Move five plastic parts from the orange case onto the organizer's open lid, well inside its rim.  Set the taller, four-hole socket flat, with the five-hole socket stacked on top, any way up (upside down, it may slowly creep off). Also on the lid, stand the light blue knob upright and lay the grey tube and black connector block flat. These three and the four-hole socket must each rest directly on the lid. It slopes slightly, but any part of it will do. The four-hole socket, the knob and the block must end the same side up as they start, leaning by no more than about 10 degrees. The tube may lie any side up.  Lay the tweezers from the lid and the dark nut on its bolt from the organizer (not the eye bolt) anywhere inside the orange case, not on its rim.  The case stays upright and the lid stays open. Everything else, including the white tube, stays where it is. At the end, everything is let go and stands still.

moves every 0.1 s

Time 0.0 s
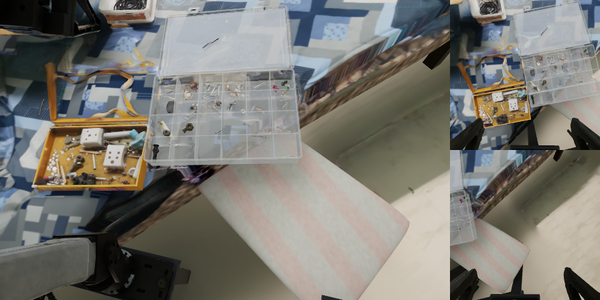C566 R576567296510590542598499478093 L440562320505589545599502484094

L499504500500502501500
L498509500499505502500
L496519499499511503491
L495525498499516505491
L493531498500521505487
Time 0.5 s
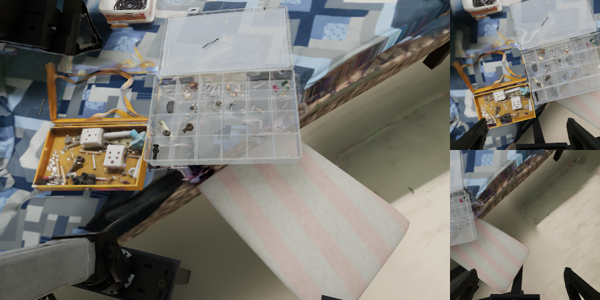C566 R576567296510590542598499478093 L439569320505591541597505478085

L494532500501525506492
L495533502502527505488
L496533502503529505492
L496533503503530505488
L496532502504530505492
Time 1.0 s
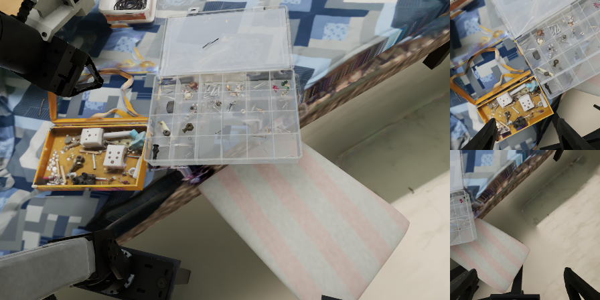C566 R576567296510590542598499478093 L433586319509593535585510449064

L496532503504530504488
L496535503504530503492
L495537503503531502488
L495539503503531502492
L496538503503531502488
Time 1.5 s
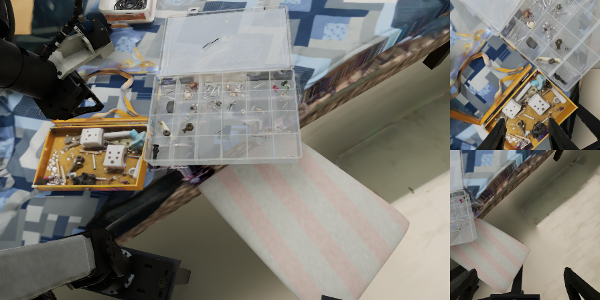C566 R576567296510590542598499478093 L429602319515594531564515424045

L497538502504531501492
L497537502504530500488
L496538501504530500492
L499525501503523499500
L500522501503521498485
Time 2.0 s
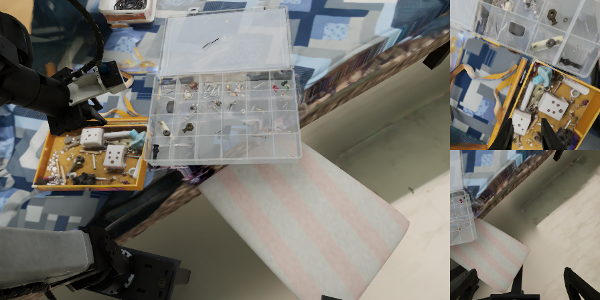C566 R576567296510590542598499478093 L425616321520594527537519409028

L501520501503519497485
L501523498502518497492
L503519496501514496500
L504514497501512496500
L504511497501511496500
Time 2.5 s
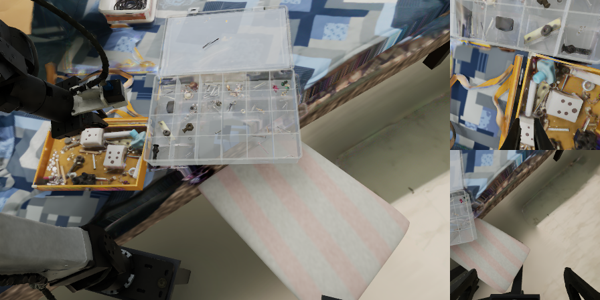C566 R576567296510590542598499478093 L423623322522594526521522405016

L505512496500510495500
L506512495499509495500
L506511494499508495500
L506509494499506495500
L506508494498505495500
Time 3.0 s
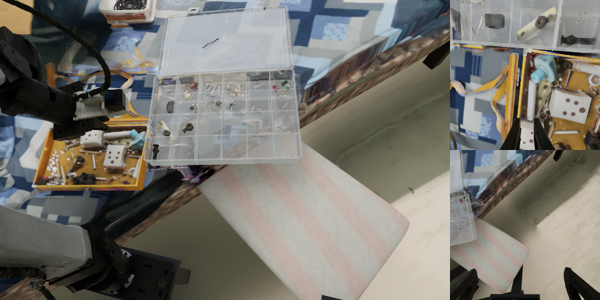C566 R576567296510590542598499478093 L422627323524594526512523403016

L506507494498505495500
L507507494498504494500
L507505494498503494500
L507504493498502494500
L508503493497502494500
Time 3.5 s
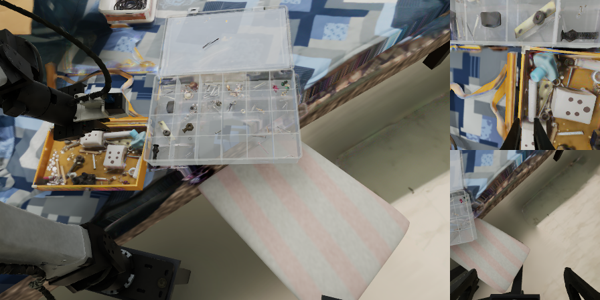C566 R576567296510590542598499478093 L421628323524594525508524403016

L508503493497501494500
L508503493497501494500
L508502493497501494500
L508502493497501495500
L506501493497500496500
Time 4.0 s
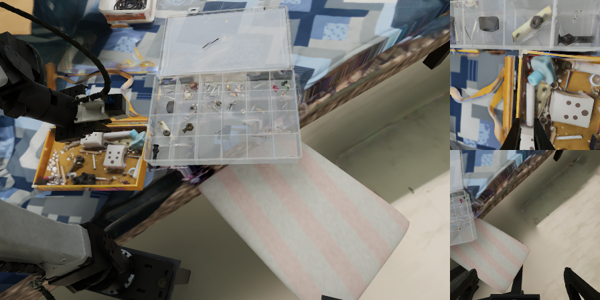C566 R576567296510590542598499478093 L422629322528593524507523403016

L504501495498500497500
L502500497
L501500498
hold
hold
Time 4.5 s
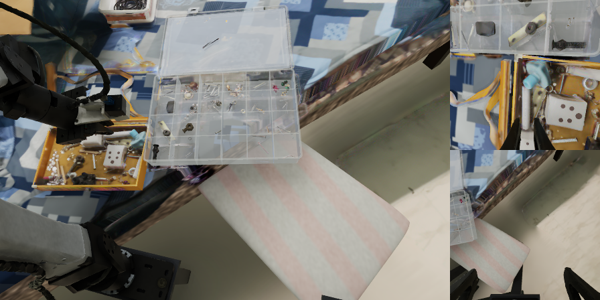C566 R576567296510590542598499478093 L423629321530593523508521403016

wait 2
L499503501
L499506501
L499507501500501501500
L498509503
L498509505
L497508505
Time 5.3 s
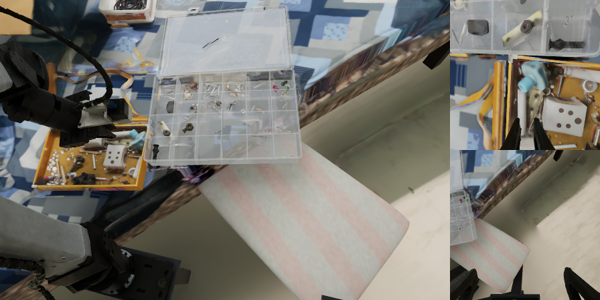C566 R576567296510590542598499478093 L423632320531593521508519402016

L497508505
L497508506502501502500
L498508506
L498509506
L498509506
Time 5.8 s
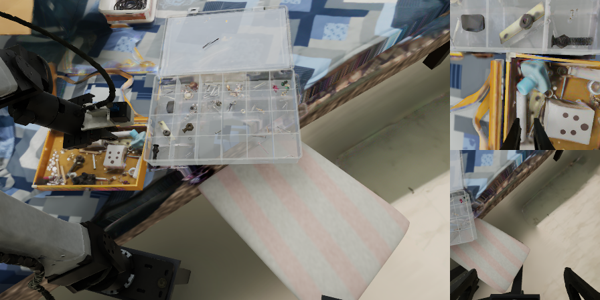C566 R576567296510590542598499478093 L423635321531593521508519402016

L498509506
L498509506
L497509506
L497508506
L498506506
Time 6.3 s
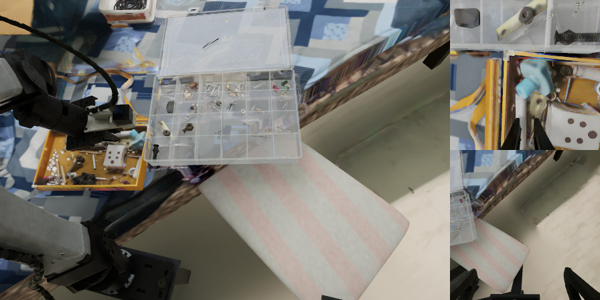C566 R576567296510590542598499478093 L423637321531593521508520402016

L498505505
L498505504
L498504503
L498503503
L498502503
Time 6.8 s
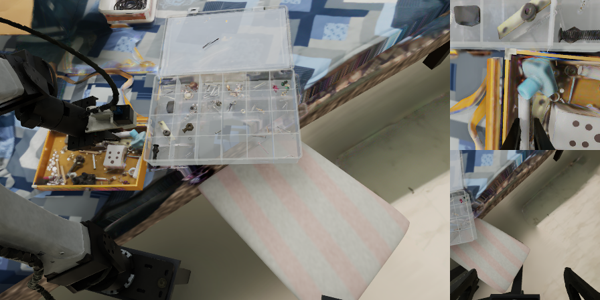C566 R576567296510590542598499478093 L423638322531593522508521402016

L498501502
L498501501
hold
hold
hold
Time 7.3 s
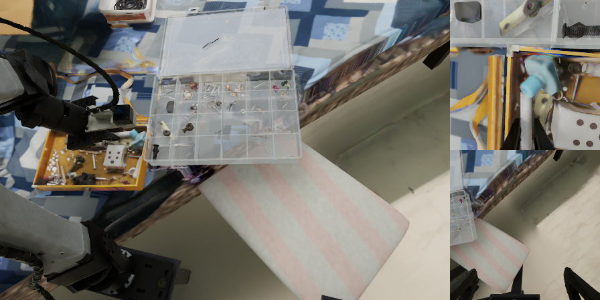C566 R576567296510590542598499478093 L422638323529593523507521403016

L500500500500500500494
L501500500500500500494
L501500500500500500493
L501500500500500500494
L501500500500500500495
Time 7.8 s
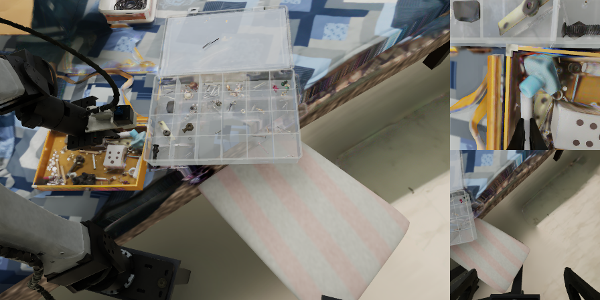C566 R576567296510590542598499478093 L422639322529593523507521403008

L501500500500500500495
L500500500500500500495
L500500500500500500504
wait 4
L500488498
L501475496
L501455494500499500500
L500437497501498500500
L513434509500494500500
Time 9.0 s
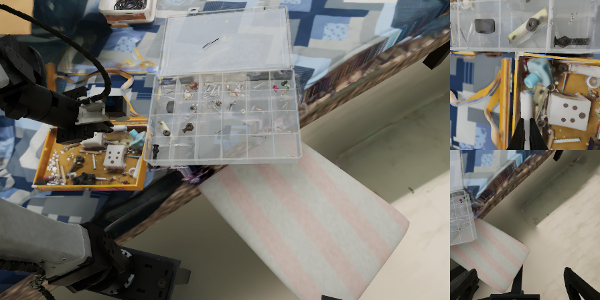C566 R576567296510590542598499478093 L423630322529593523507522403008

L528441515498491499500
L540464516495491498500
L539481517495489498500
L534491520496488499500
L520493518498489499500
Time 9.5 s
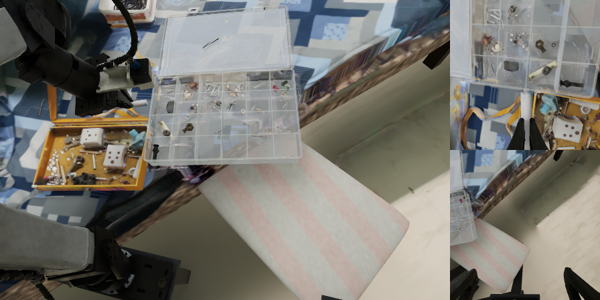C566 R576567296510590542598499478093 L437617328529593521511519402008

L519494525500489500500
L522494529501489500500
L529494534502490500500
L522493528502492500500
L521493529503491500500
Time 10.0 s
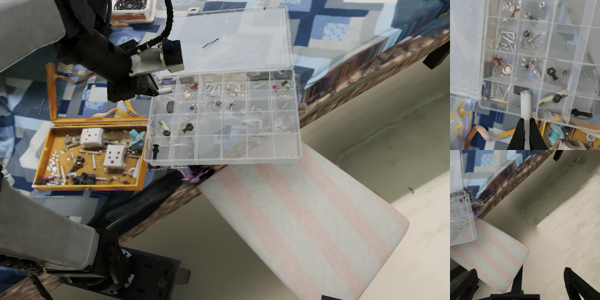C566 R576567296510590542598499478093 L450618335527594520517516403008

L523493531503490500500
L531493536503491500500
L524493530503492500500
L523493530503491500500
L524493531503490499500
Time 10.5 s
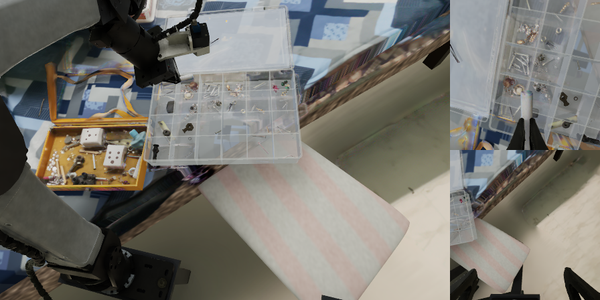C566 R576567296510590542598499478093 L461618343525595521524514404008

L531493535503491499500
L524494528502493499500
L524493529503492499500
L525493530503491500500
L532493534503491500500
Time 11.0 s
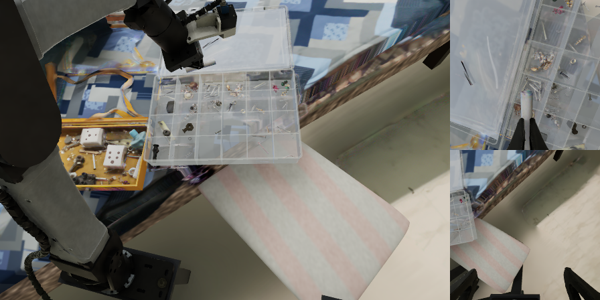C566 R576567296510590542598499478093 L473618351524595522530514406008

L525494526502493499500
L524495525501493499500
L524495527501492499500
L531494533502491500500
L525495524502493500500
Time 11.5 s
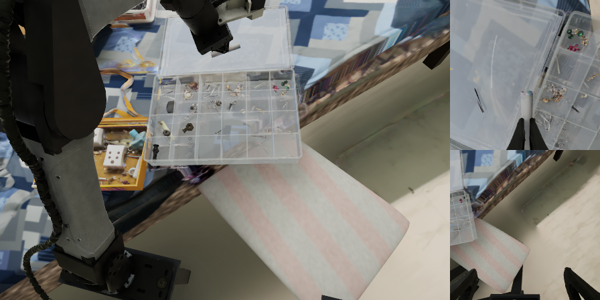C566 R576567296510590542598499478093 L486618360523594523535514407008

L525496522501493500500
L524496525500492500500
L530496532501491499500
L523498523501493499500
L521506517499493500500
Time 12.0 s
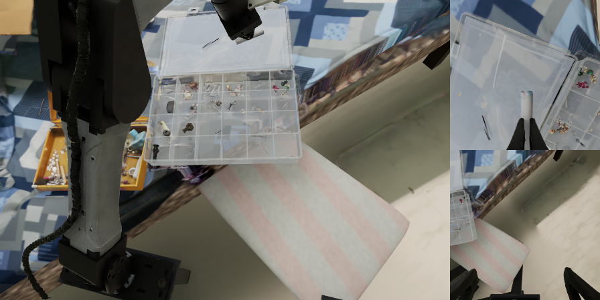C566 R576567296510590542598499478093 L498619368522594524540514409008

L520511518499492500500
L522513524501492500500
L518519518500493500500
L511518513500494500500
L505514511501494500500
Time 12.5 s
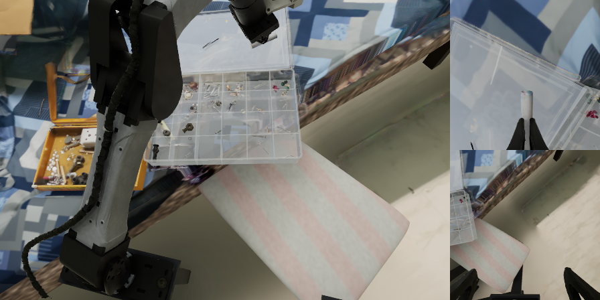C566 R576567296510590542598499478093 L506628372520596522545511411008

L503509512503495499500
L505505514504495498500
L505503513504496498500
L504507511503497499500
L503508510503498499500
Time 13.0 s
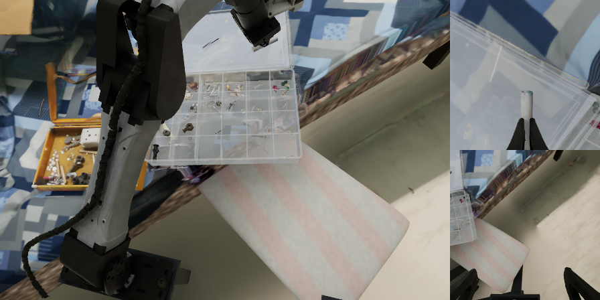C566 R576567296510590542598499478093 L507631373519595523548511413008

L502508510504498499500
L502508510504498499500
L501507509503499499500
L501504509503499499500
L501504507
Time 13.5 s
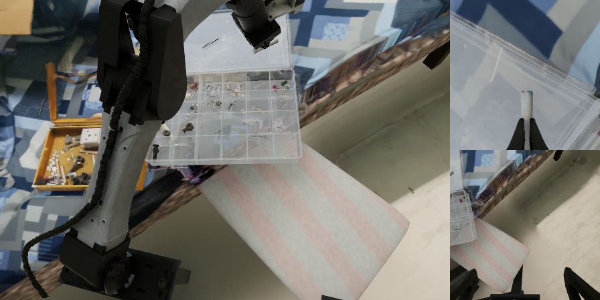C566 R576567296510590542598499478093 L507633374519595524549512413008

L501504507
L500504507
L500504507
L500504507
L500504506
L499504504
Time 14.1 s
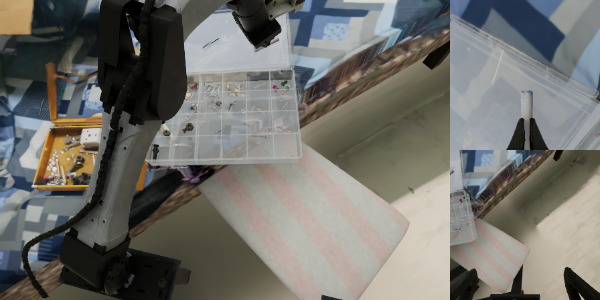C566 R576567296510590542598499478093 L507633375520595526549513414008

L499504503
L498504501
L498503501
L498503500
L498503500
L499503500
L499503499
L500503499
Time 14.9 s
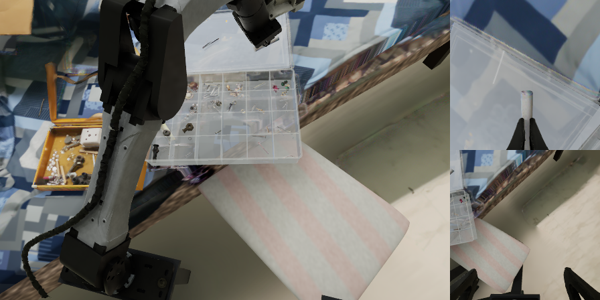C566 R576567296510590542598499478093 L508633375520594526549514414008

L499503499499500501524
L499503499499500501524
L499500499500500500515
L500495499
L500495499
L500495498
L499483497
L498471497
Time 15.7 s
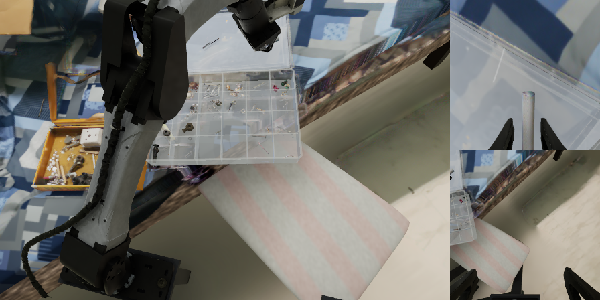C566 R576567296510590542598499478093 L507635375519595526549513414031

L495450495500496499500
L494429495501493498500
L481426489501487498500
L466431479499482499500
L457450471499482499505
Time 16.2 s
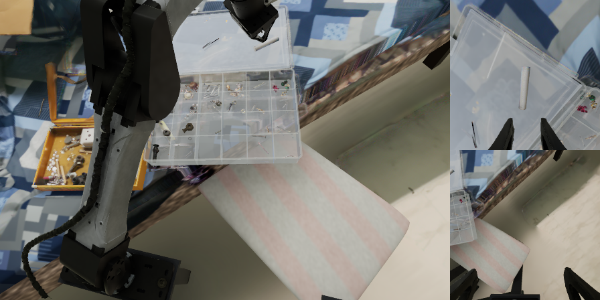C566 R576567296510590542598499478093 L502621369515597522558509419032

L453461476501483499505
L456471483504484497500
L474475498507489496500
L477477498508490496500
L475477496509490496500
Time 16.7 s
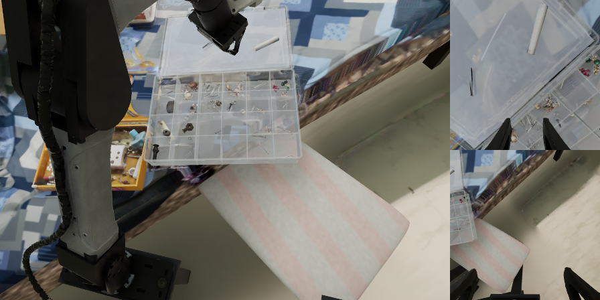C566 R576567296510590542598499478093 L486620359509598518571506430035

L467477488507489497500
L475472497509491497500
L475472500510491496506
L473477496509490497506
L465482487507489497500
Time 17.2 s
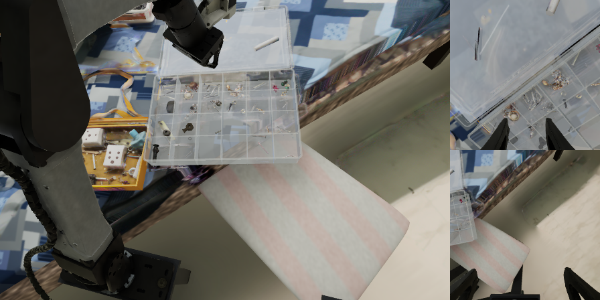C566 R576567296510590542598499478093 L474620352507598519579506439041

L474478495507491497500
L474477496508491497500
L473479495509491498500
L466484486507490498500
L473481493507492498500
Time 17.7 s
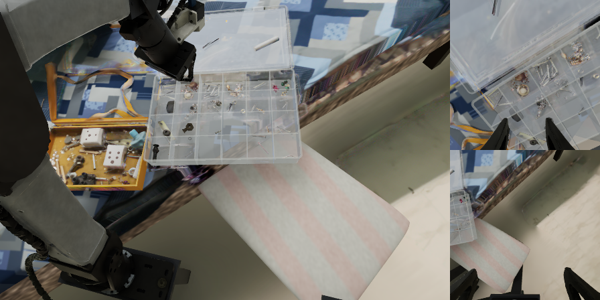C566 R576567296510590542598499478093 L461620345505598519586506449041

L474480496508491498517
L473482494508491498517
L465486486507490499508
L473483492507492499500
L474483494508492499500
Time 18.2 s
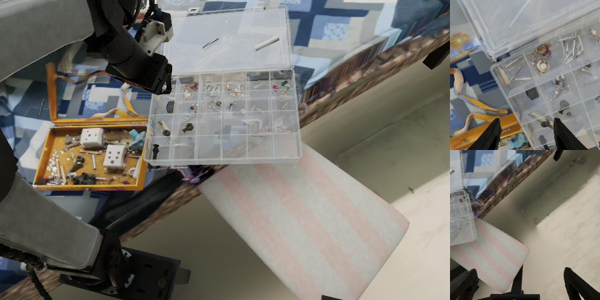C566 R576567296510590542598499478093 L450621339503598520591505460057

L472485492507492499500
L466488485506490499500
L473486492507492499500
L475485493507493499500
L473487491507493499500
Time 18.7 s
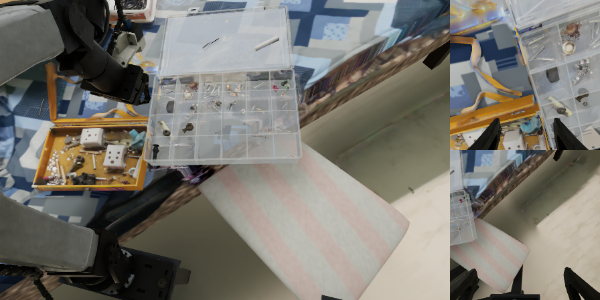C566 R576567296510590542598499478093 L439621333500598520596506472057

L466489485507492499500
L474487490507495499500
L476488492507496499500
L475490492507496499500
L469494486507494499500
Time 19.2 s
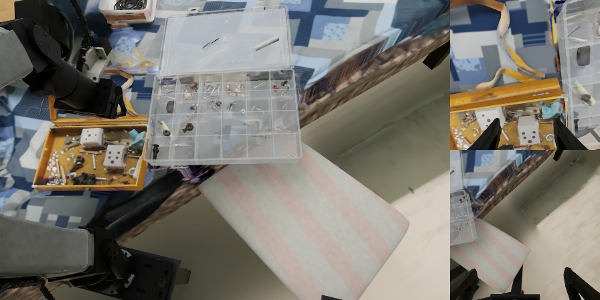C566 R576567296510590542598499478093 L426623325498598520599505486057

L476491491507496500500
L480493495508497500500
L483495498508497500500
L482498496507497500500
L482497497507497501500
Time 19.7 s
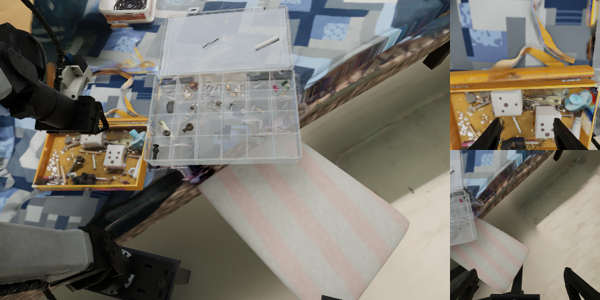C566 R576567296510590542598499478093 L417626319497598519600504497057

L485494500508499501500
L491491503508500501500
L492491505508501501500
L494491506508501501500
L493492504508500501500
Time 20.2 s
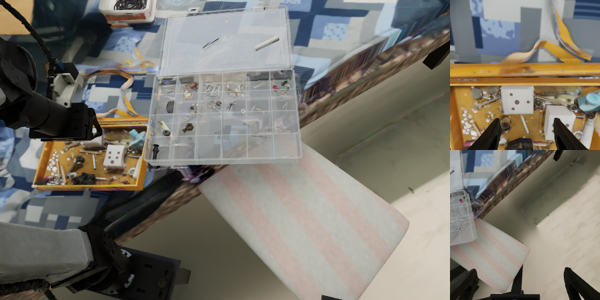C566 R576567296510590542598499478093 L413629317496598520600504500057

L493493504507500501500
L493493504507500502500
L493493505507501502500
L495492505507501502500
L496490506506502501500
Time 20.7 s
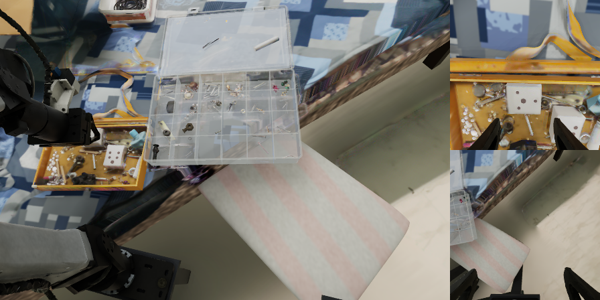C566 R576567296510590542598499478093 L411631315496598521600504503057

L497488507506502501500
L498488507506502501500
L498488507506502501500
L498488508506502501500
L498489507506502501500
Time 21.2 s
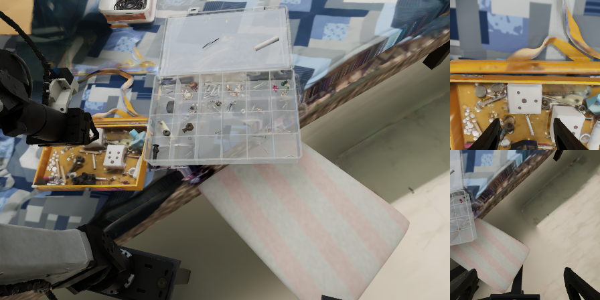C566 R576567296510590542598499478093 L411630316496597523600504502057

L498491506505501501500
L499494505503501501500
L499497503
L500499502
L500499502
L500499502
hold
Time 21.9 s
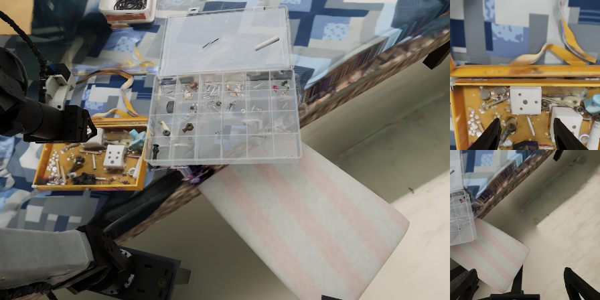C566 R576567296510590542598499478093 L411628317495596526600504501057

hold
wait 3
L499503501
L499506502500498500500
L500507502
L500510501
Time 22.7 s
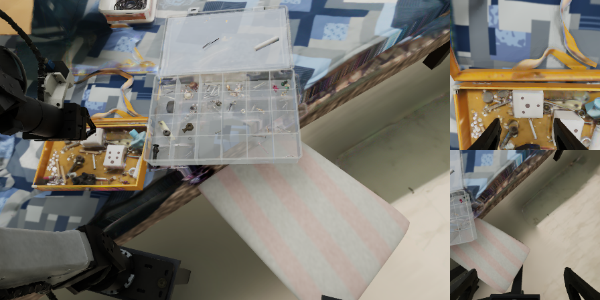C566 R576567296510590542598499478093 L410628318495596528600505502057

L502513500498497499500
L502514499497497499500
L503516497497498499500
L503517496497498500500
L503516495497499500500
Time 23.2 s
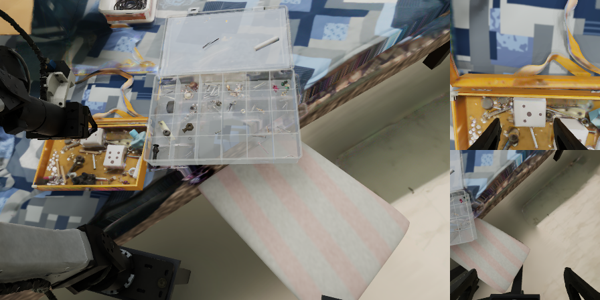C566 R576567296510590542598499478093 L410630320494596529600505503057

L504517494497499499500
L503518494497499499500
L503517493497499499500
L503518494496499499500
L503517494497499500500
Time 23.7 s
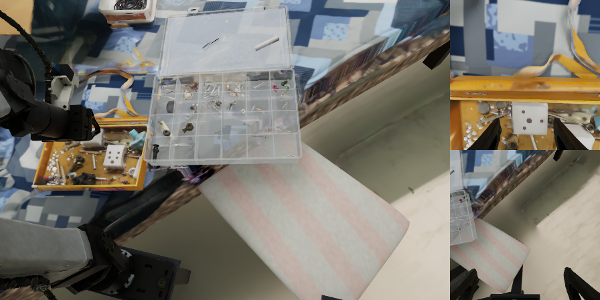C566 R576567296510590542598499478093 L410633320494596529600505503057

L503517494497499499500
L504517493497499499500
L503518494497499499500
L504517493497499499500
L504514493496499499500
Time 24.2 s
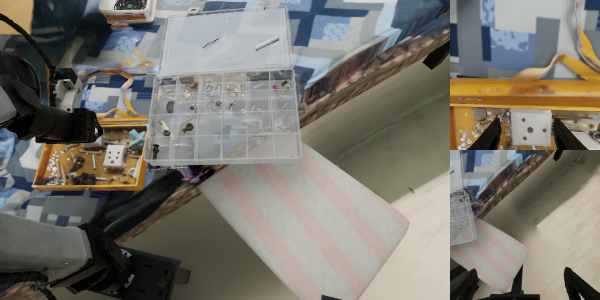C566 R576567296510590542598499478093 L410636321494596529600505503057

L504511493497499499500
L504510493497499499494
L504510493497499499494
L504510492496499499489
L504509493496499499489
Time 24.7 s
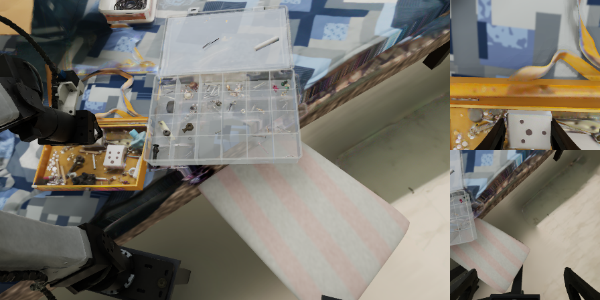C566 R576567296510590542598499478093 L410637320495596528600505503048

L502505495497499500489
L501503496499499500489
L500501497499499501489
L500501497499500500489
L500501497499500500494
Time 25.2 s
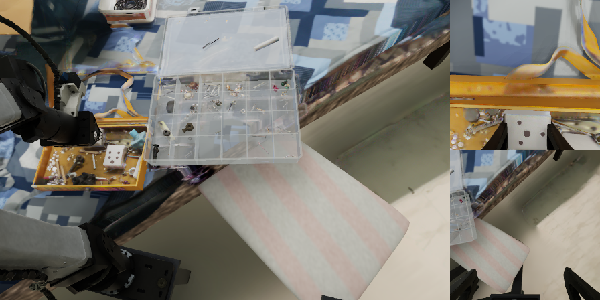C566 R576567296510590542598499478093 L410638320495596527600504504039

L500501497499500500494
L500501497499500500494
L500501497499500500504
L500501497
L501501498
L501501498
L501501498
L501501498
L501501498
hold
L500487498
L500474497
L501453498500502500500
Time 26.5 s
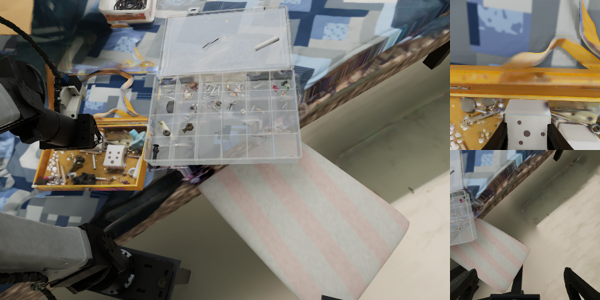C566 R576567296510590542598499478093 L412636316496597523600503504039

L500433505502504501500
L514430522504509501500
L531440529502512500500
L544466528499512499500
L543483526498509498500
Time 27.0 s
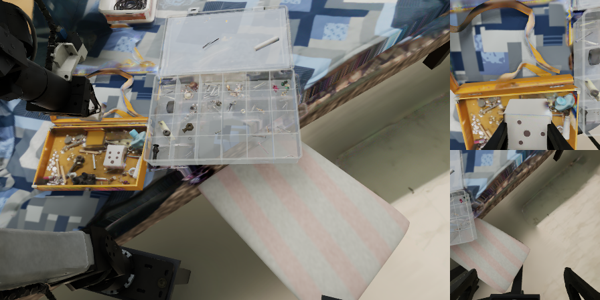C566 R576567296510590542598499478093 L421617324498597525599505490039

L536494526498505498500
L524494524
L524490530503501499500
L527488533504502499500
L533488538505503499500
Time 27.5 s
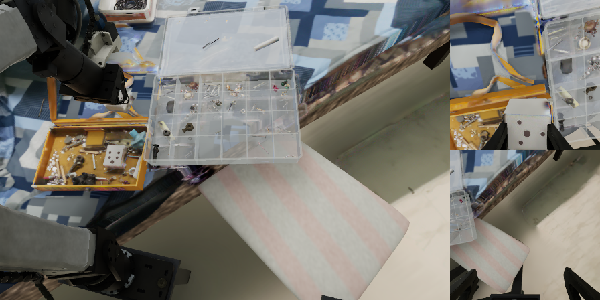C566 R576567296510590542598499478093 L433618331501598519598503482039

L527489533505502499500
L526490532505502499500
L528490535505502499500
L535490539505504499500
L529490533505503498500
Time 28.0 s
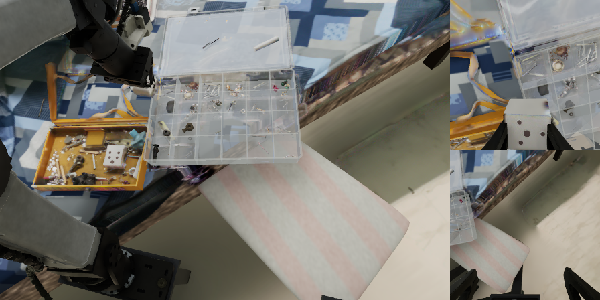C566 R576567296510590542598499478093 L444618339502598518597503476039

L529490532504503498500
L530490533504503498500
L537490537504504498500
L532491530504503498500
L531491529504503497500
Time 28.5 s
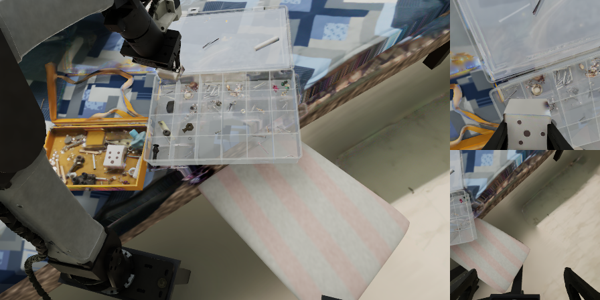C566 R576567296510590542598499478093 L457619349504598518595502469039

L532491531504503497500
L538492536504504497500
L533492530503504497500
L533493527503504497500
L533492528502504497500
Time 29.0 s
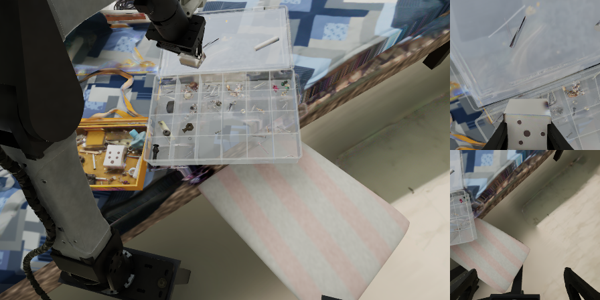C566 R576567296510590542598499478093 L469619358506598518593501464039

L539493532503505497500
L534493527503504497500
L533501523502505497500
L532506523501505496500
L534510527502506496500
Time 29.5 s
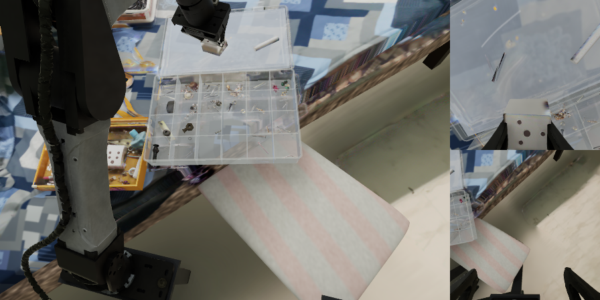C566 R576567296510590542598499478093 L480621367507598518591501458040

L527506520502505496500
L521508513502505496500
L517507511502505496500
L517509514503505495500
L518510515504505495500
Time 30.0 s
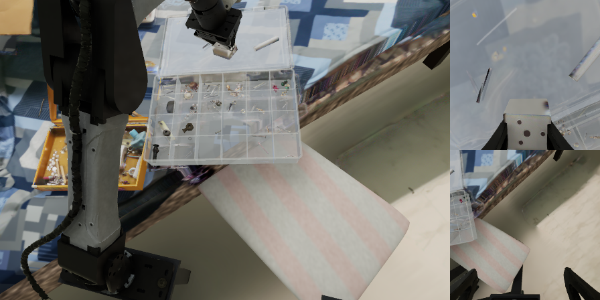C566 R576567296510590542598499478093 L485628369507599515589500455039

L518508515505505495500
L516501514505505495500
L515500513505504495500
L513502512505504495500
L512503512505503495500
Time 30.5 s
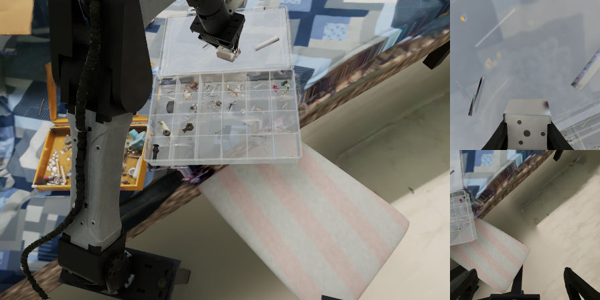C566 R576567296510590542598499478093 L486631371509598516588500453039

L512506510504503496500
L511507509503503496500
L511505509503503496500
L511503508503503496500
L510503507503503496500
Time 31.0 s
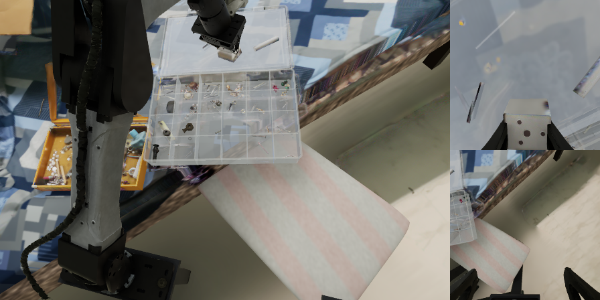C566 R576567296510590542598499478093 L487632371509598517588500453039

L510503506502503497500
L509503505502503497500
L509503505502503497500
L508503505502503497500
L507502503501502498500
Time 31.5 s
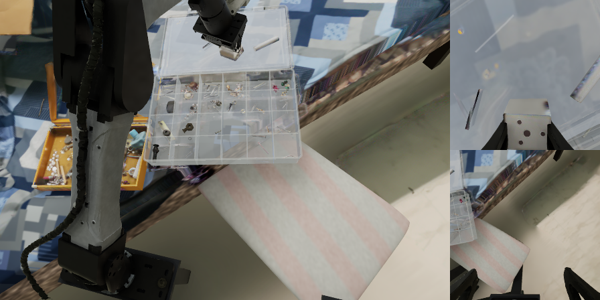C566 R576567296510590542598499478093 L488633373512597519587499451039

L505502501
L503502500
L502502500
L502502499
L501502499
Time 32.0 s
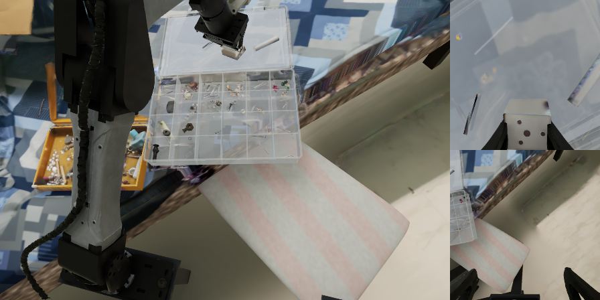C566 R576567296510590542598499478093 L489633373513597520587498451039

L500502498
L500501498
L500501498499500500524
L500501498499500500524
L499499499499500500515
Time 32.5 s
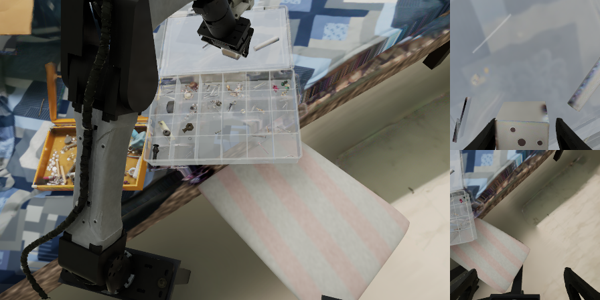C566 R576567296510590542598499478093 L490635372513598517586498450062

L497492502
L496490504
L496490504
L496479503
L497470502
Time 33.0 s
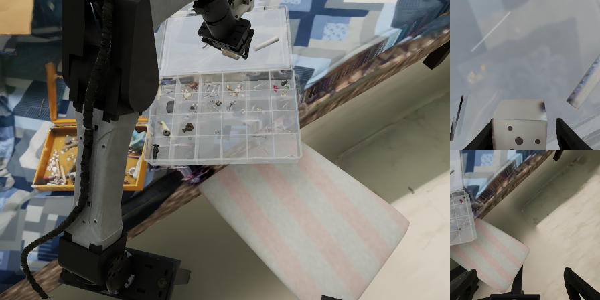C566 R576567296510590542598499478093 L490635371512598516586497450063

L496452503
L493439502502501500500
L480452508501502501494
L468476510498503502494
L462503507494502504489
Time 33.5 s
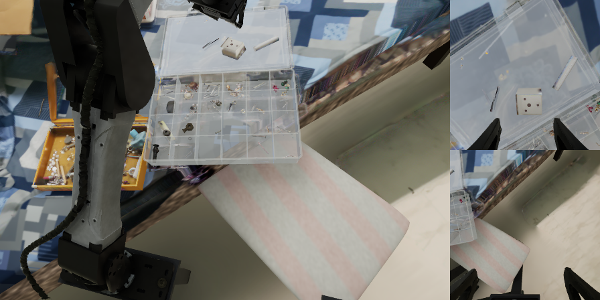C566 R576567296510590542598499478093 L488616376515597522585499448057

L465525505492502504489
L474532501492503504489
L483525501495503502489
L488516504498503501489
L490511506500502500490
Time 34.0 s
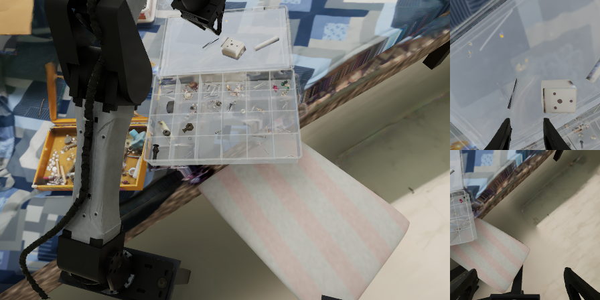C566 R576567296510590542598499478093 L478623378511598514584498446036

L490511507500501500495
L490512507
L491513508
L491512508
L492511509
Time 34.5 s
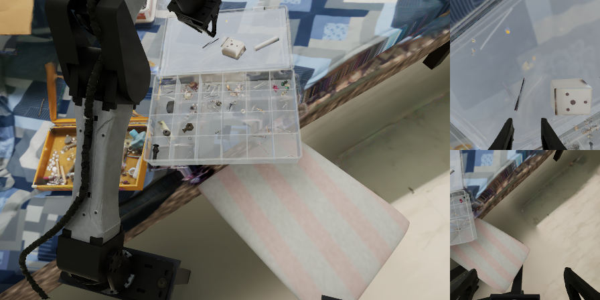C566 R576567296510590542598499478093 L474626379511599513584498445031

L493509508
L495507507
L496506506
L497505506
L497505505
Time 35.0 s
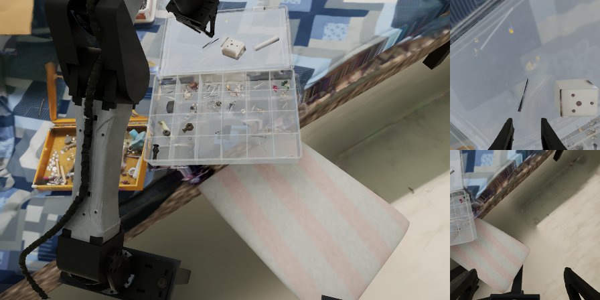C566 R576567296510590542598499478093 L474627380511599513584498445031

L497505505
L497505504
L498504503
L500503501
hold
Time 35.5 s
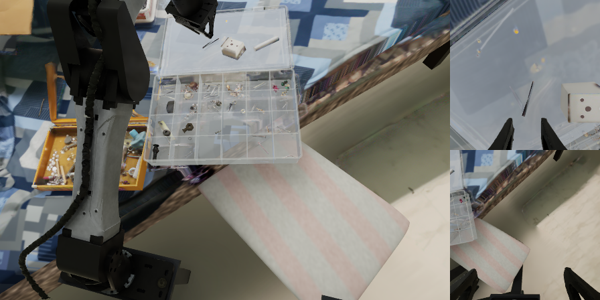C566 R576567296510590542598499478093 L473629381511598514584498446031

L501498500
L501498500
L500498499
L501498499
hold
L500498499
L500498499
L500498499
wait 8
L499505501
L499510502500499501500
L498513501
L498514502499499501500
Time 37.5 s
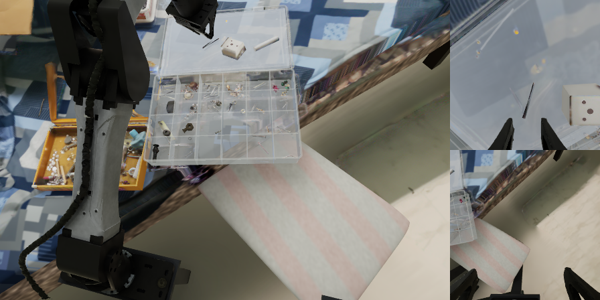C566 R576567296510590542598499478093 L473629381511598514584498446031

L498516502
L498518501
L498521501
L497524500497499501500
L497524500497499501500
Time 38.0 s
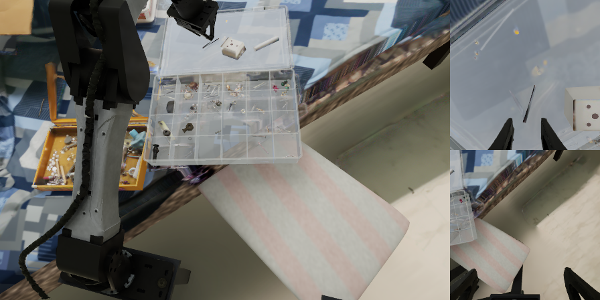C566 R576567296510590542598499478093 L473631382511598514584498446031

L498521500
L498519500
L497517499
L497517499
L497518499497499501500
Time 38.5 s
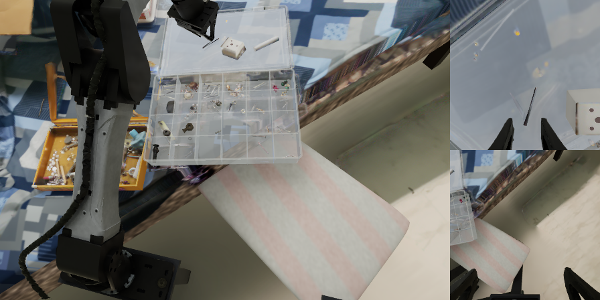C566 R576567296510590542598499478093 L473632382511598514584498446031

L497518498497499501500
L497515499
L498510499
L498503500
L498499501
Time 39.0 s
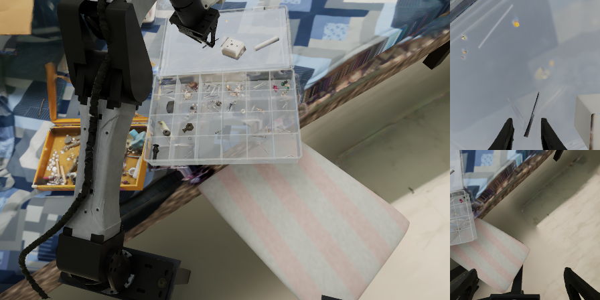C566 R576567296510590542598499478093 L473636382510599512584497446031

L499499501
hold
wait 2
L500499500500500500495
L500499500500500500495
L500499500500500500493
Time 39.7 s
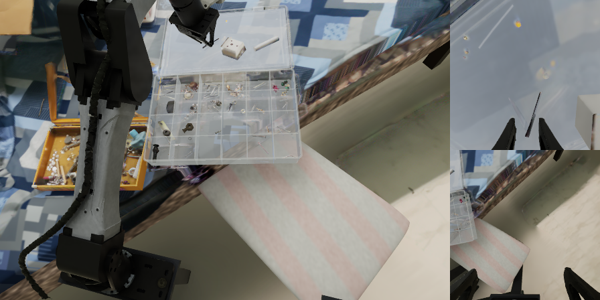C566 R576567296510590542598499478093 L472636382510599512584498446026

L500499500500500500493
L500499500500500500493
L500499500500500500493
L500499500500500500495
L500499500501500500495
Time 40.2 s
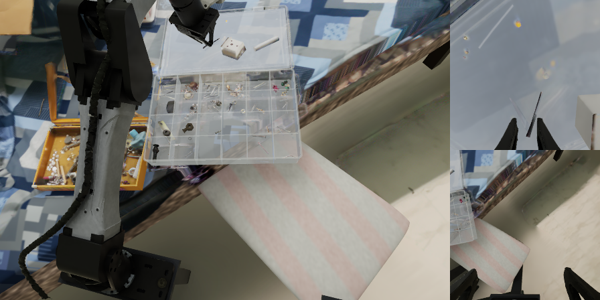C566 R576567296510590542598499478093 L472636382510599512584497446023

L500499501501500500506
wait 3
L499486500502500500500
L500472500503499500500
L496452497504498500500
L493432494506496500500
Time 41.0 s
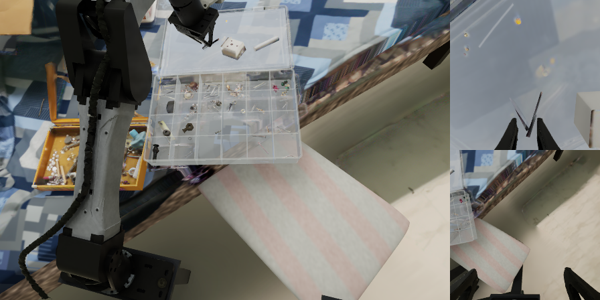C566 R576567296510590542598499478093 L472634381510599511584498446023

L484431486506495500500
L476439479504495500500
L468457471501495501500
L476477481500496501500
L477490479500497501500
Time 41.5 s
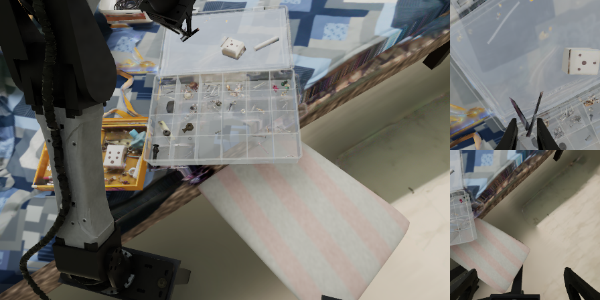C566 R576567296510590542598499478093 L462619372508599512588499452023

L478493479502498501500
L473490472503498501500
L477482485507499500500
L477480489509499500500
L477484487509500500500
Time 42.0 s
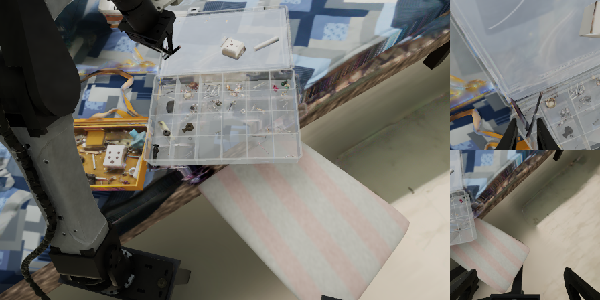C566 R576567296510590542598499478093 L452620360507599510590499457023

L473489477506500501500
L478489484506500500500
L478487486507500500500
L477489484507501501500
L473491476506500501500
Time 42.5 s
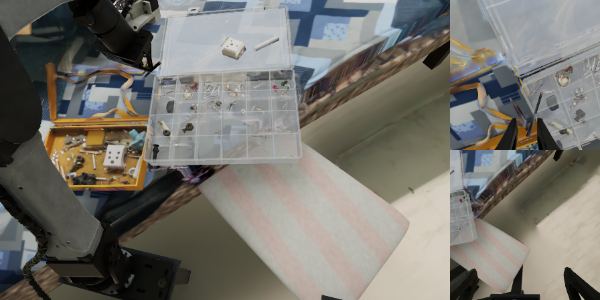C566 R576567296510590542598499478093 L442620349505599512592500461023

L479489483505501501500
L478489485506501500500
L477490483506501501500
L472493474505500500500
L479491481504501500500
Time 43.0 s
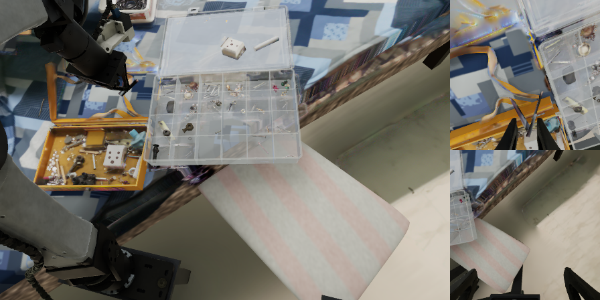C566 R576567296510590542598499478093 L430620338504599513594501465023

L480491483505502500500
L480492481505502500500
L476495473504502500500
L480492480504501500500
L481494481504502499500
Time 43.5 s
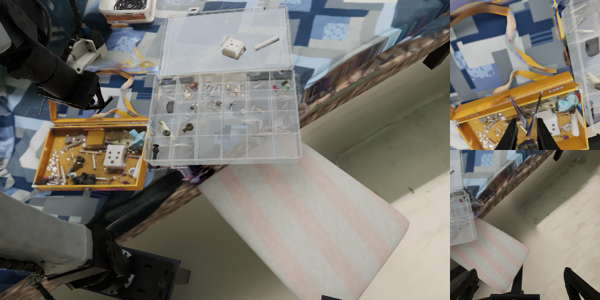C566 R576567296510590542598499478093 L420620329502599515595503469023

L481498480504502499500
L478502474504502499500
L484499483504502499500
L488506489505503500500
L490515492505503500500
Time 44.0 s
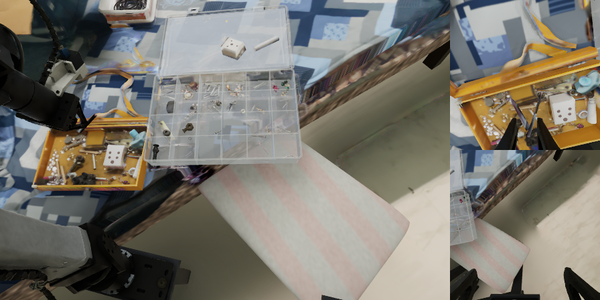C566 R576567296510590542598499478093 L411624319501599516596504472023

L491520491504502499500
L491519495505501500500
L494516504506502500500
L497515506506502500500
L497513507505502499500
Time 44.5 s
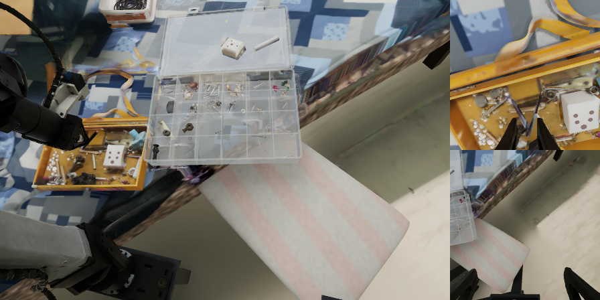C566 R576567296510590542598499478093 L408633315500599517596504473023

L498512506504502499500
L499507506503502499500
L501506505503502499500
L502506505503502499500
L503508504502502498500
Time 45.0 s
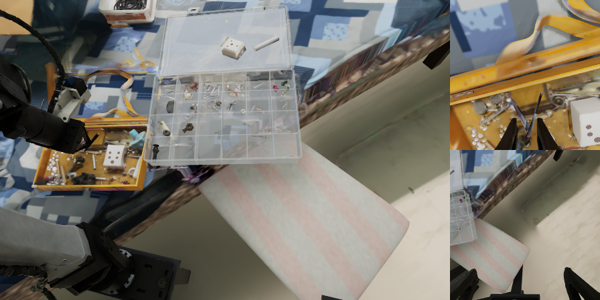C566 R576567296510590542598499478093 L407636315499598519596506474023

L502509504501502498500
L502509504501502498500
L503506503502502498500
L503502503502502498500
L503500503502502498500
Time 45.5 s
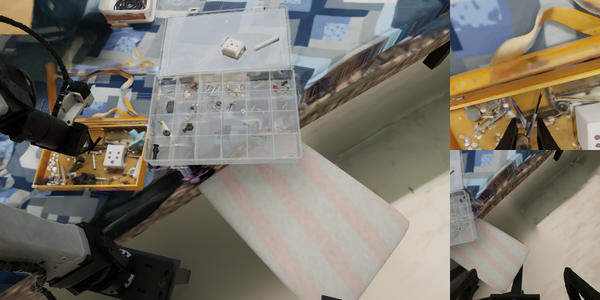C566 R576567296510590542598499478093 L407639315499598518596506474023

L502499504502502498500
L503499504501502498500
L503499503501502498500
L502499503
L502499503
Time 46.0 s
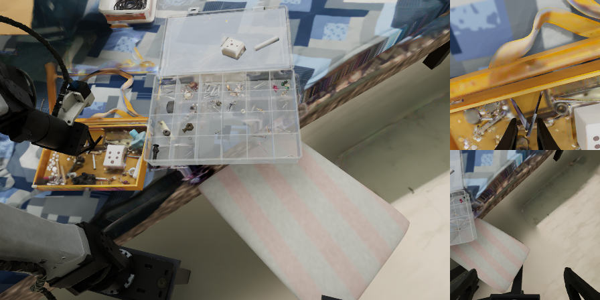C566 R576567296510590542598499478093 L408639315501598519596505473023

L501499502
L500498502
L499498502
L499498502
L499499502
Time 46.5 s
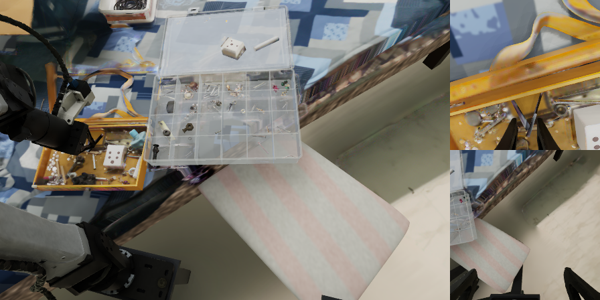C566 R576567296510590542598499478093 L408639316501598520596504472023

hold
hold
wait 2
L500500500500500500515
L500500500500500500515
L500500500500500500510
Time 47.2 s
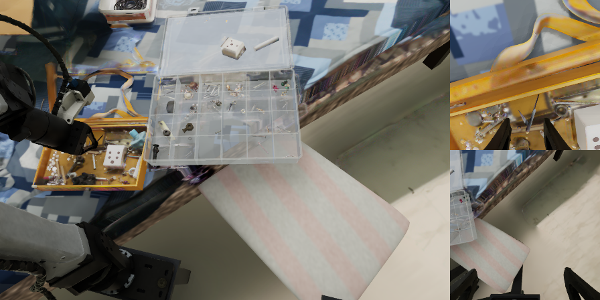C566 R576567296510590542598499478093 L408639316501598520596505472037

hold
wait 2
L500489499
L499479498
L500461496501498500500
L502447494503495500500
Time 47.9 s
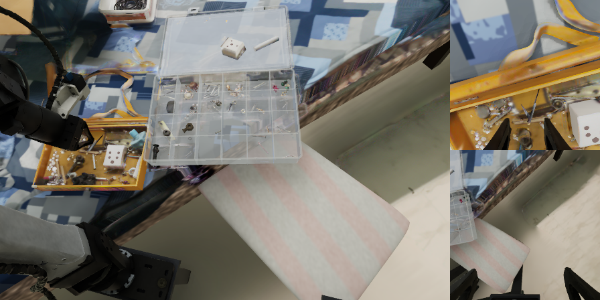C566 R576567296510590542598499478093 L407633317501598521596505472037

L516457486505491500514
L528475479504487498514
L533494475502487496507
L532507477500488496500
L525510483500489497500
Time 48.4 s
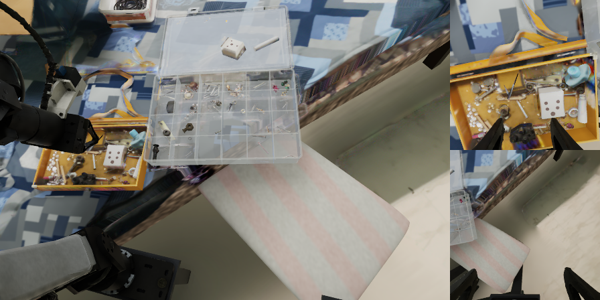C566 R576567296510590542598499478093 L417624310499596527598505483051

L519510488501490498500
L513507492502491500500
L509506495503492501500
L506505496503493502500
L504504496502494502500
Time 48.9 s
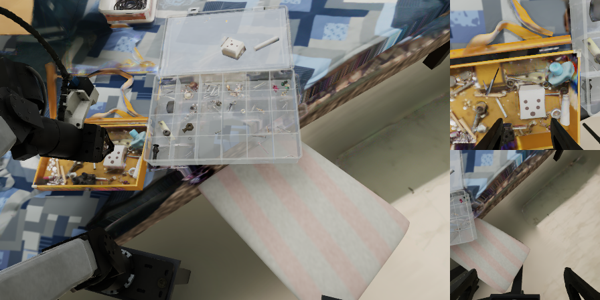C566 R576567296510590542598499478093 L423627307500596528599503489051

L503504496502494502500
L504505496502495502500
L505505495502495502500
L503504496502496502500
L500503498501496502500
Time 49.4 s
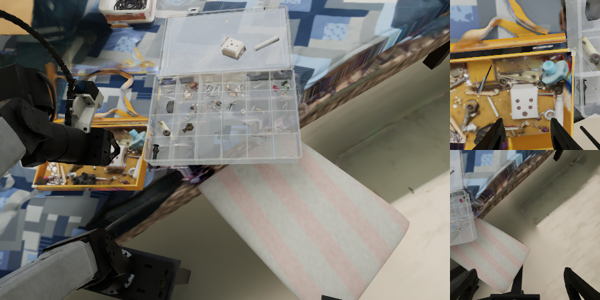C566 R576567296510590542598499478093 L426628306500596529600503492051

L498502498501497502500
L498502498501497502500
L498502498501498502500
L498502498501498503500
L498502499
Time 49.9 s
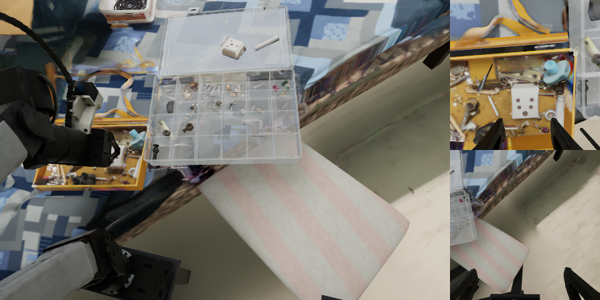C566 R576567296510590542598499478093 L426628306498595530600504494051

L498501500
hold
hold
hold
hold
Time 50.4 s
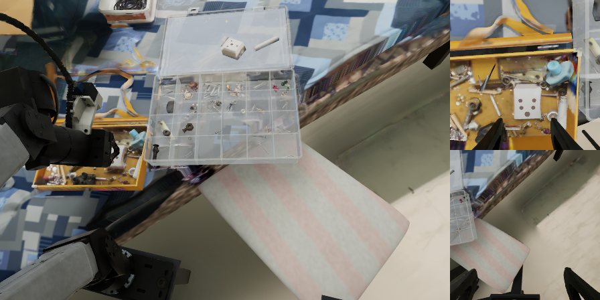C566 R576567296510590542598499478093 L425628306496595531600505495051

hold
L501503500
L501506500
L501507500
L501508500499499499500
L500509501
L500509501
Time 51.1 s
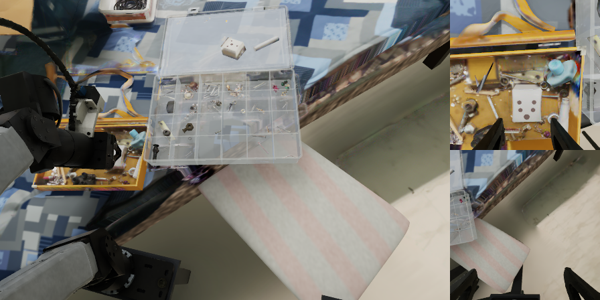C566 R576567296510590542598499478093 L425631306497595530600505495051

L500510501
L500510502
L500509502
L500509502
L500509502
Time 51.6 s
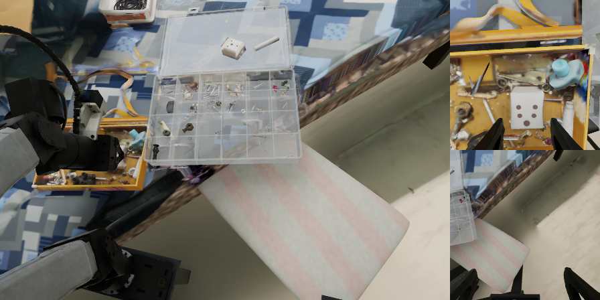C566 R576567296510590542598499478093 L425634306497595530600505496051

L500509502
L501510502
L501510502
L500509502
L500509502
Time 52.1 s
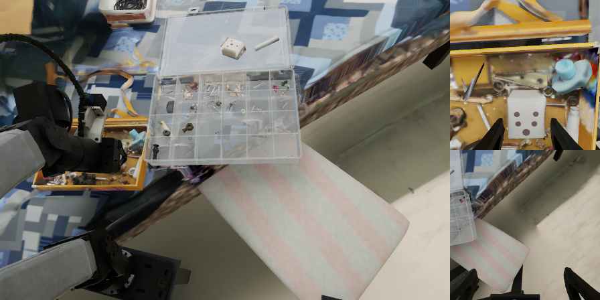C566 R576567296510590542598499478093 L425637306497595530600505496051

L500509502
L500509502
L500507501
L500504501
L500502501500500500494
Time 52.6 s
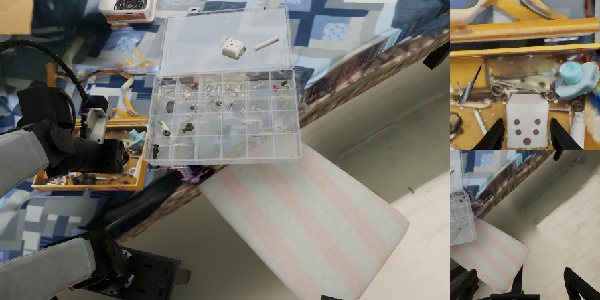C566 R576567296510590542598499478093 L425639307497595531600505496050

L500502500500500500494
L500503499499500500489
L501502499499500500489
L501502500499500500489
L501501500499500500489
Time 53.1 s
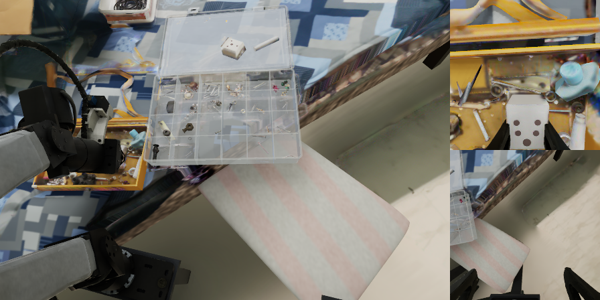C566 R576567296510590542598499478093 L425639307496595531600505496035

L500501500499500500489
L500501500499500500489
L500501500499500500494
L500500500500500500494
L500500500500500500494
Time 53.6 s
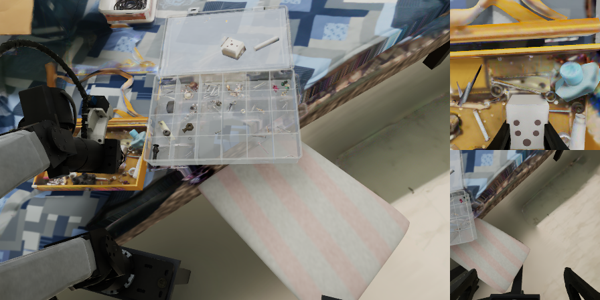C566 R576567296510590542598499478093 L425640307496595531600505496034

L500500500500500500504
hold
L500487499
L500475498
L501455497500501500500
L500438500500502500500
L512438509498504499500
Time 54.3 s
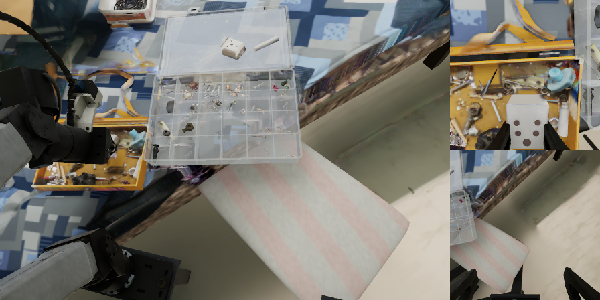C566 R576567296510590542598499478093 L425626309495594533600506495034

L525446515494507498500
L534469518492507497500
L533486518492504497500
L529496520494501498500
L519496515497499499500
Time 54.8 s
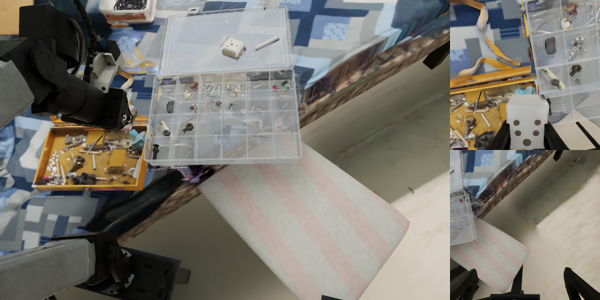C566 R576567296510590542598499478093 L437616317501596527599503484034

L518492522499499500500
L520490527501499500500
L526490535501501499500
L519492526
L519492527501500499500
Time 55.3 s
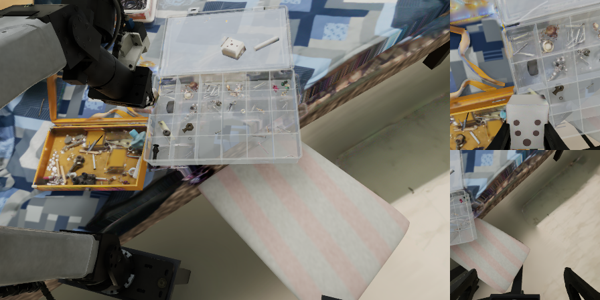C566 R576567296510590542598499478093 L447616327503597523598502481034

L522491529
L528490535501502499500
L520492526
L519493524500501499500
L521493526499501499500
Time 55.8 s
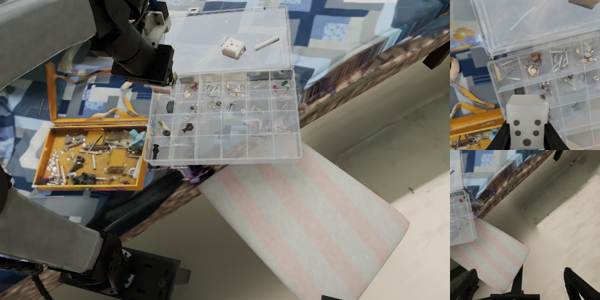C566 R576567296510590542598499478093 L457616339504597523597501478034

L528492532499502499500
L521493524
L520494521499502499500
L521494522
L527493530499503499500
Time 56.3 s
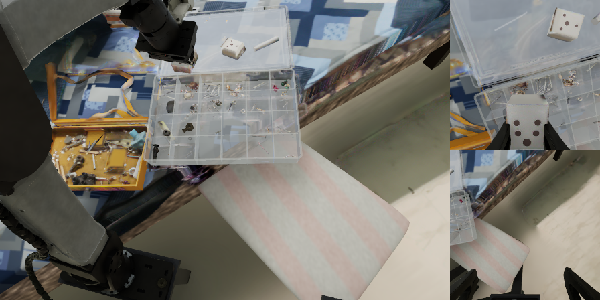C566 R576567296510590542598499478093 L465615349506597522597500475034

L522495521
L521495520498502499500
L521495520497502499500
L528494529498503499500
L522496519497503499500
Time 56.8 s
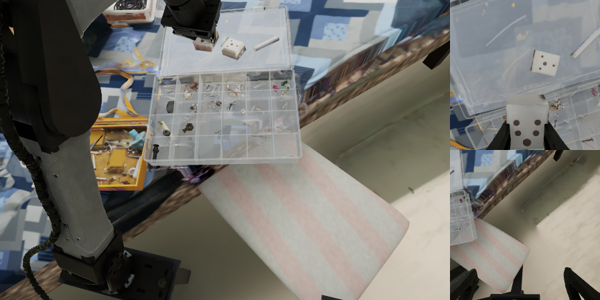C566 R576567296510590542598499478093 L477614363507597523595500470034

L521502515496503499500
L520507515495503499500
L523509520496504498500
L518507512496503498500
L512511503496503498500
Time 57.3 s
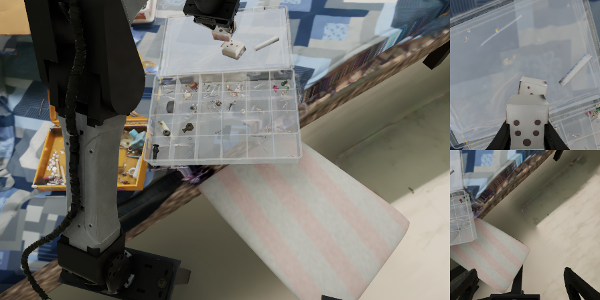C566 R576567296510590542598499478093 L485618371509598520594498467034

L508511500497503498500
L508512503498503498500
L509513506499503498500
L509510507500503498500
L508504506501503498500
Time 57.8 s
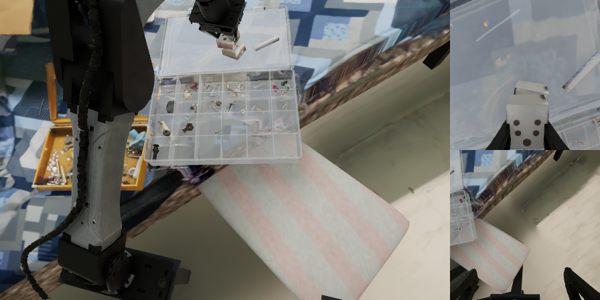C566 R576567296510590542598499478093 L487624372508598516594497466034

L506501505501503497500
L505501505502503497500
L505504504501503498500
L504507503501502498500
L503509500
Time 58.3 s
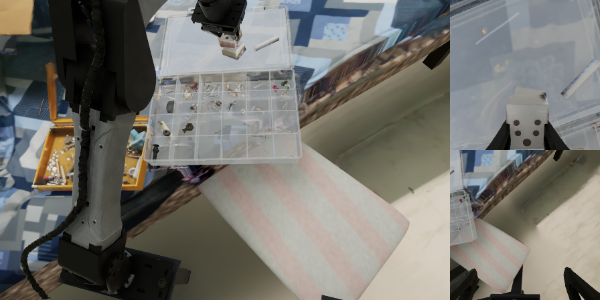C566 R576567296510590542598499478093 L488626373510598518594497466034

L502508499
L502504499
L502501500
L502501500
L502501499
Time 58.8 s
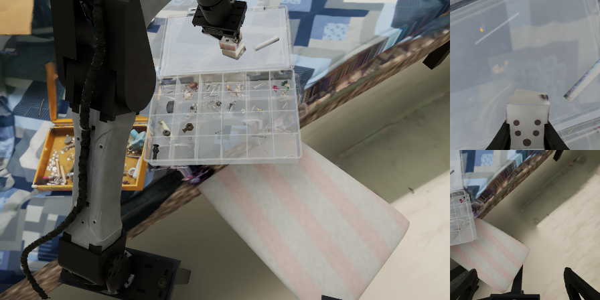C566 R576567296510590542598499478093 L488627373510598518594497466034

L502500499
hold
hold
hold
hold
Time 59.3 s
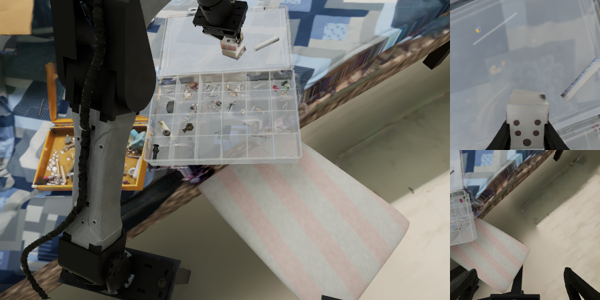C566 R576567296510590542598499478093 L489627373511598517593495464034

hold
hold
L499500500500500500524
L499501500499500501524
L499501500499500501514
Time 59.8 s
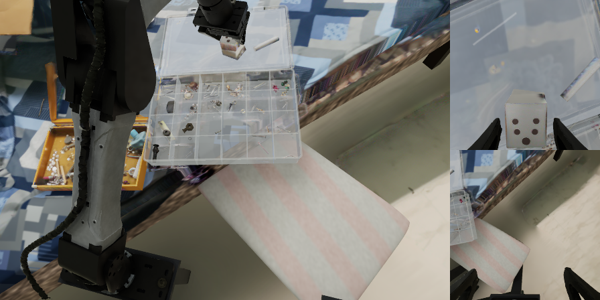C566 R576567296510590542598499478093 L489627373512598517593495464057

hold
hold
L499498500
L499485500
L498473499
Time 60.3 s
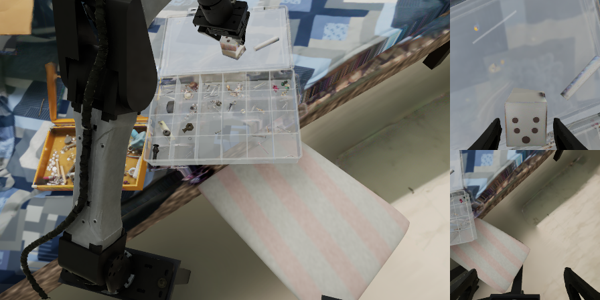C566 R576567296510590542598499478093 L489626373511598516593495464057

L497456498502505500500
L494448494502510501500
L487455483500516502500
L481464474499521503500
L472483464497522504500
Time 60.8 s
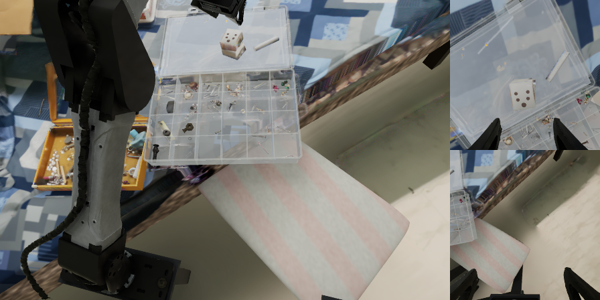C566 R576567296510590542598499478093 L487612371512598517586498449057

L466486462500522503500
L471483470504519500500
L475484478508519498494
L477489481510519497494
L476496477509519498495
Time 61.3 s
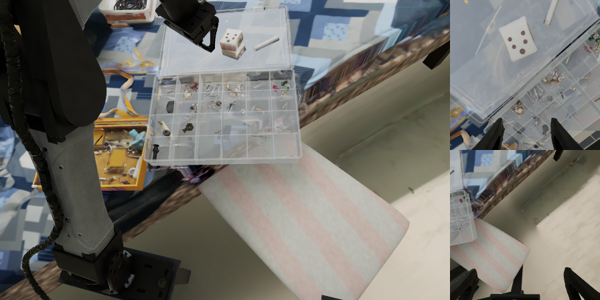C566 R576567296510590542598499478093 L473613357512599510572498431051

L475497477509519498495
L475495478510519497500
L476495479510519497500
L475496477509519497489
L475497476509520498494
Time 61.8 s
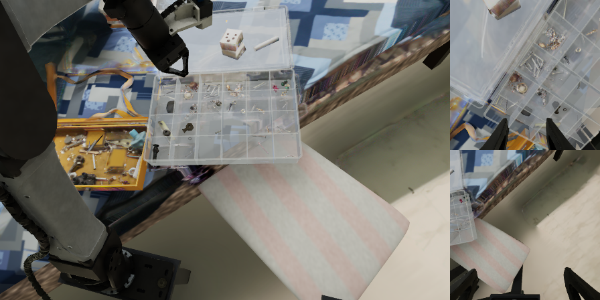C566 R576567296510590542598499478093 L461616346515598511556501417040

L476499475508519498491
L475499473508520498494
L475500472508520497500
L476501473508520497500
L476503472507520498500
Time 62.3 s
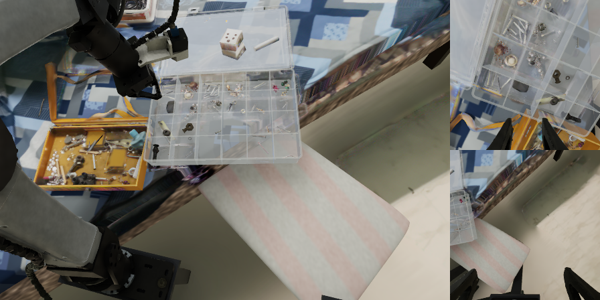C566 R576567296510590542598499478093 L450619336517598512539505408033

L477505472508521498500
L478506472507520498500
L481507474507519498500
L485507479507517497500
L489508482506515497500
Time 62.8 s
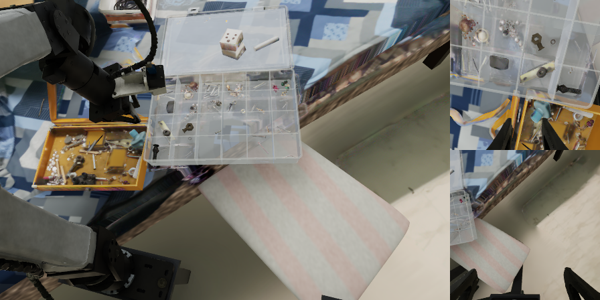C566 R576567296510590542598499478093 L438624326520597512518509402033

L492506485506513497500
L494504488505511498500
L498500492505508498500
L499499493504506497500
L499500492504505497500
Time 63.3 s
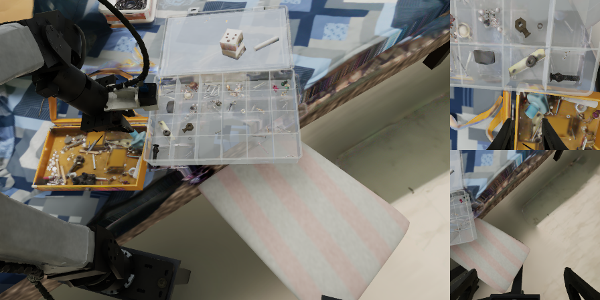C566 R576567296510590542598499478093 L435627323522597513506512401033

L499501491503504497500
L499502490503504497500
L499501491503504497500
L499501491503503498500
L501499493502502498500
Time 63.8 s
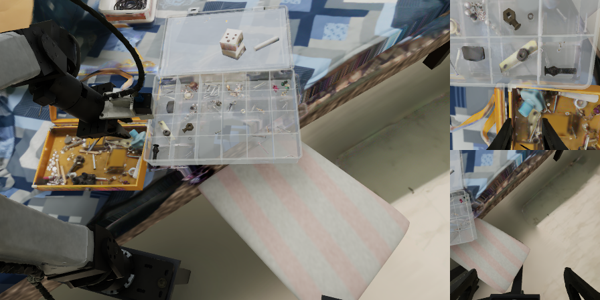C566 R576567296510590542598499478093 L433629321523597513502513401033

L503497495502501498500
L503497496502500498500
L503497495502500497500
L503497495
L503496494
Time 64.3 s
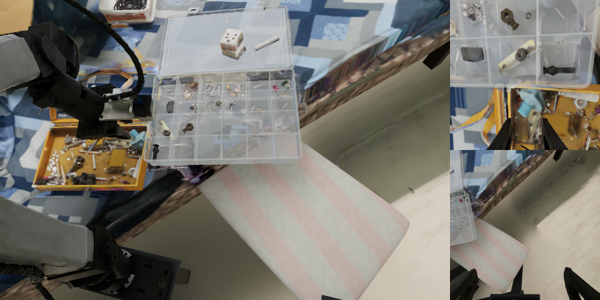C566 R576567296510590542598499478093 L433629321524596514500514401033

L503496496
L503497497
L502500497
L501501497
hold
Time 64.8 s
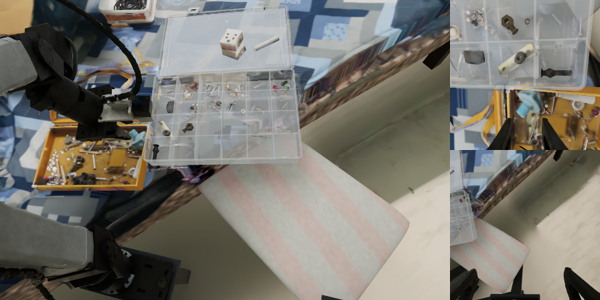C566 R576567296510590542598499478093 L433629320525596515501515401033

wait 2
L500503499
L500506499
L500507499
L500508500
L499509503
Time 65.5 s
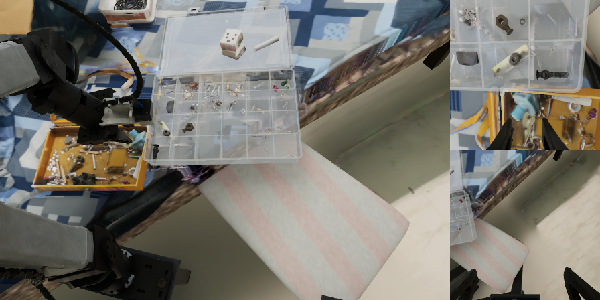C566 R576567296510590542598499478093 L434630319526596514501514401033

L499509503
L499510504
L500511504
L500511504
L500512504
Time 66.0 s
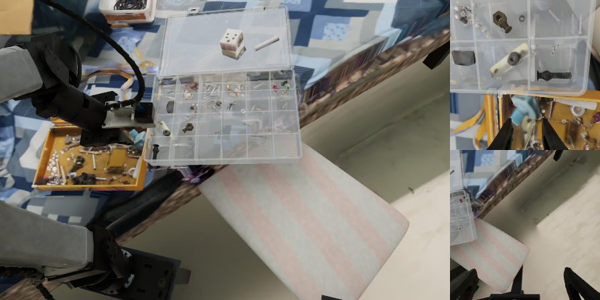C566 R576567296510590542598499478093 L434632319526596515501515401033

L501513504
L501511504
L501512504
L502512505
L502512504
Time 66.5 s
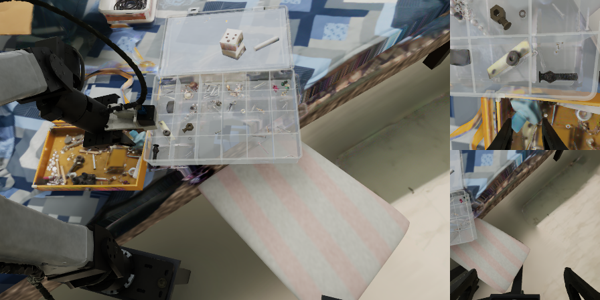C566 R576567296510590542598499478093 L434635319526596515501515401033

L502512504
L502513504
L502512503
L502509503
L502506503
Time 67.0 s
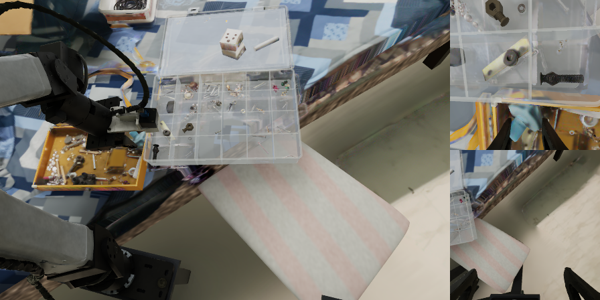C566 R576567296510590542598499478093 L434637319526596515501515401033

L502505503
L502505503
L502505502
L502504502
L501503502
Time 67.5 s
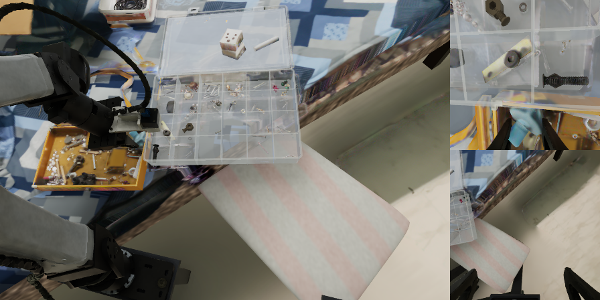C566 R576567296510590542598499478093 L434638320526596515501515401033

L501501501
hold
hold
hold
L499500500500499501494
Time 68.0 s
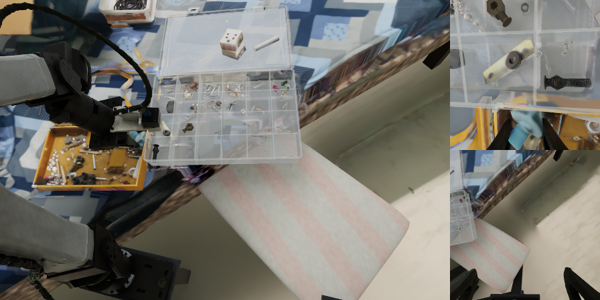C566 R576567296510590542598499478093 L434639320526596515502515401032

L499500500500499501494
L499500500500500501489
L499500499500500501489
L499500499500500501489
L499500499500500501489
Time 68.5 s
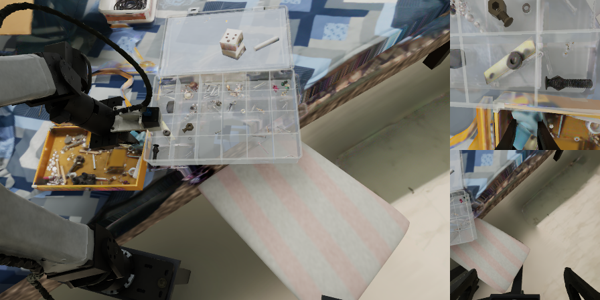C566 R576567296510590542598499478093 L434639320526596515502515401023

L499500499499500501494
L499500499499500501494
L499500499500500501494
L499500499500500501504
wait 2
L497487498
L495474497
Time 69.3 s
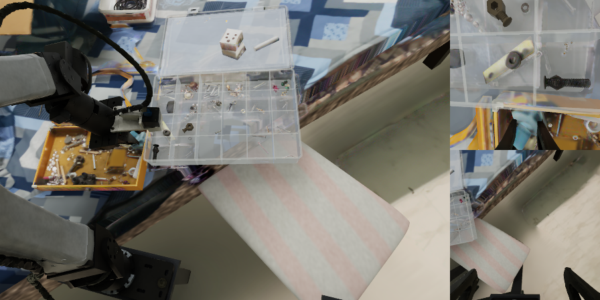C566 R576567296510590542598499478093 L434638320525596515502515401022

L494454497499497500500
L494438500500495500500
L500437512499488500500
L506444519496481499500
L511467527493479499500
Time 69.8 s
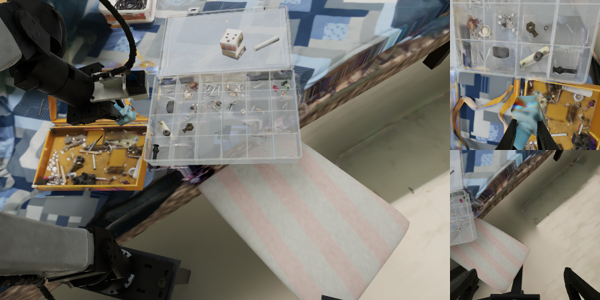C566 R576567296510590542598499478093 L434616325521596520512518402022

L516485533493480498500
L516500536493480498500
L510502528495484499500
L509499533498484499500
L509497540500484499500
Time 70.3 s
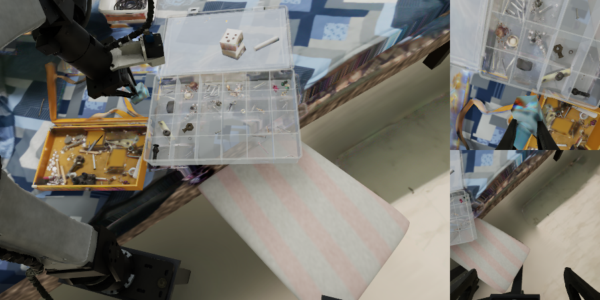C566 R576567296510590542598499478093 L440616336518597516530510405022

L512498548501484499500
L510500539501487499500
L510500539501487500500
L511499542501486500500
L513499550501485500500
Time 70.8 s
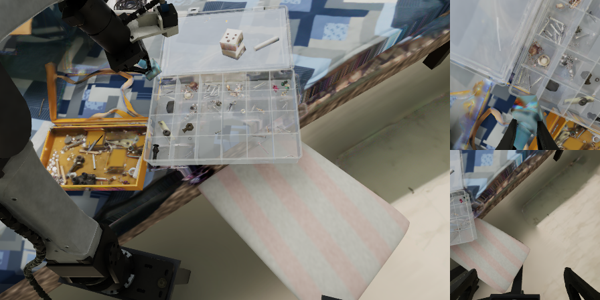C566 R576567296510590542598499478093 L444616349515597517543510410022

L511500538501487499500
L510502536500487499500
L510501537500486499500
L513501547500485499500
L511502537500488499500
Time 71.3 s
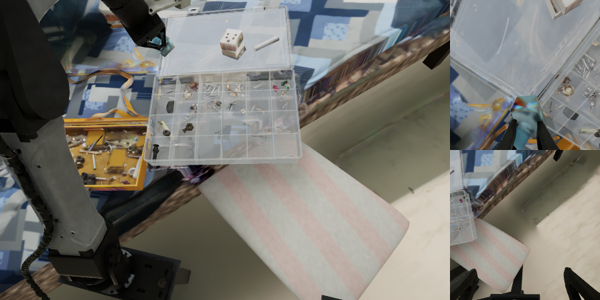C566 R576567296510590542598499478093 L451617366512597520557510418022

L511504534499487499500
L510505534499486499500
L513505543500485499500
L510505533500488499500
L509513528499487499500
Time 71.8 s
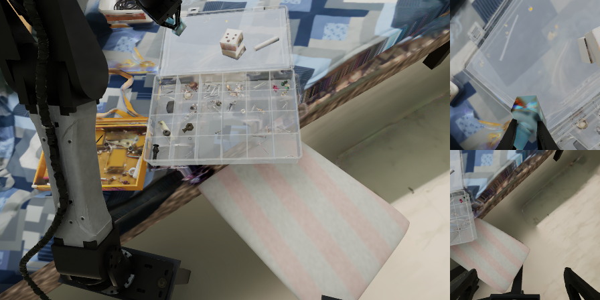C566 R576567296510590542598499478093 L456619379509597522568510428022

L507519525499485499500
L508522529500485499500
L505519522501488499500
L503519515500490499500
L501516512501492499500
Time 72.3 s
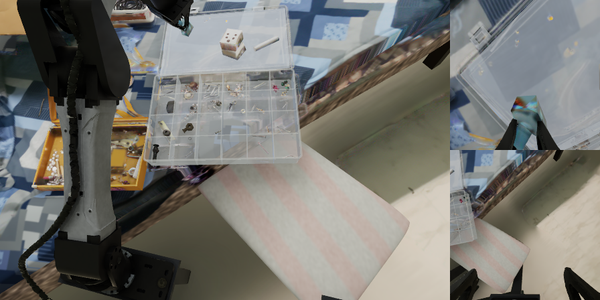C566 R576567296510590542598499478093 L459626385507598521577508437022

L501517514502493499500
L502518515503494499500
L503516515503495499500
L502513513503496499500
L502514511502497499500
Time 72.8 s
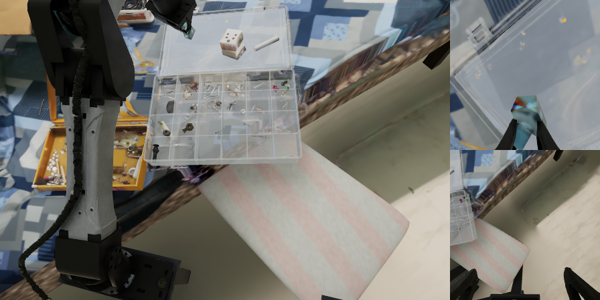C566 R576567296510590542598499478093 L460630387506598521582507443022

L501513510
L500514509
L500515508501499500500
L500514507
L500511507
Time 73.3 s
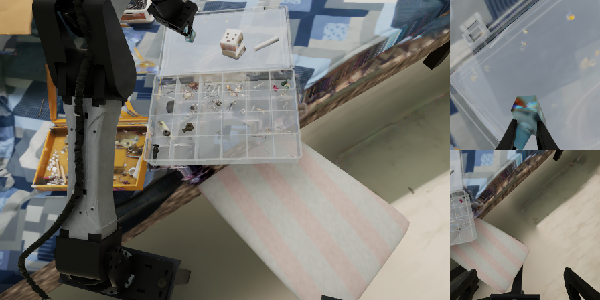C566 R576567296510590542598499478093 L460634387505598520583507444022

L501507508
L501503509
L501503509
L501503509
L501503507
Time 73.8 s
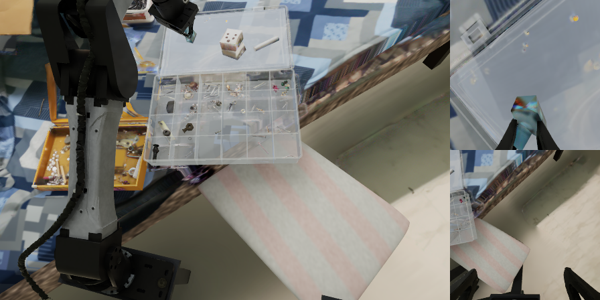C566 R576567296510590542598499478093 L460635388505598520583507444022

L500502505
L500500504
L500500502
hold
hold
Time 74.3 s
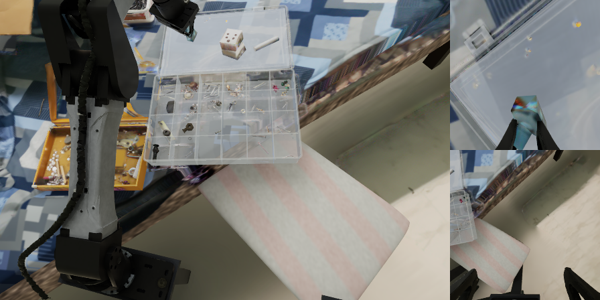C566 R576567296510590542598499478093 L460635389505597522583508444022

hold
hold
hold
L500500499499500500524
L500500499499500500524
L500500499499500500514
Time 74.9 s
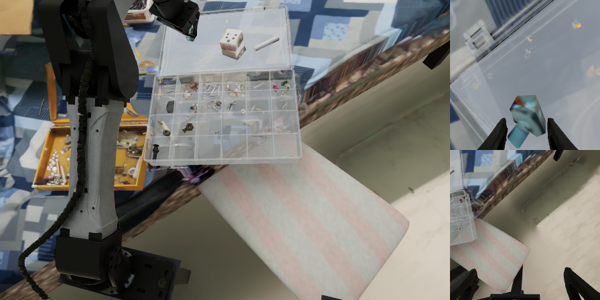C566 R576567296510590542598499478093 L460635389505597522583508444045

hold
hold
hold
L499488499501500500500
L499475498503500499500
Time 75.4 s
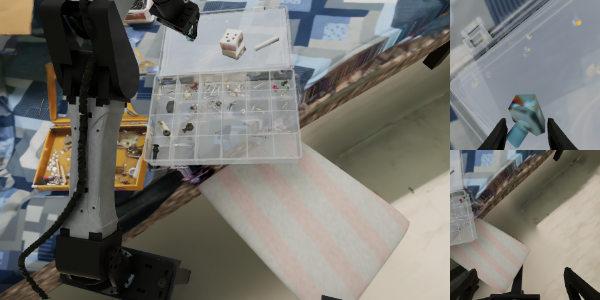C566 R576567296510590542598499478093 L460635389505598521583508444045

L499456497505498499500
L498436495507495498500
L498428481503489499500
L499427469498485499500
L500448458496485500495
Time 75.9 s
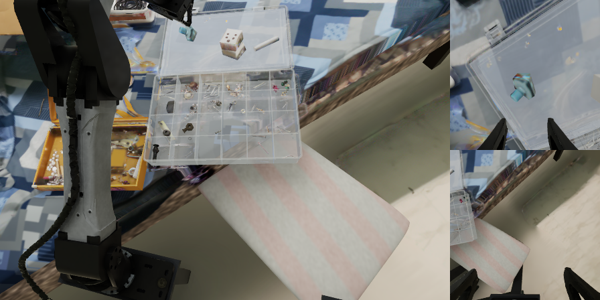C566 R576567296510590542598499478093 L460620384504598521588507453044

L502472450494486500495
L502488448495488501500
L502491457499488501489
L503490465504488500494
L503488466506488500490
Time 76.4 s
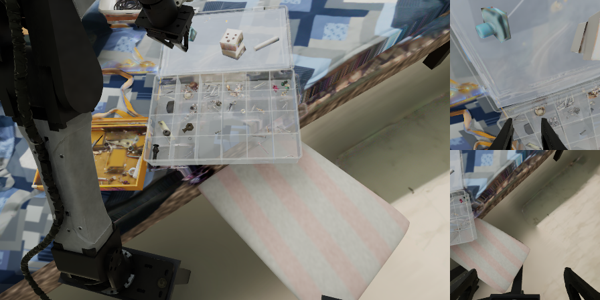C566 R576567296510590542598499478093 L461620361500600508594503465031

L502486479507491500493
L502486480507491500495
L502490476506490500500
L501494463504489500500
L501491474504491500500
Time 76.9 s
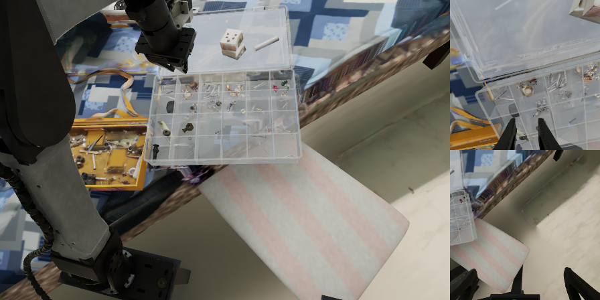C566 R576567296510590542598499478093 L462620347498600507597503475025

L502491476505491500500
L502494474505490500500
L501500461503489501500
L501496472504491500500
L500498478505491500500
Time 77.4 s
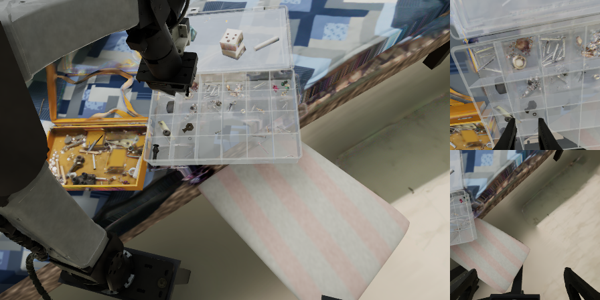C566 R576567296510590542598499478093 L463622334497600506599504485025

L499501483505491500500
L499505479503492501500
L500503481503493501500
L499501485504493500500
L498497491505495500500
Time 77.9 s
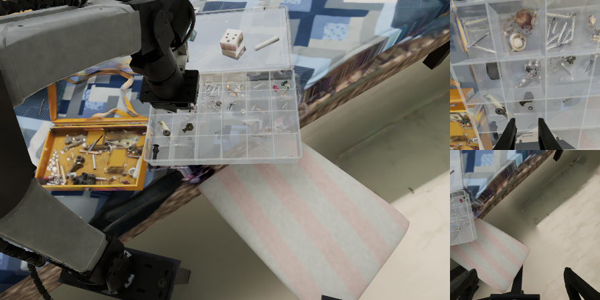C566 R576567296510590542598499478093 L464626327496600505600504494025

L498497493505496500500
L499498495504497500500
L499500493503497501500
L498500492503497501500
L498500492503497501500
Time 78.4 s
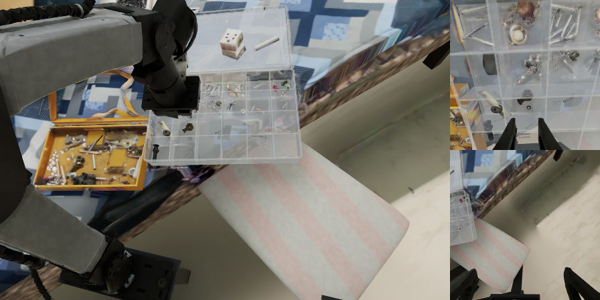C566 R576567296510590542598499478093 L465627325496600506600504497025

L497500492504497501500
L497497495504498500500
L497496497504499500500
L498494499504499500500
L498495499503499500500
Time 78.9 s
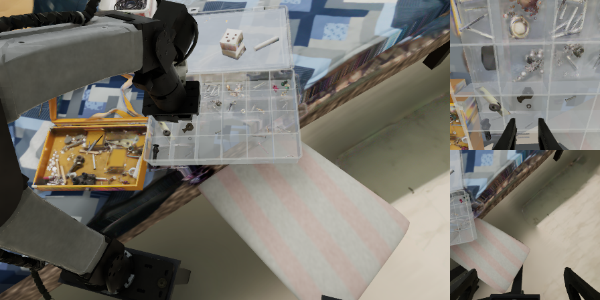C566 R576567296510590542598499478093 L464629323496600506600504499025

L497495498503500501500
L497495498503500501500
L498495499
L499497499
hold
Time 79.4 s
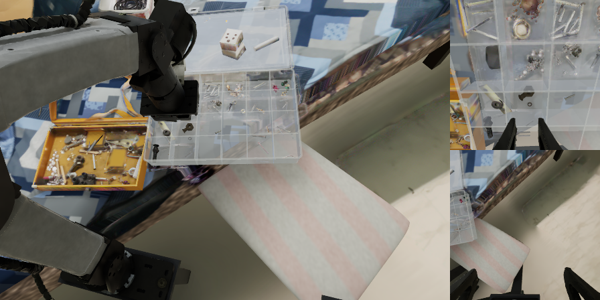C566 R576567296510590542598499478093 L464627323495599509600505500025

hold
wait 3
L500503501
L501506501
L500506501
L501508502
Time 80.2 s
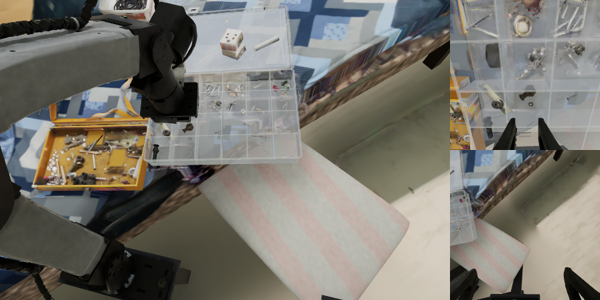C566 R576567296510590542598499478093 L464628322495599509600505500025

L501510502
L501511502
L500513501
L500515502
L500514501
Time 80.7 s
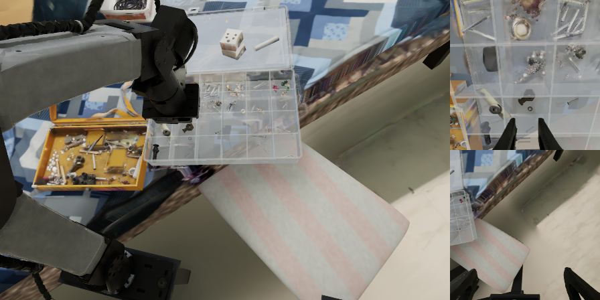C566 R576567296510590542598499478093 L464630323495599510600505500025

L500514501
L500514501
L500513501
L500514501
L500515501
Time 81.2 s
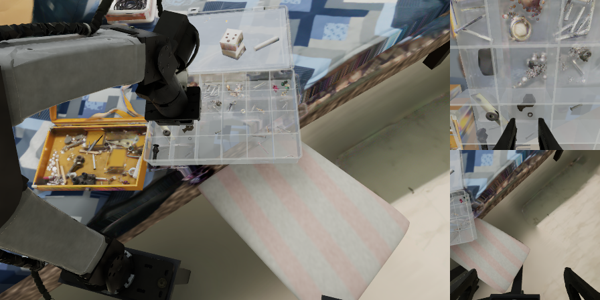C566 R576567296510590542598499478093 L464633323495599510600505500025

L499514501
L499515500
L499515501
L499514501
L499514501
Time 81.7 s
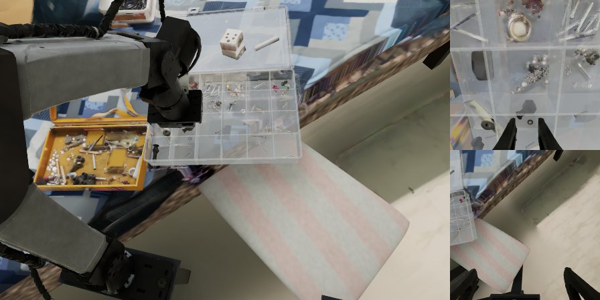C566 R576567296510590542598499478093 L464636324495599510600505500025

L499515501
L499514501
L499512500
L499509500
L498507500
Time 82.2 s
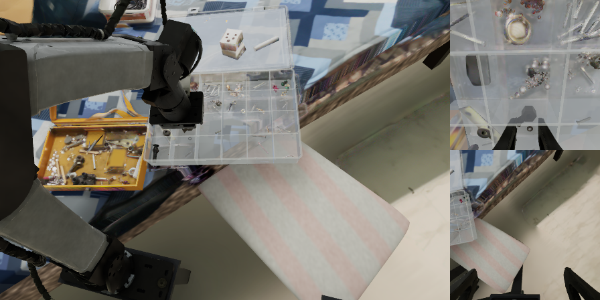C566 R576567296510590542598499478093 L465637324495599510600505500025

L498507499
L498507499
L498506499
L499504499
hold
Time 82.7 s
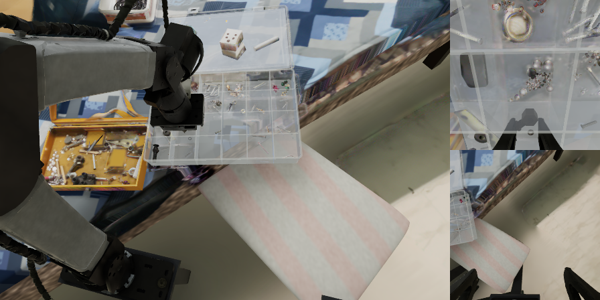C566 R576567296510590542598499478093 L464639324495599508600506500025

hold
hold
L500500500500500500494
L500500500500500500494
L500500500500500500489
L500500500500500500489
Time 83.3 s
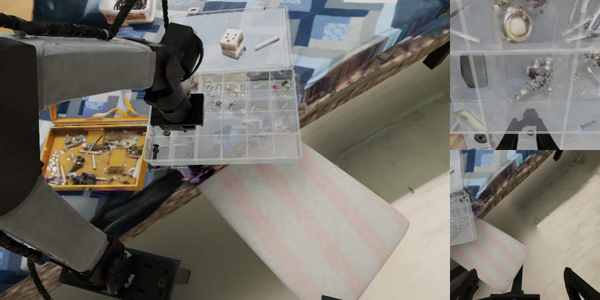C566 R576567296510590542598499478093 L464639324495599509600505500022

L500500500500500500489
L500500500500500500504
hold
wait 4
L500488498
L500476496
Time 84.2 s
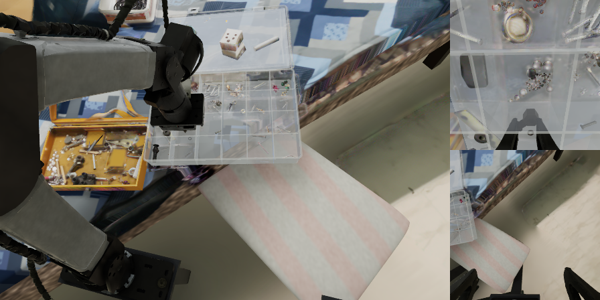C566 R576567296510590542598499478093 L464639323494600508600506500022

L498457495
L497440496
L485446494503500499500
L471462486
L459480478498501500500
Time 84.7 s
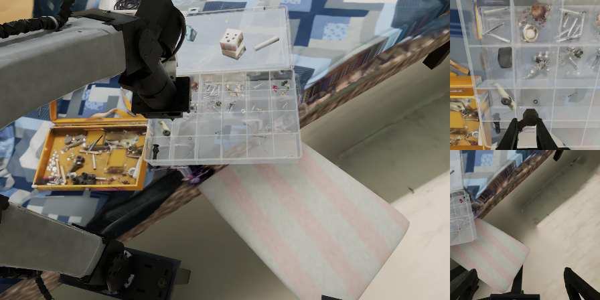C566 R576567296510590542598499478093 L461624323495599512600505501022

L468490480497502500500
L472492481498504500500
L471491483499505499500
L465490481500505499500
L473490486501504499500
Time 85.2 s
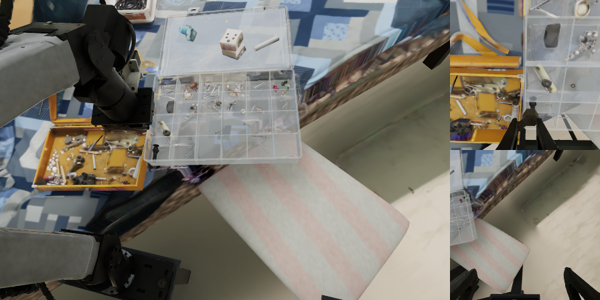C566 R576567296510590542598499478093 L445622316493599508600507502022

L475493485501506499500
L473496484501507498500
L466498482501506498500
L467507484501506498500
L476516488502507498500
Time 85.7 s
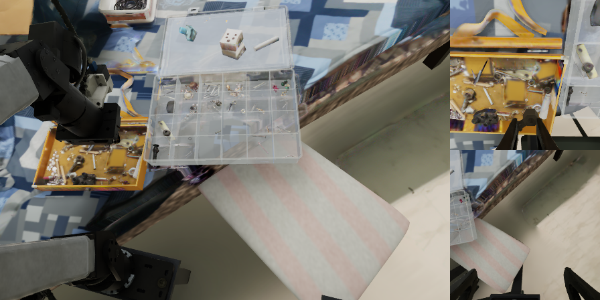C566 R576567296510590542598499478093 L430624309493600506600507501022

L484520492502507498500
L491519499504507498500
L495516506505506499500
L497516507505505499500
L498514507504503499500
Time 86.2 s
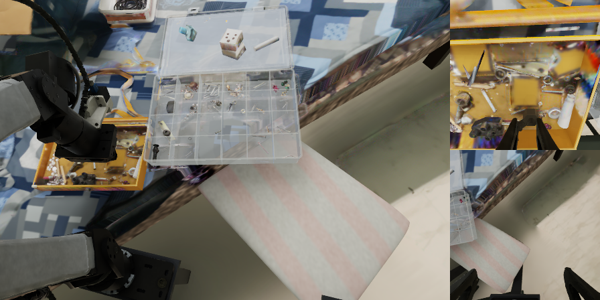C566 R576567296510590542598499478093 L425633305493600505600507496022

L498510507504502499500
L499505508504502498500
L500504507504501498500
L500505505504501498500
L502507504503501498500
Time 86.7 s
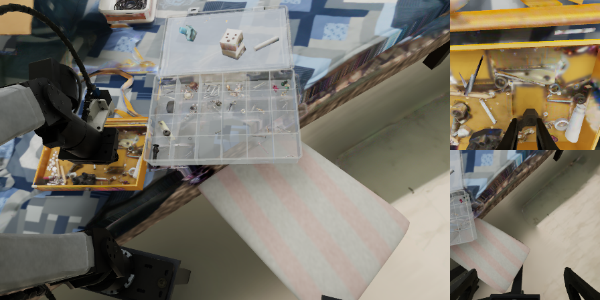C566 R576567296510590542598499478093 L424637306493600507600507495022

L502507503502501498500
L502505505503501498500
L502502505503501498500
L502500505503501498500
L502499504
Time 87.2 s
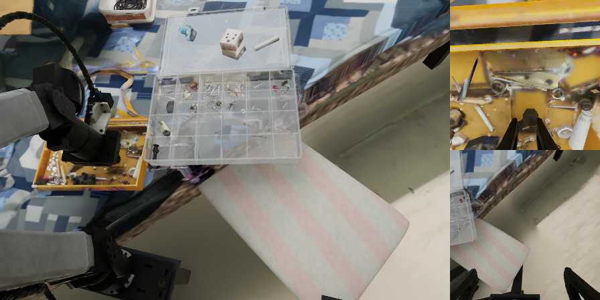C566 R576567296510590542598499478093 L424639306493599508600507495022

L502499503
L502498502
L502498502
L502498502
L501498502
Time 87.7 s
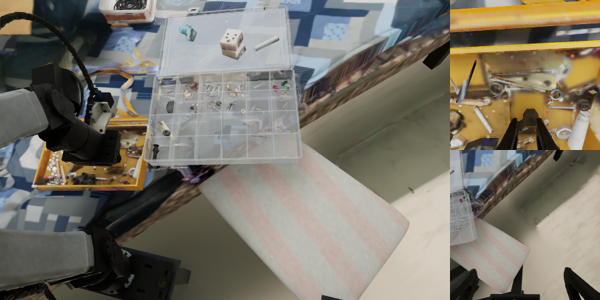C566 R576567296510590542598499478093 L425639306495600508600506495022

L501498502
L500498502
hold
hold
L499499501
L499499501
L499499501
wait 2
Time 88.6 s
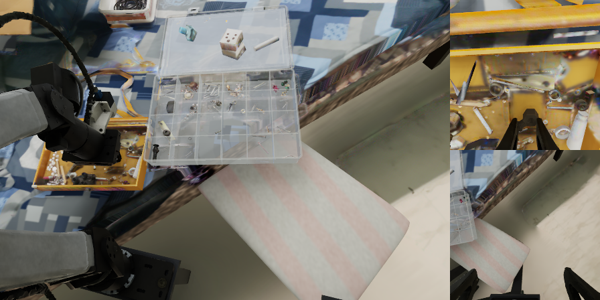C566 R576567296510590542598499478093 L425639307495599509600505495022

hold
hold
L500500500500500500515
L500500500500500500515
L500500500500500500510
hold
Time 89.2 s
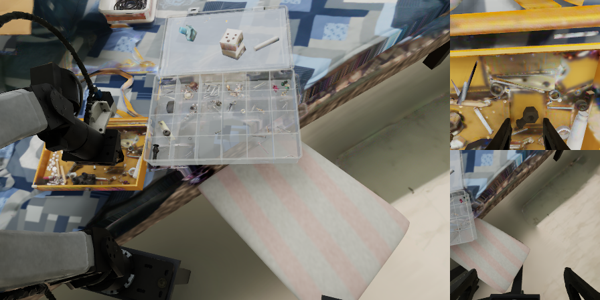C566 R576567296510590542598499478093 L425639307495599509600505495035

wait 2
L500490499
L500480499
L499463499499499500500
L499452498
L488462486496496500522
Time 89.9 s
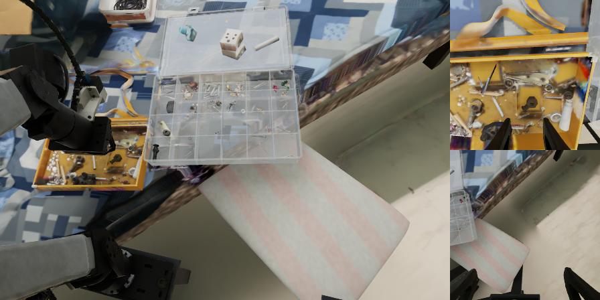C566 R576567296510590542598499478093 L423627309494599514600507496041

L480479473493495499522
L479495467491495498511
L484504473492498498500
L488506481495501499500
L490508485496501499500
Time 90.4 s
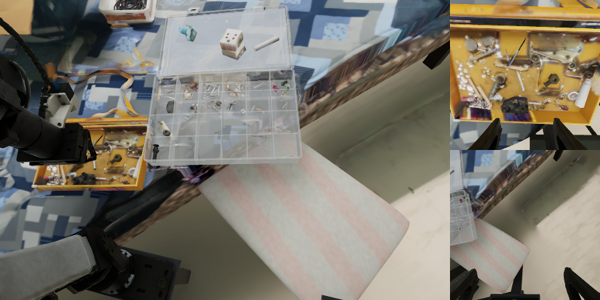C566 R576567296510590542598499478093 L415624301493599508600506504057

L492509486496501499500
L494509489497501499500
L496508492
L496508493
L496508493
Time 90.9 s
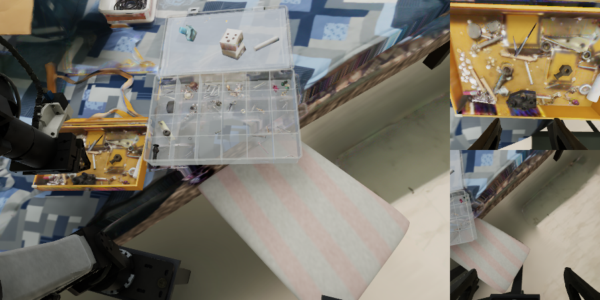C566 R576567296510590542598499478093 L412626298494600506600506504057

L496508493
L496509493
L498507495
L501507496
L503506497498500498500
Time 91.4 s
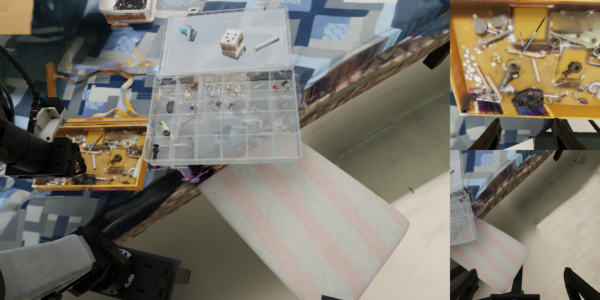C566 R576567296510590542598499478093 L409627296493600506600507503057

L503506497497500498500
L503505498497500498500
L503505498498500498500
L502503498
L502502499
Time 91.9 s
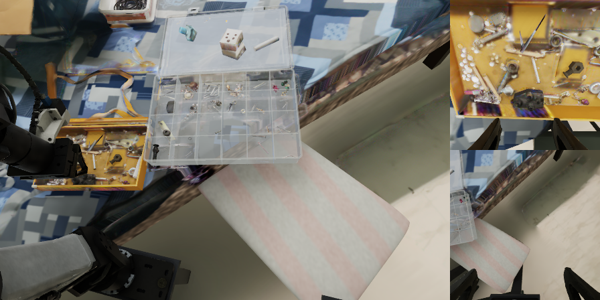C566 R576567296510590542598499478093 L409628296494600505600506503057

L502501499
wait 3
L501503500
L501506501
L501506501
L501507502
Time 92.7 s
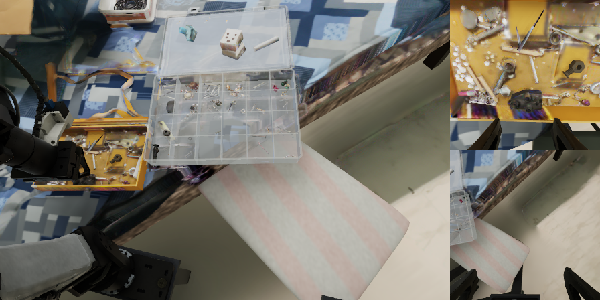C566 R576567296510590542598499478093 L410630295495600505600505503057

L500507503
L500507503
L500507503
L500508503
L501507503
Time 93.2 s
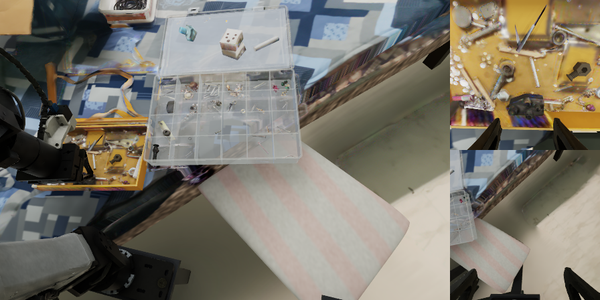C566 R576567296510590542598499478093 L410633295495600504600505503057

L501507503
L500507504
L499507504
L500507503
L500508503
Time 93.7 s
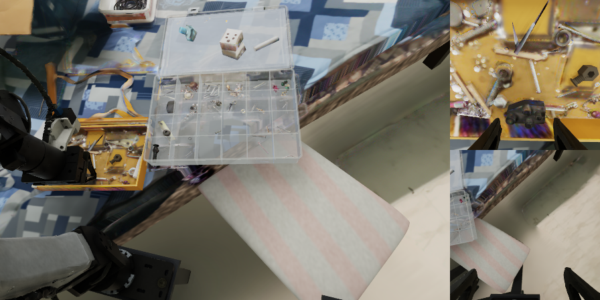C566 R576567296510590542598499478093 L410636296495600504600505503057

L500506503
L500507503
L499507503
L500507503
L500505503
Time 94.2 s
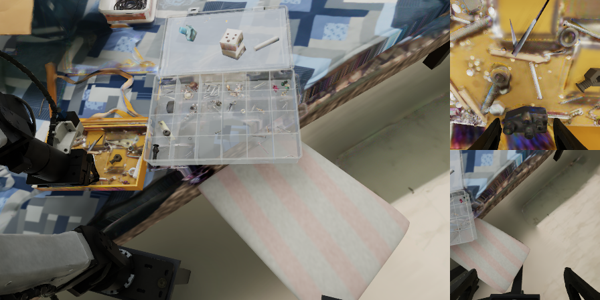C566 R576567296510590542598499478093 L410639296495600504600505503057

L499502503
L500500503500500501494
L500500502500500500494
L500500501500500500489
L500500501500499500489
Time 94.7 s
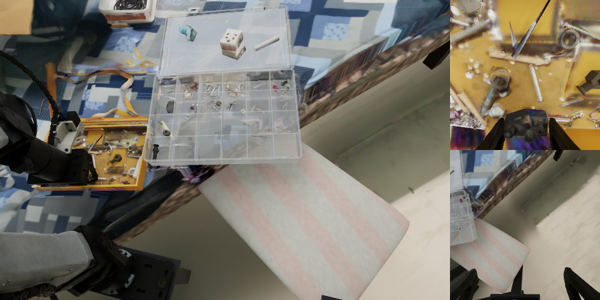C566 R576567296510590542598499478093 L410639296495600505600505503048

L500500501500499500489
L500500501500500500489
L500500501500500500489
L500499501500500501489
L500499501500500501489
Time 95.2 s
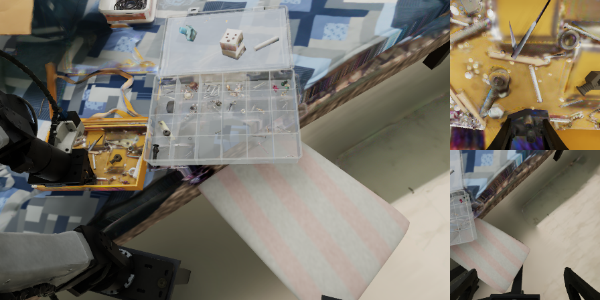C566 R576567296510590542598499478093 L411639296495600505600505503033

L499499501500500501494
L498499500500500501494
L498499500500500501494
L498499500500500501504
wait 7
L499486501
L499473501
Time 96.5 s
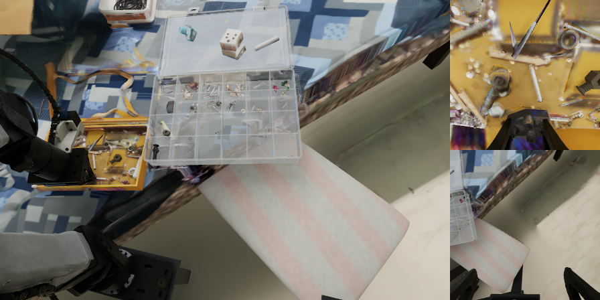C566 R576567296510590542598499478093 L410639296494600504600506503033

L500452502
L503440500499501498500
L517444510497503497500
L530454519494505495500
L538477524492504494500
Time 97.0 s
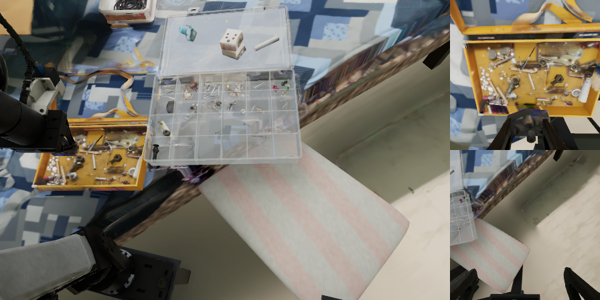C566 R576567296510590542598499478093 L411617304490599511600510499033

L535494524492501494500
L530505524492498495500
L521505518494497497500
L519503524497497498500
L520502528498498499500
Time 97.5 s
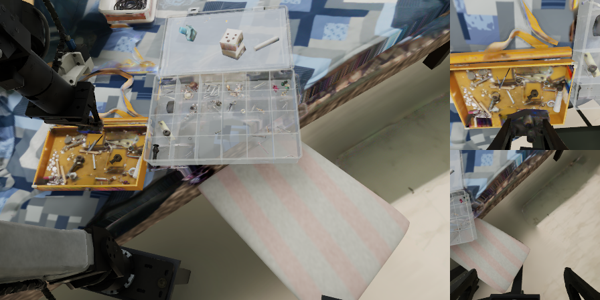C566 R576567296510590542598499478093 L423615317495600504600505494033

L524503534
L520503527
L519503527499499499500
L520503530
L524504536498500498500
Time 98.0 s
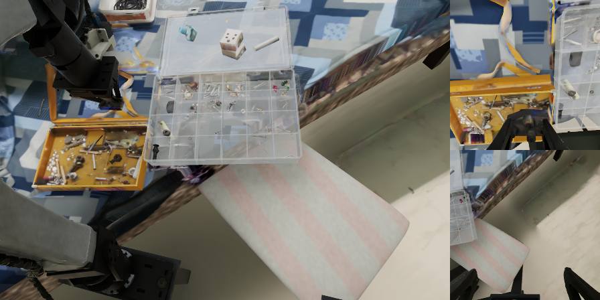C566 R576567296510590542598499478093 L430616328495600504600505492033

L520505527
L520505525497500498500
L522504525497500498500
L526505532497501498500
L522506524497501498500
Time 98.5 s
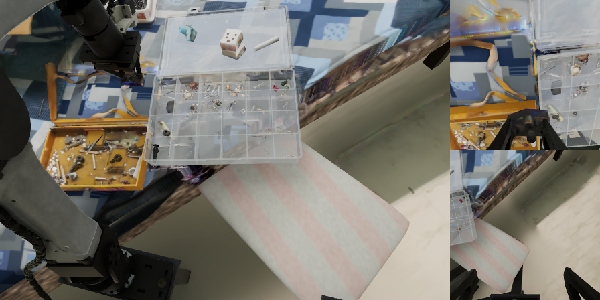C566 R576567296510590542598499478093 L438616343496600505599504490033

L521507522496500498500
L522506523495500498500
L527506531496501498500
L523507522495501498500
L523509519494501498500
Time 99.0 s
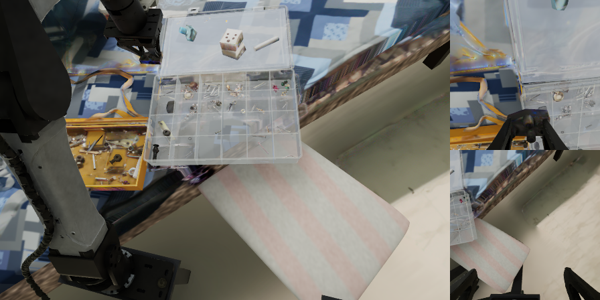C566 R576567296510590542598499478093 L447617357497600505599504487033

L522509519494501498500
L526509527495501498500
L523510517494501498500
L522518514493501498500
L520524511493501498500
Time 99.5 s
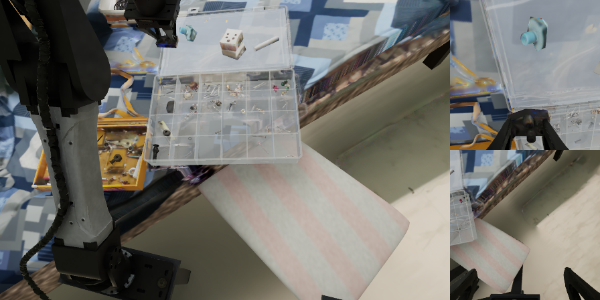C566 R576567296510590542598499478093 L454618369497600505599504485033

L520528515494502498500
L516524507494501498500
L513524501494501498500
L510523497494501498500
L509523499496501498500
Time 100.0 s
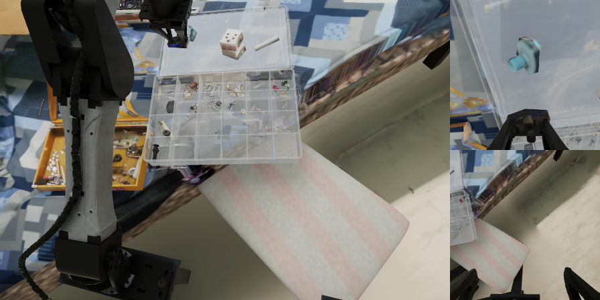C566 R576567296510590542598499478093 L458626375497600503599503484033

L509524500496501498500
L510523500497501498500
L509521500497501498500
L509519499497501498500
L508520498496501498500
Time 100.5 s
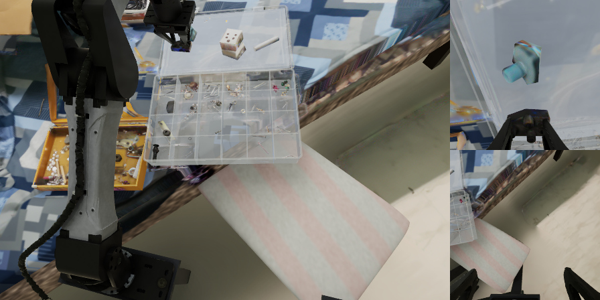C566 R576567296510590542598499478093 L459630376497600502598503483033

L507521497496501498500
L507521497496501498500
L507516497497501498500
L507515496497501498500
L506514495496501498500
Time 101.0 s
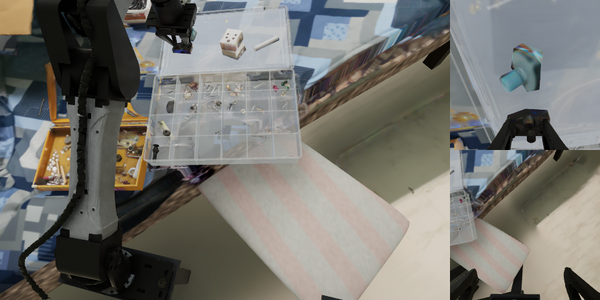C566 R576567296510590542598499478093 L459632377497600502598503483033

L506514494496501498500
L507513494496501498500
L506513495496501498500
L505513495496501498500
L504510496497501499500
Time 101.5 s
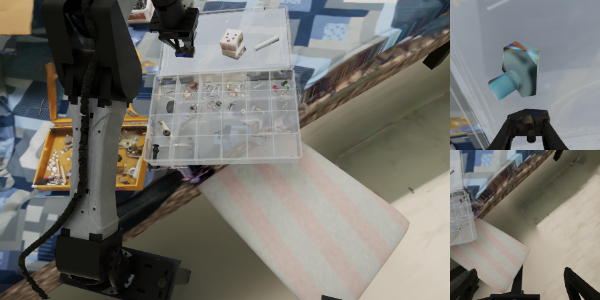C566 R576567296510590542598499478093 L460635376499600500598501483033

L502503497
L502501498
L501501498
L501501498
L501501498
L501501498
L501501498499500500524
L501501498499500500524
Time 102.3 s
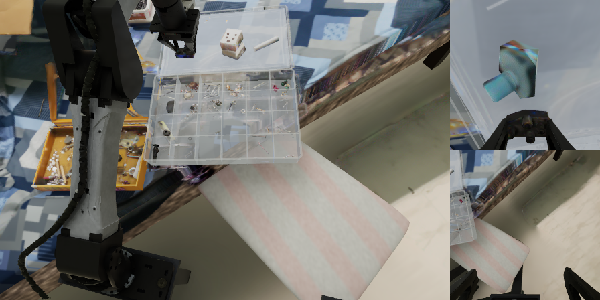C566 R576567296510590542598499478093 L461635376499600499598501482041

L501500499500500500515
L498499501
L496498502
L497496504
L496482504503499500500
L496469504505499500500
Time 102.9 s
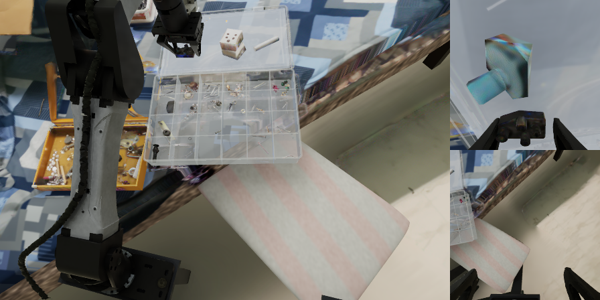C566 R576567296510590542598499478093 L462636375499600497598500482056

L497451498506499500500
L498436491506499500500
L497432488506500500500
L496437487505499500500
L497457491504499500500
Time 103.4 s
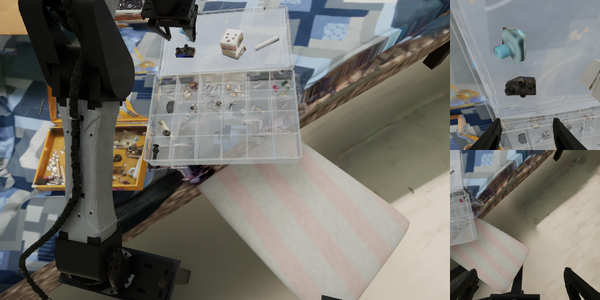C566 R576567296510590542598499478093 L461621372500600501598500482056

L497474494
L498483497
L498485498
L498485499
L498485499
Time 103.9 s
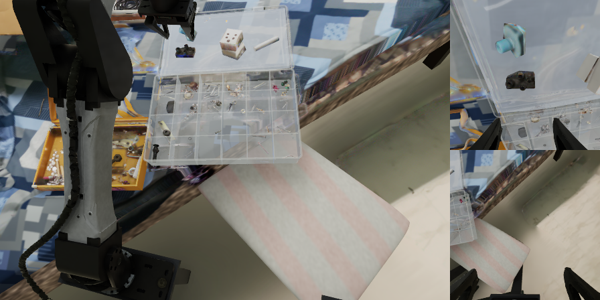C566 R576567296510590542598499478093 L461619371500600500598500482056

L498485499
L498488500
L498493500
hold
L499503500
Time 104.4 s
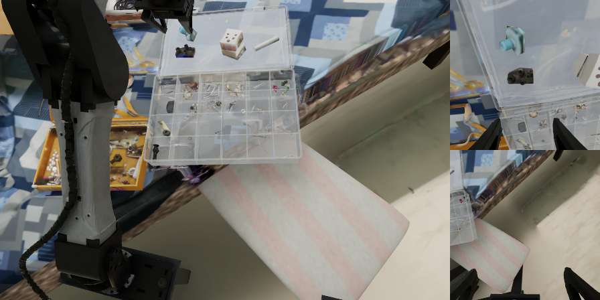C566 R576567296510590542598499478093 L461615370500600503598500482056

L499503501
L500503501
L500503501
L500503501
L500503501
L500503501
L500503501
L500503501
L500503501
L501502501
L500502501
L500502501
L500502501
L500502501
L500502501
L500502501
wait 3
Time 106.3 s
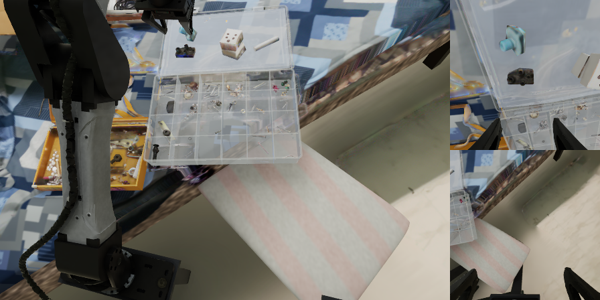C566 R576567296510590542598499478093 L461615371500600502598500482056

hold
hold
hold
hold
hold
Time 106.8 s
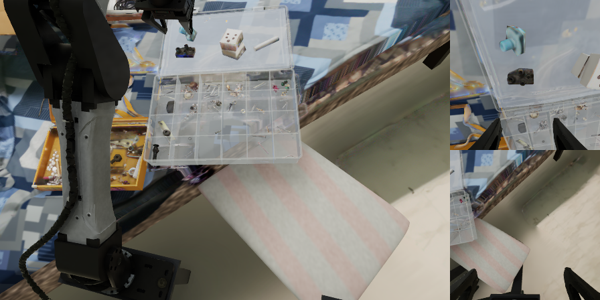C566 R576567296510590542598499478093 L461615371500600503598500482056

done
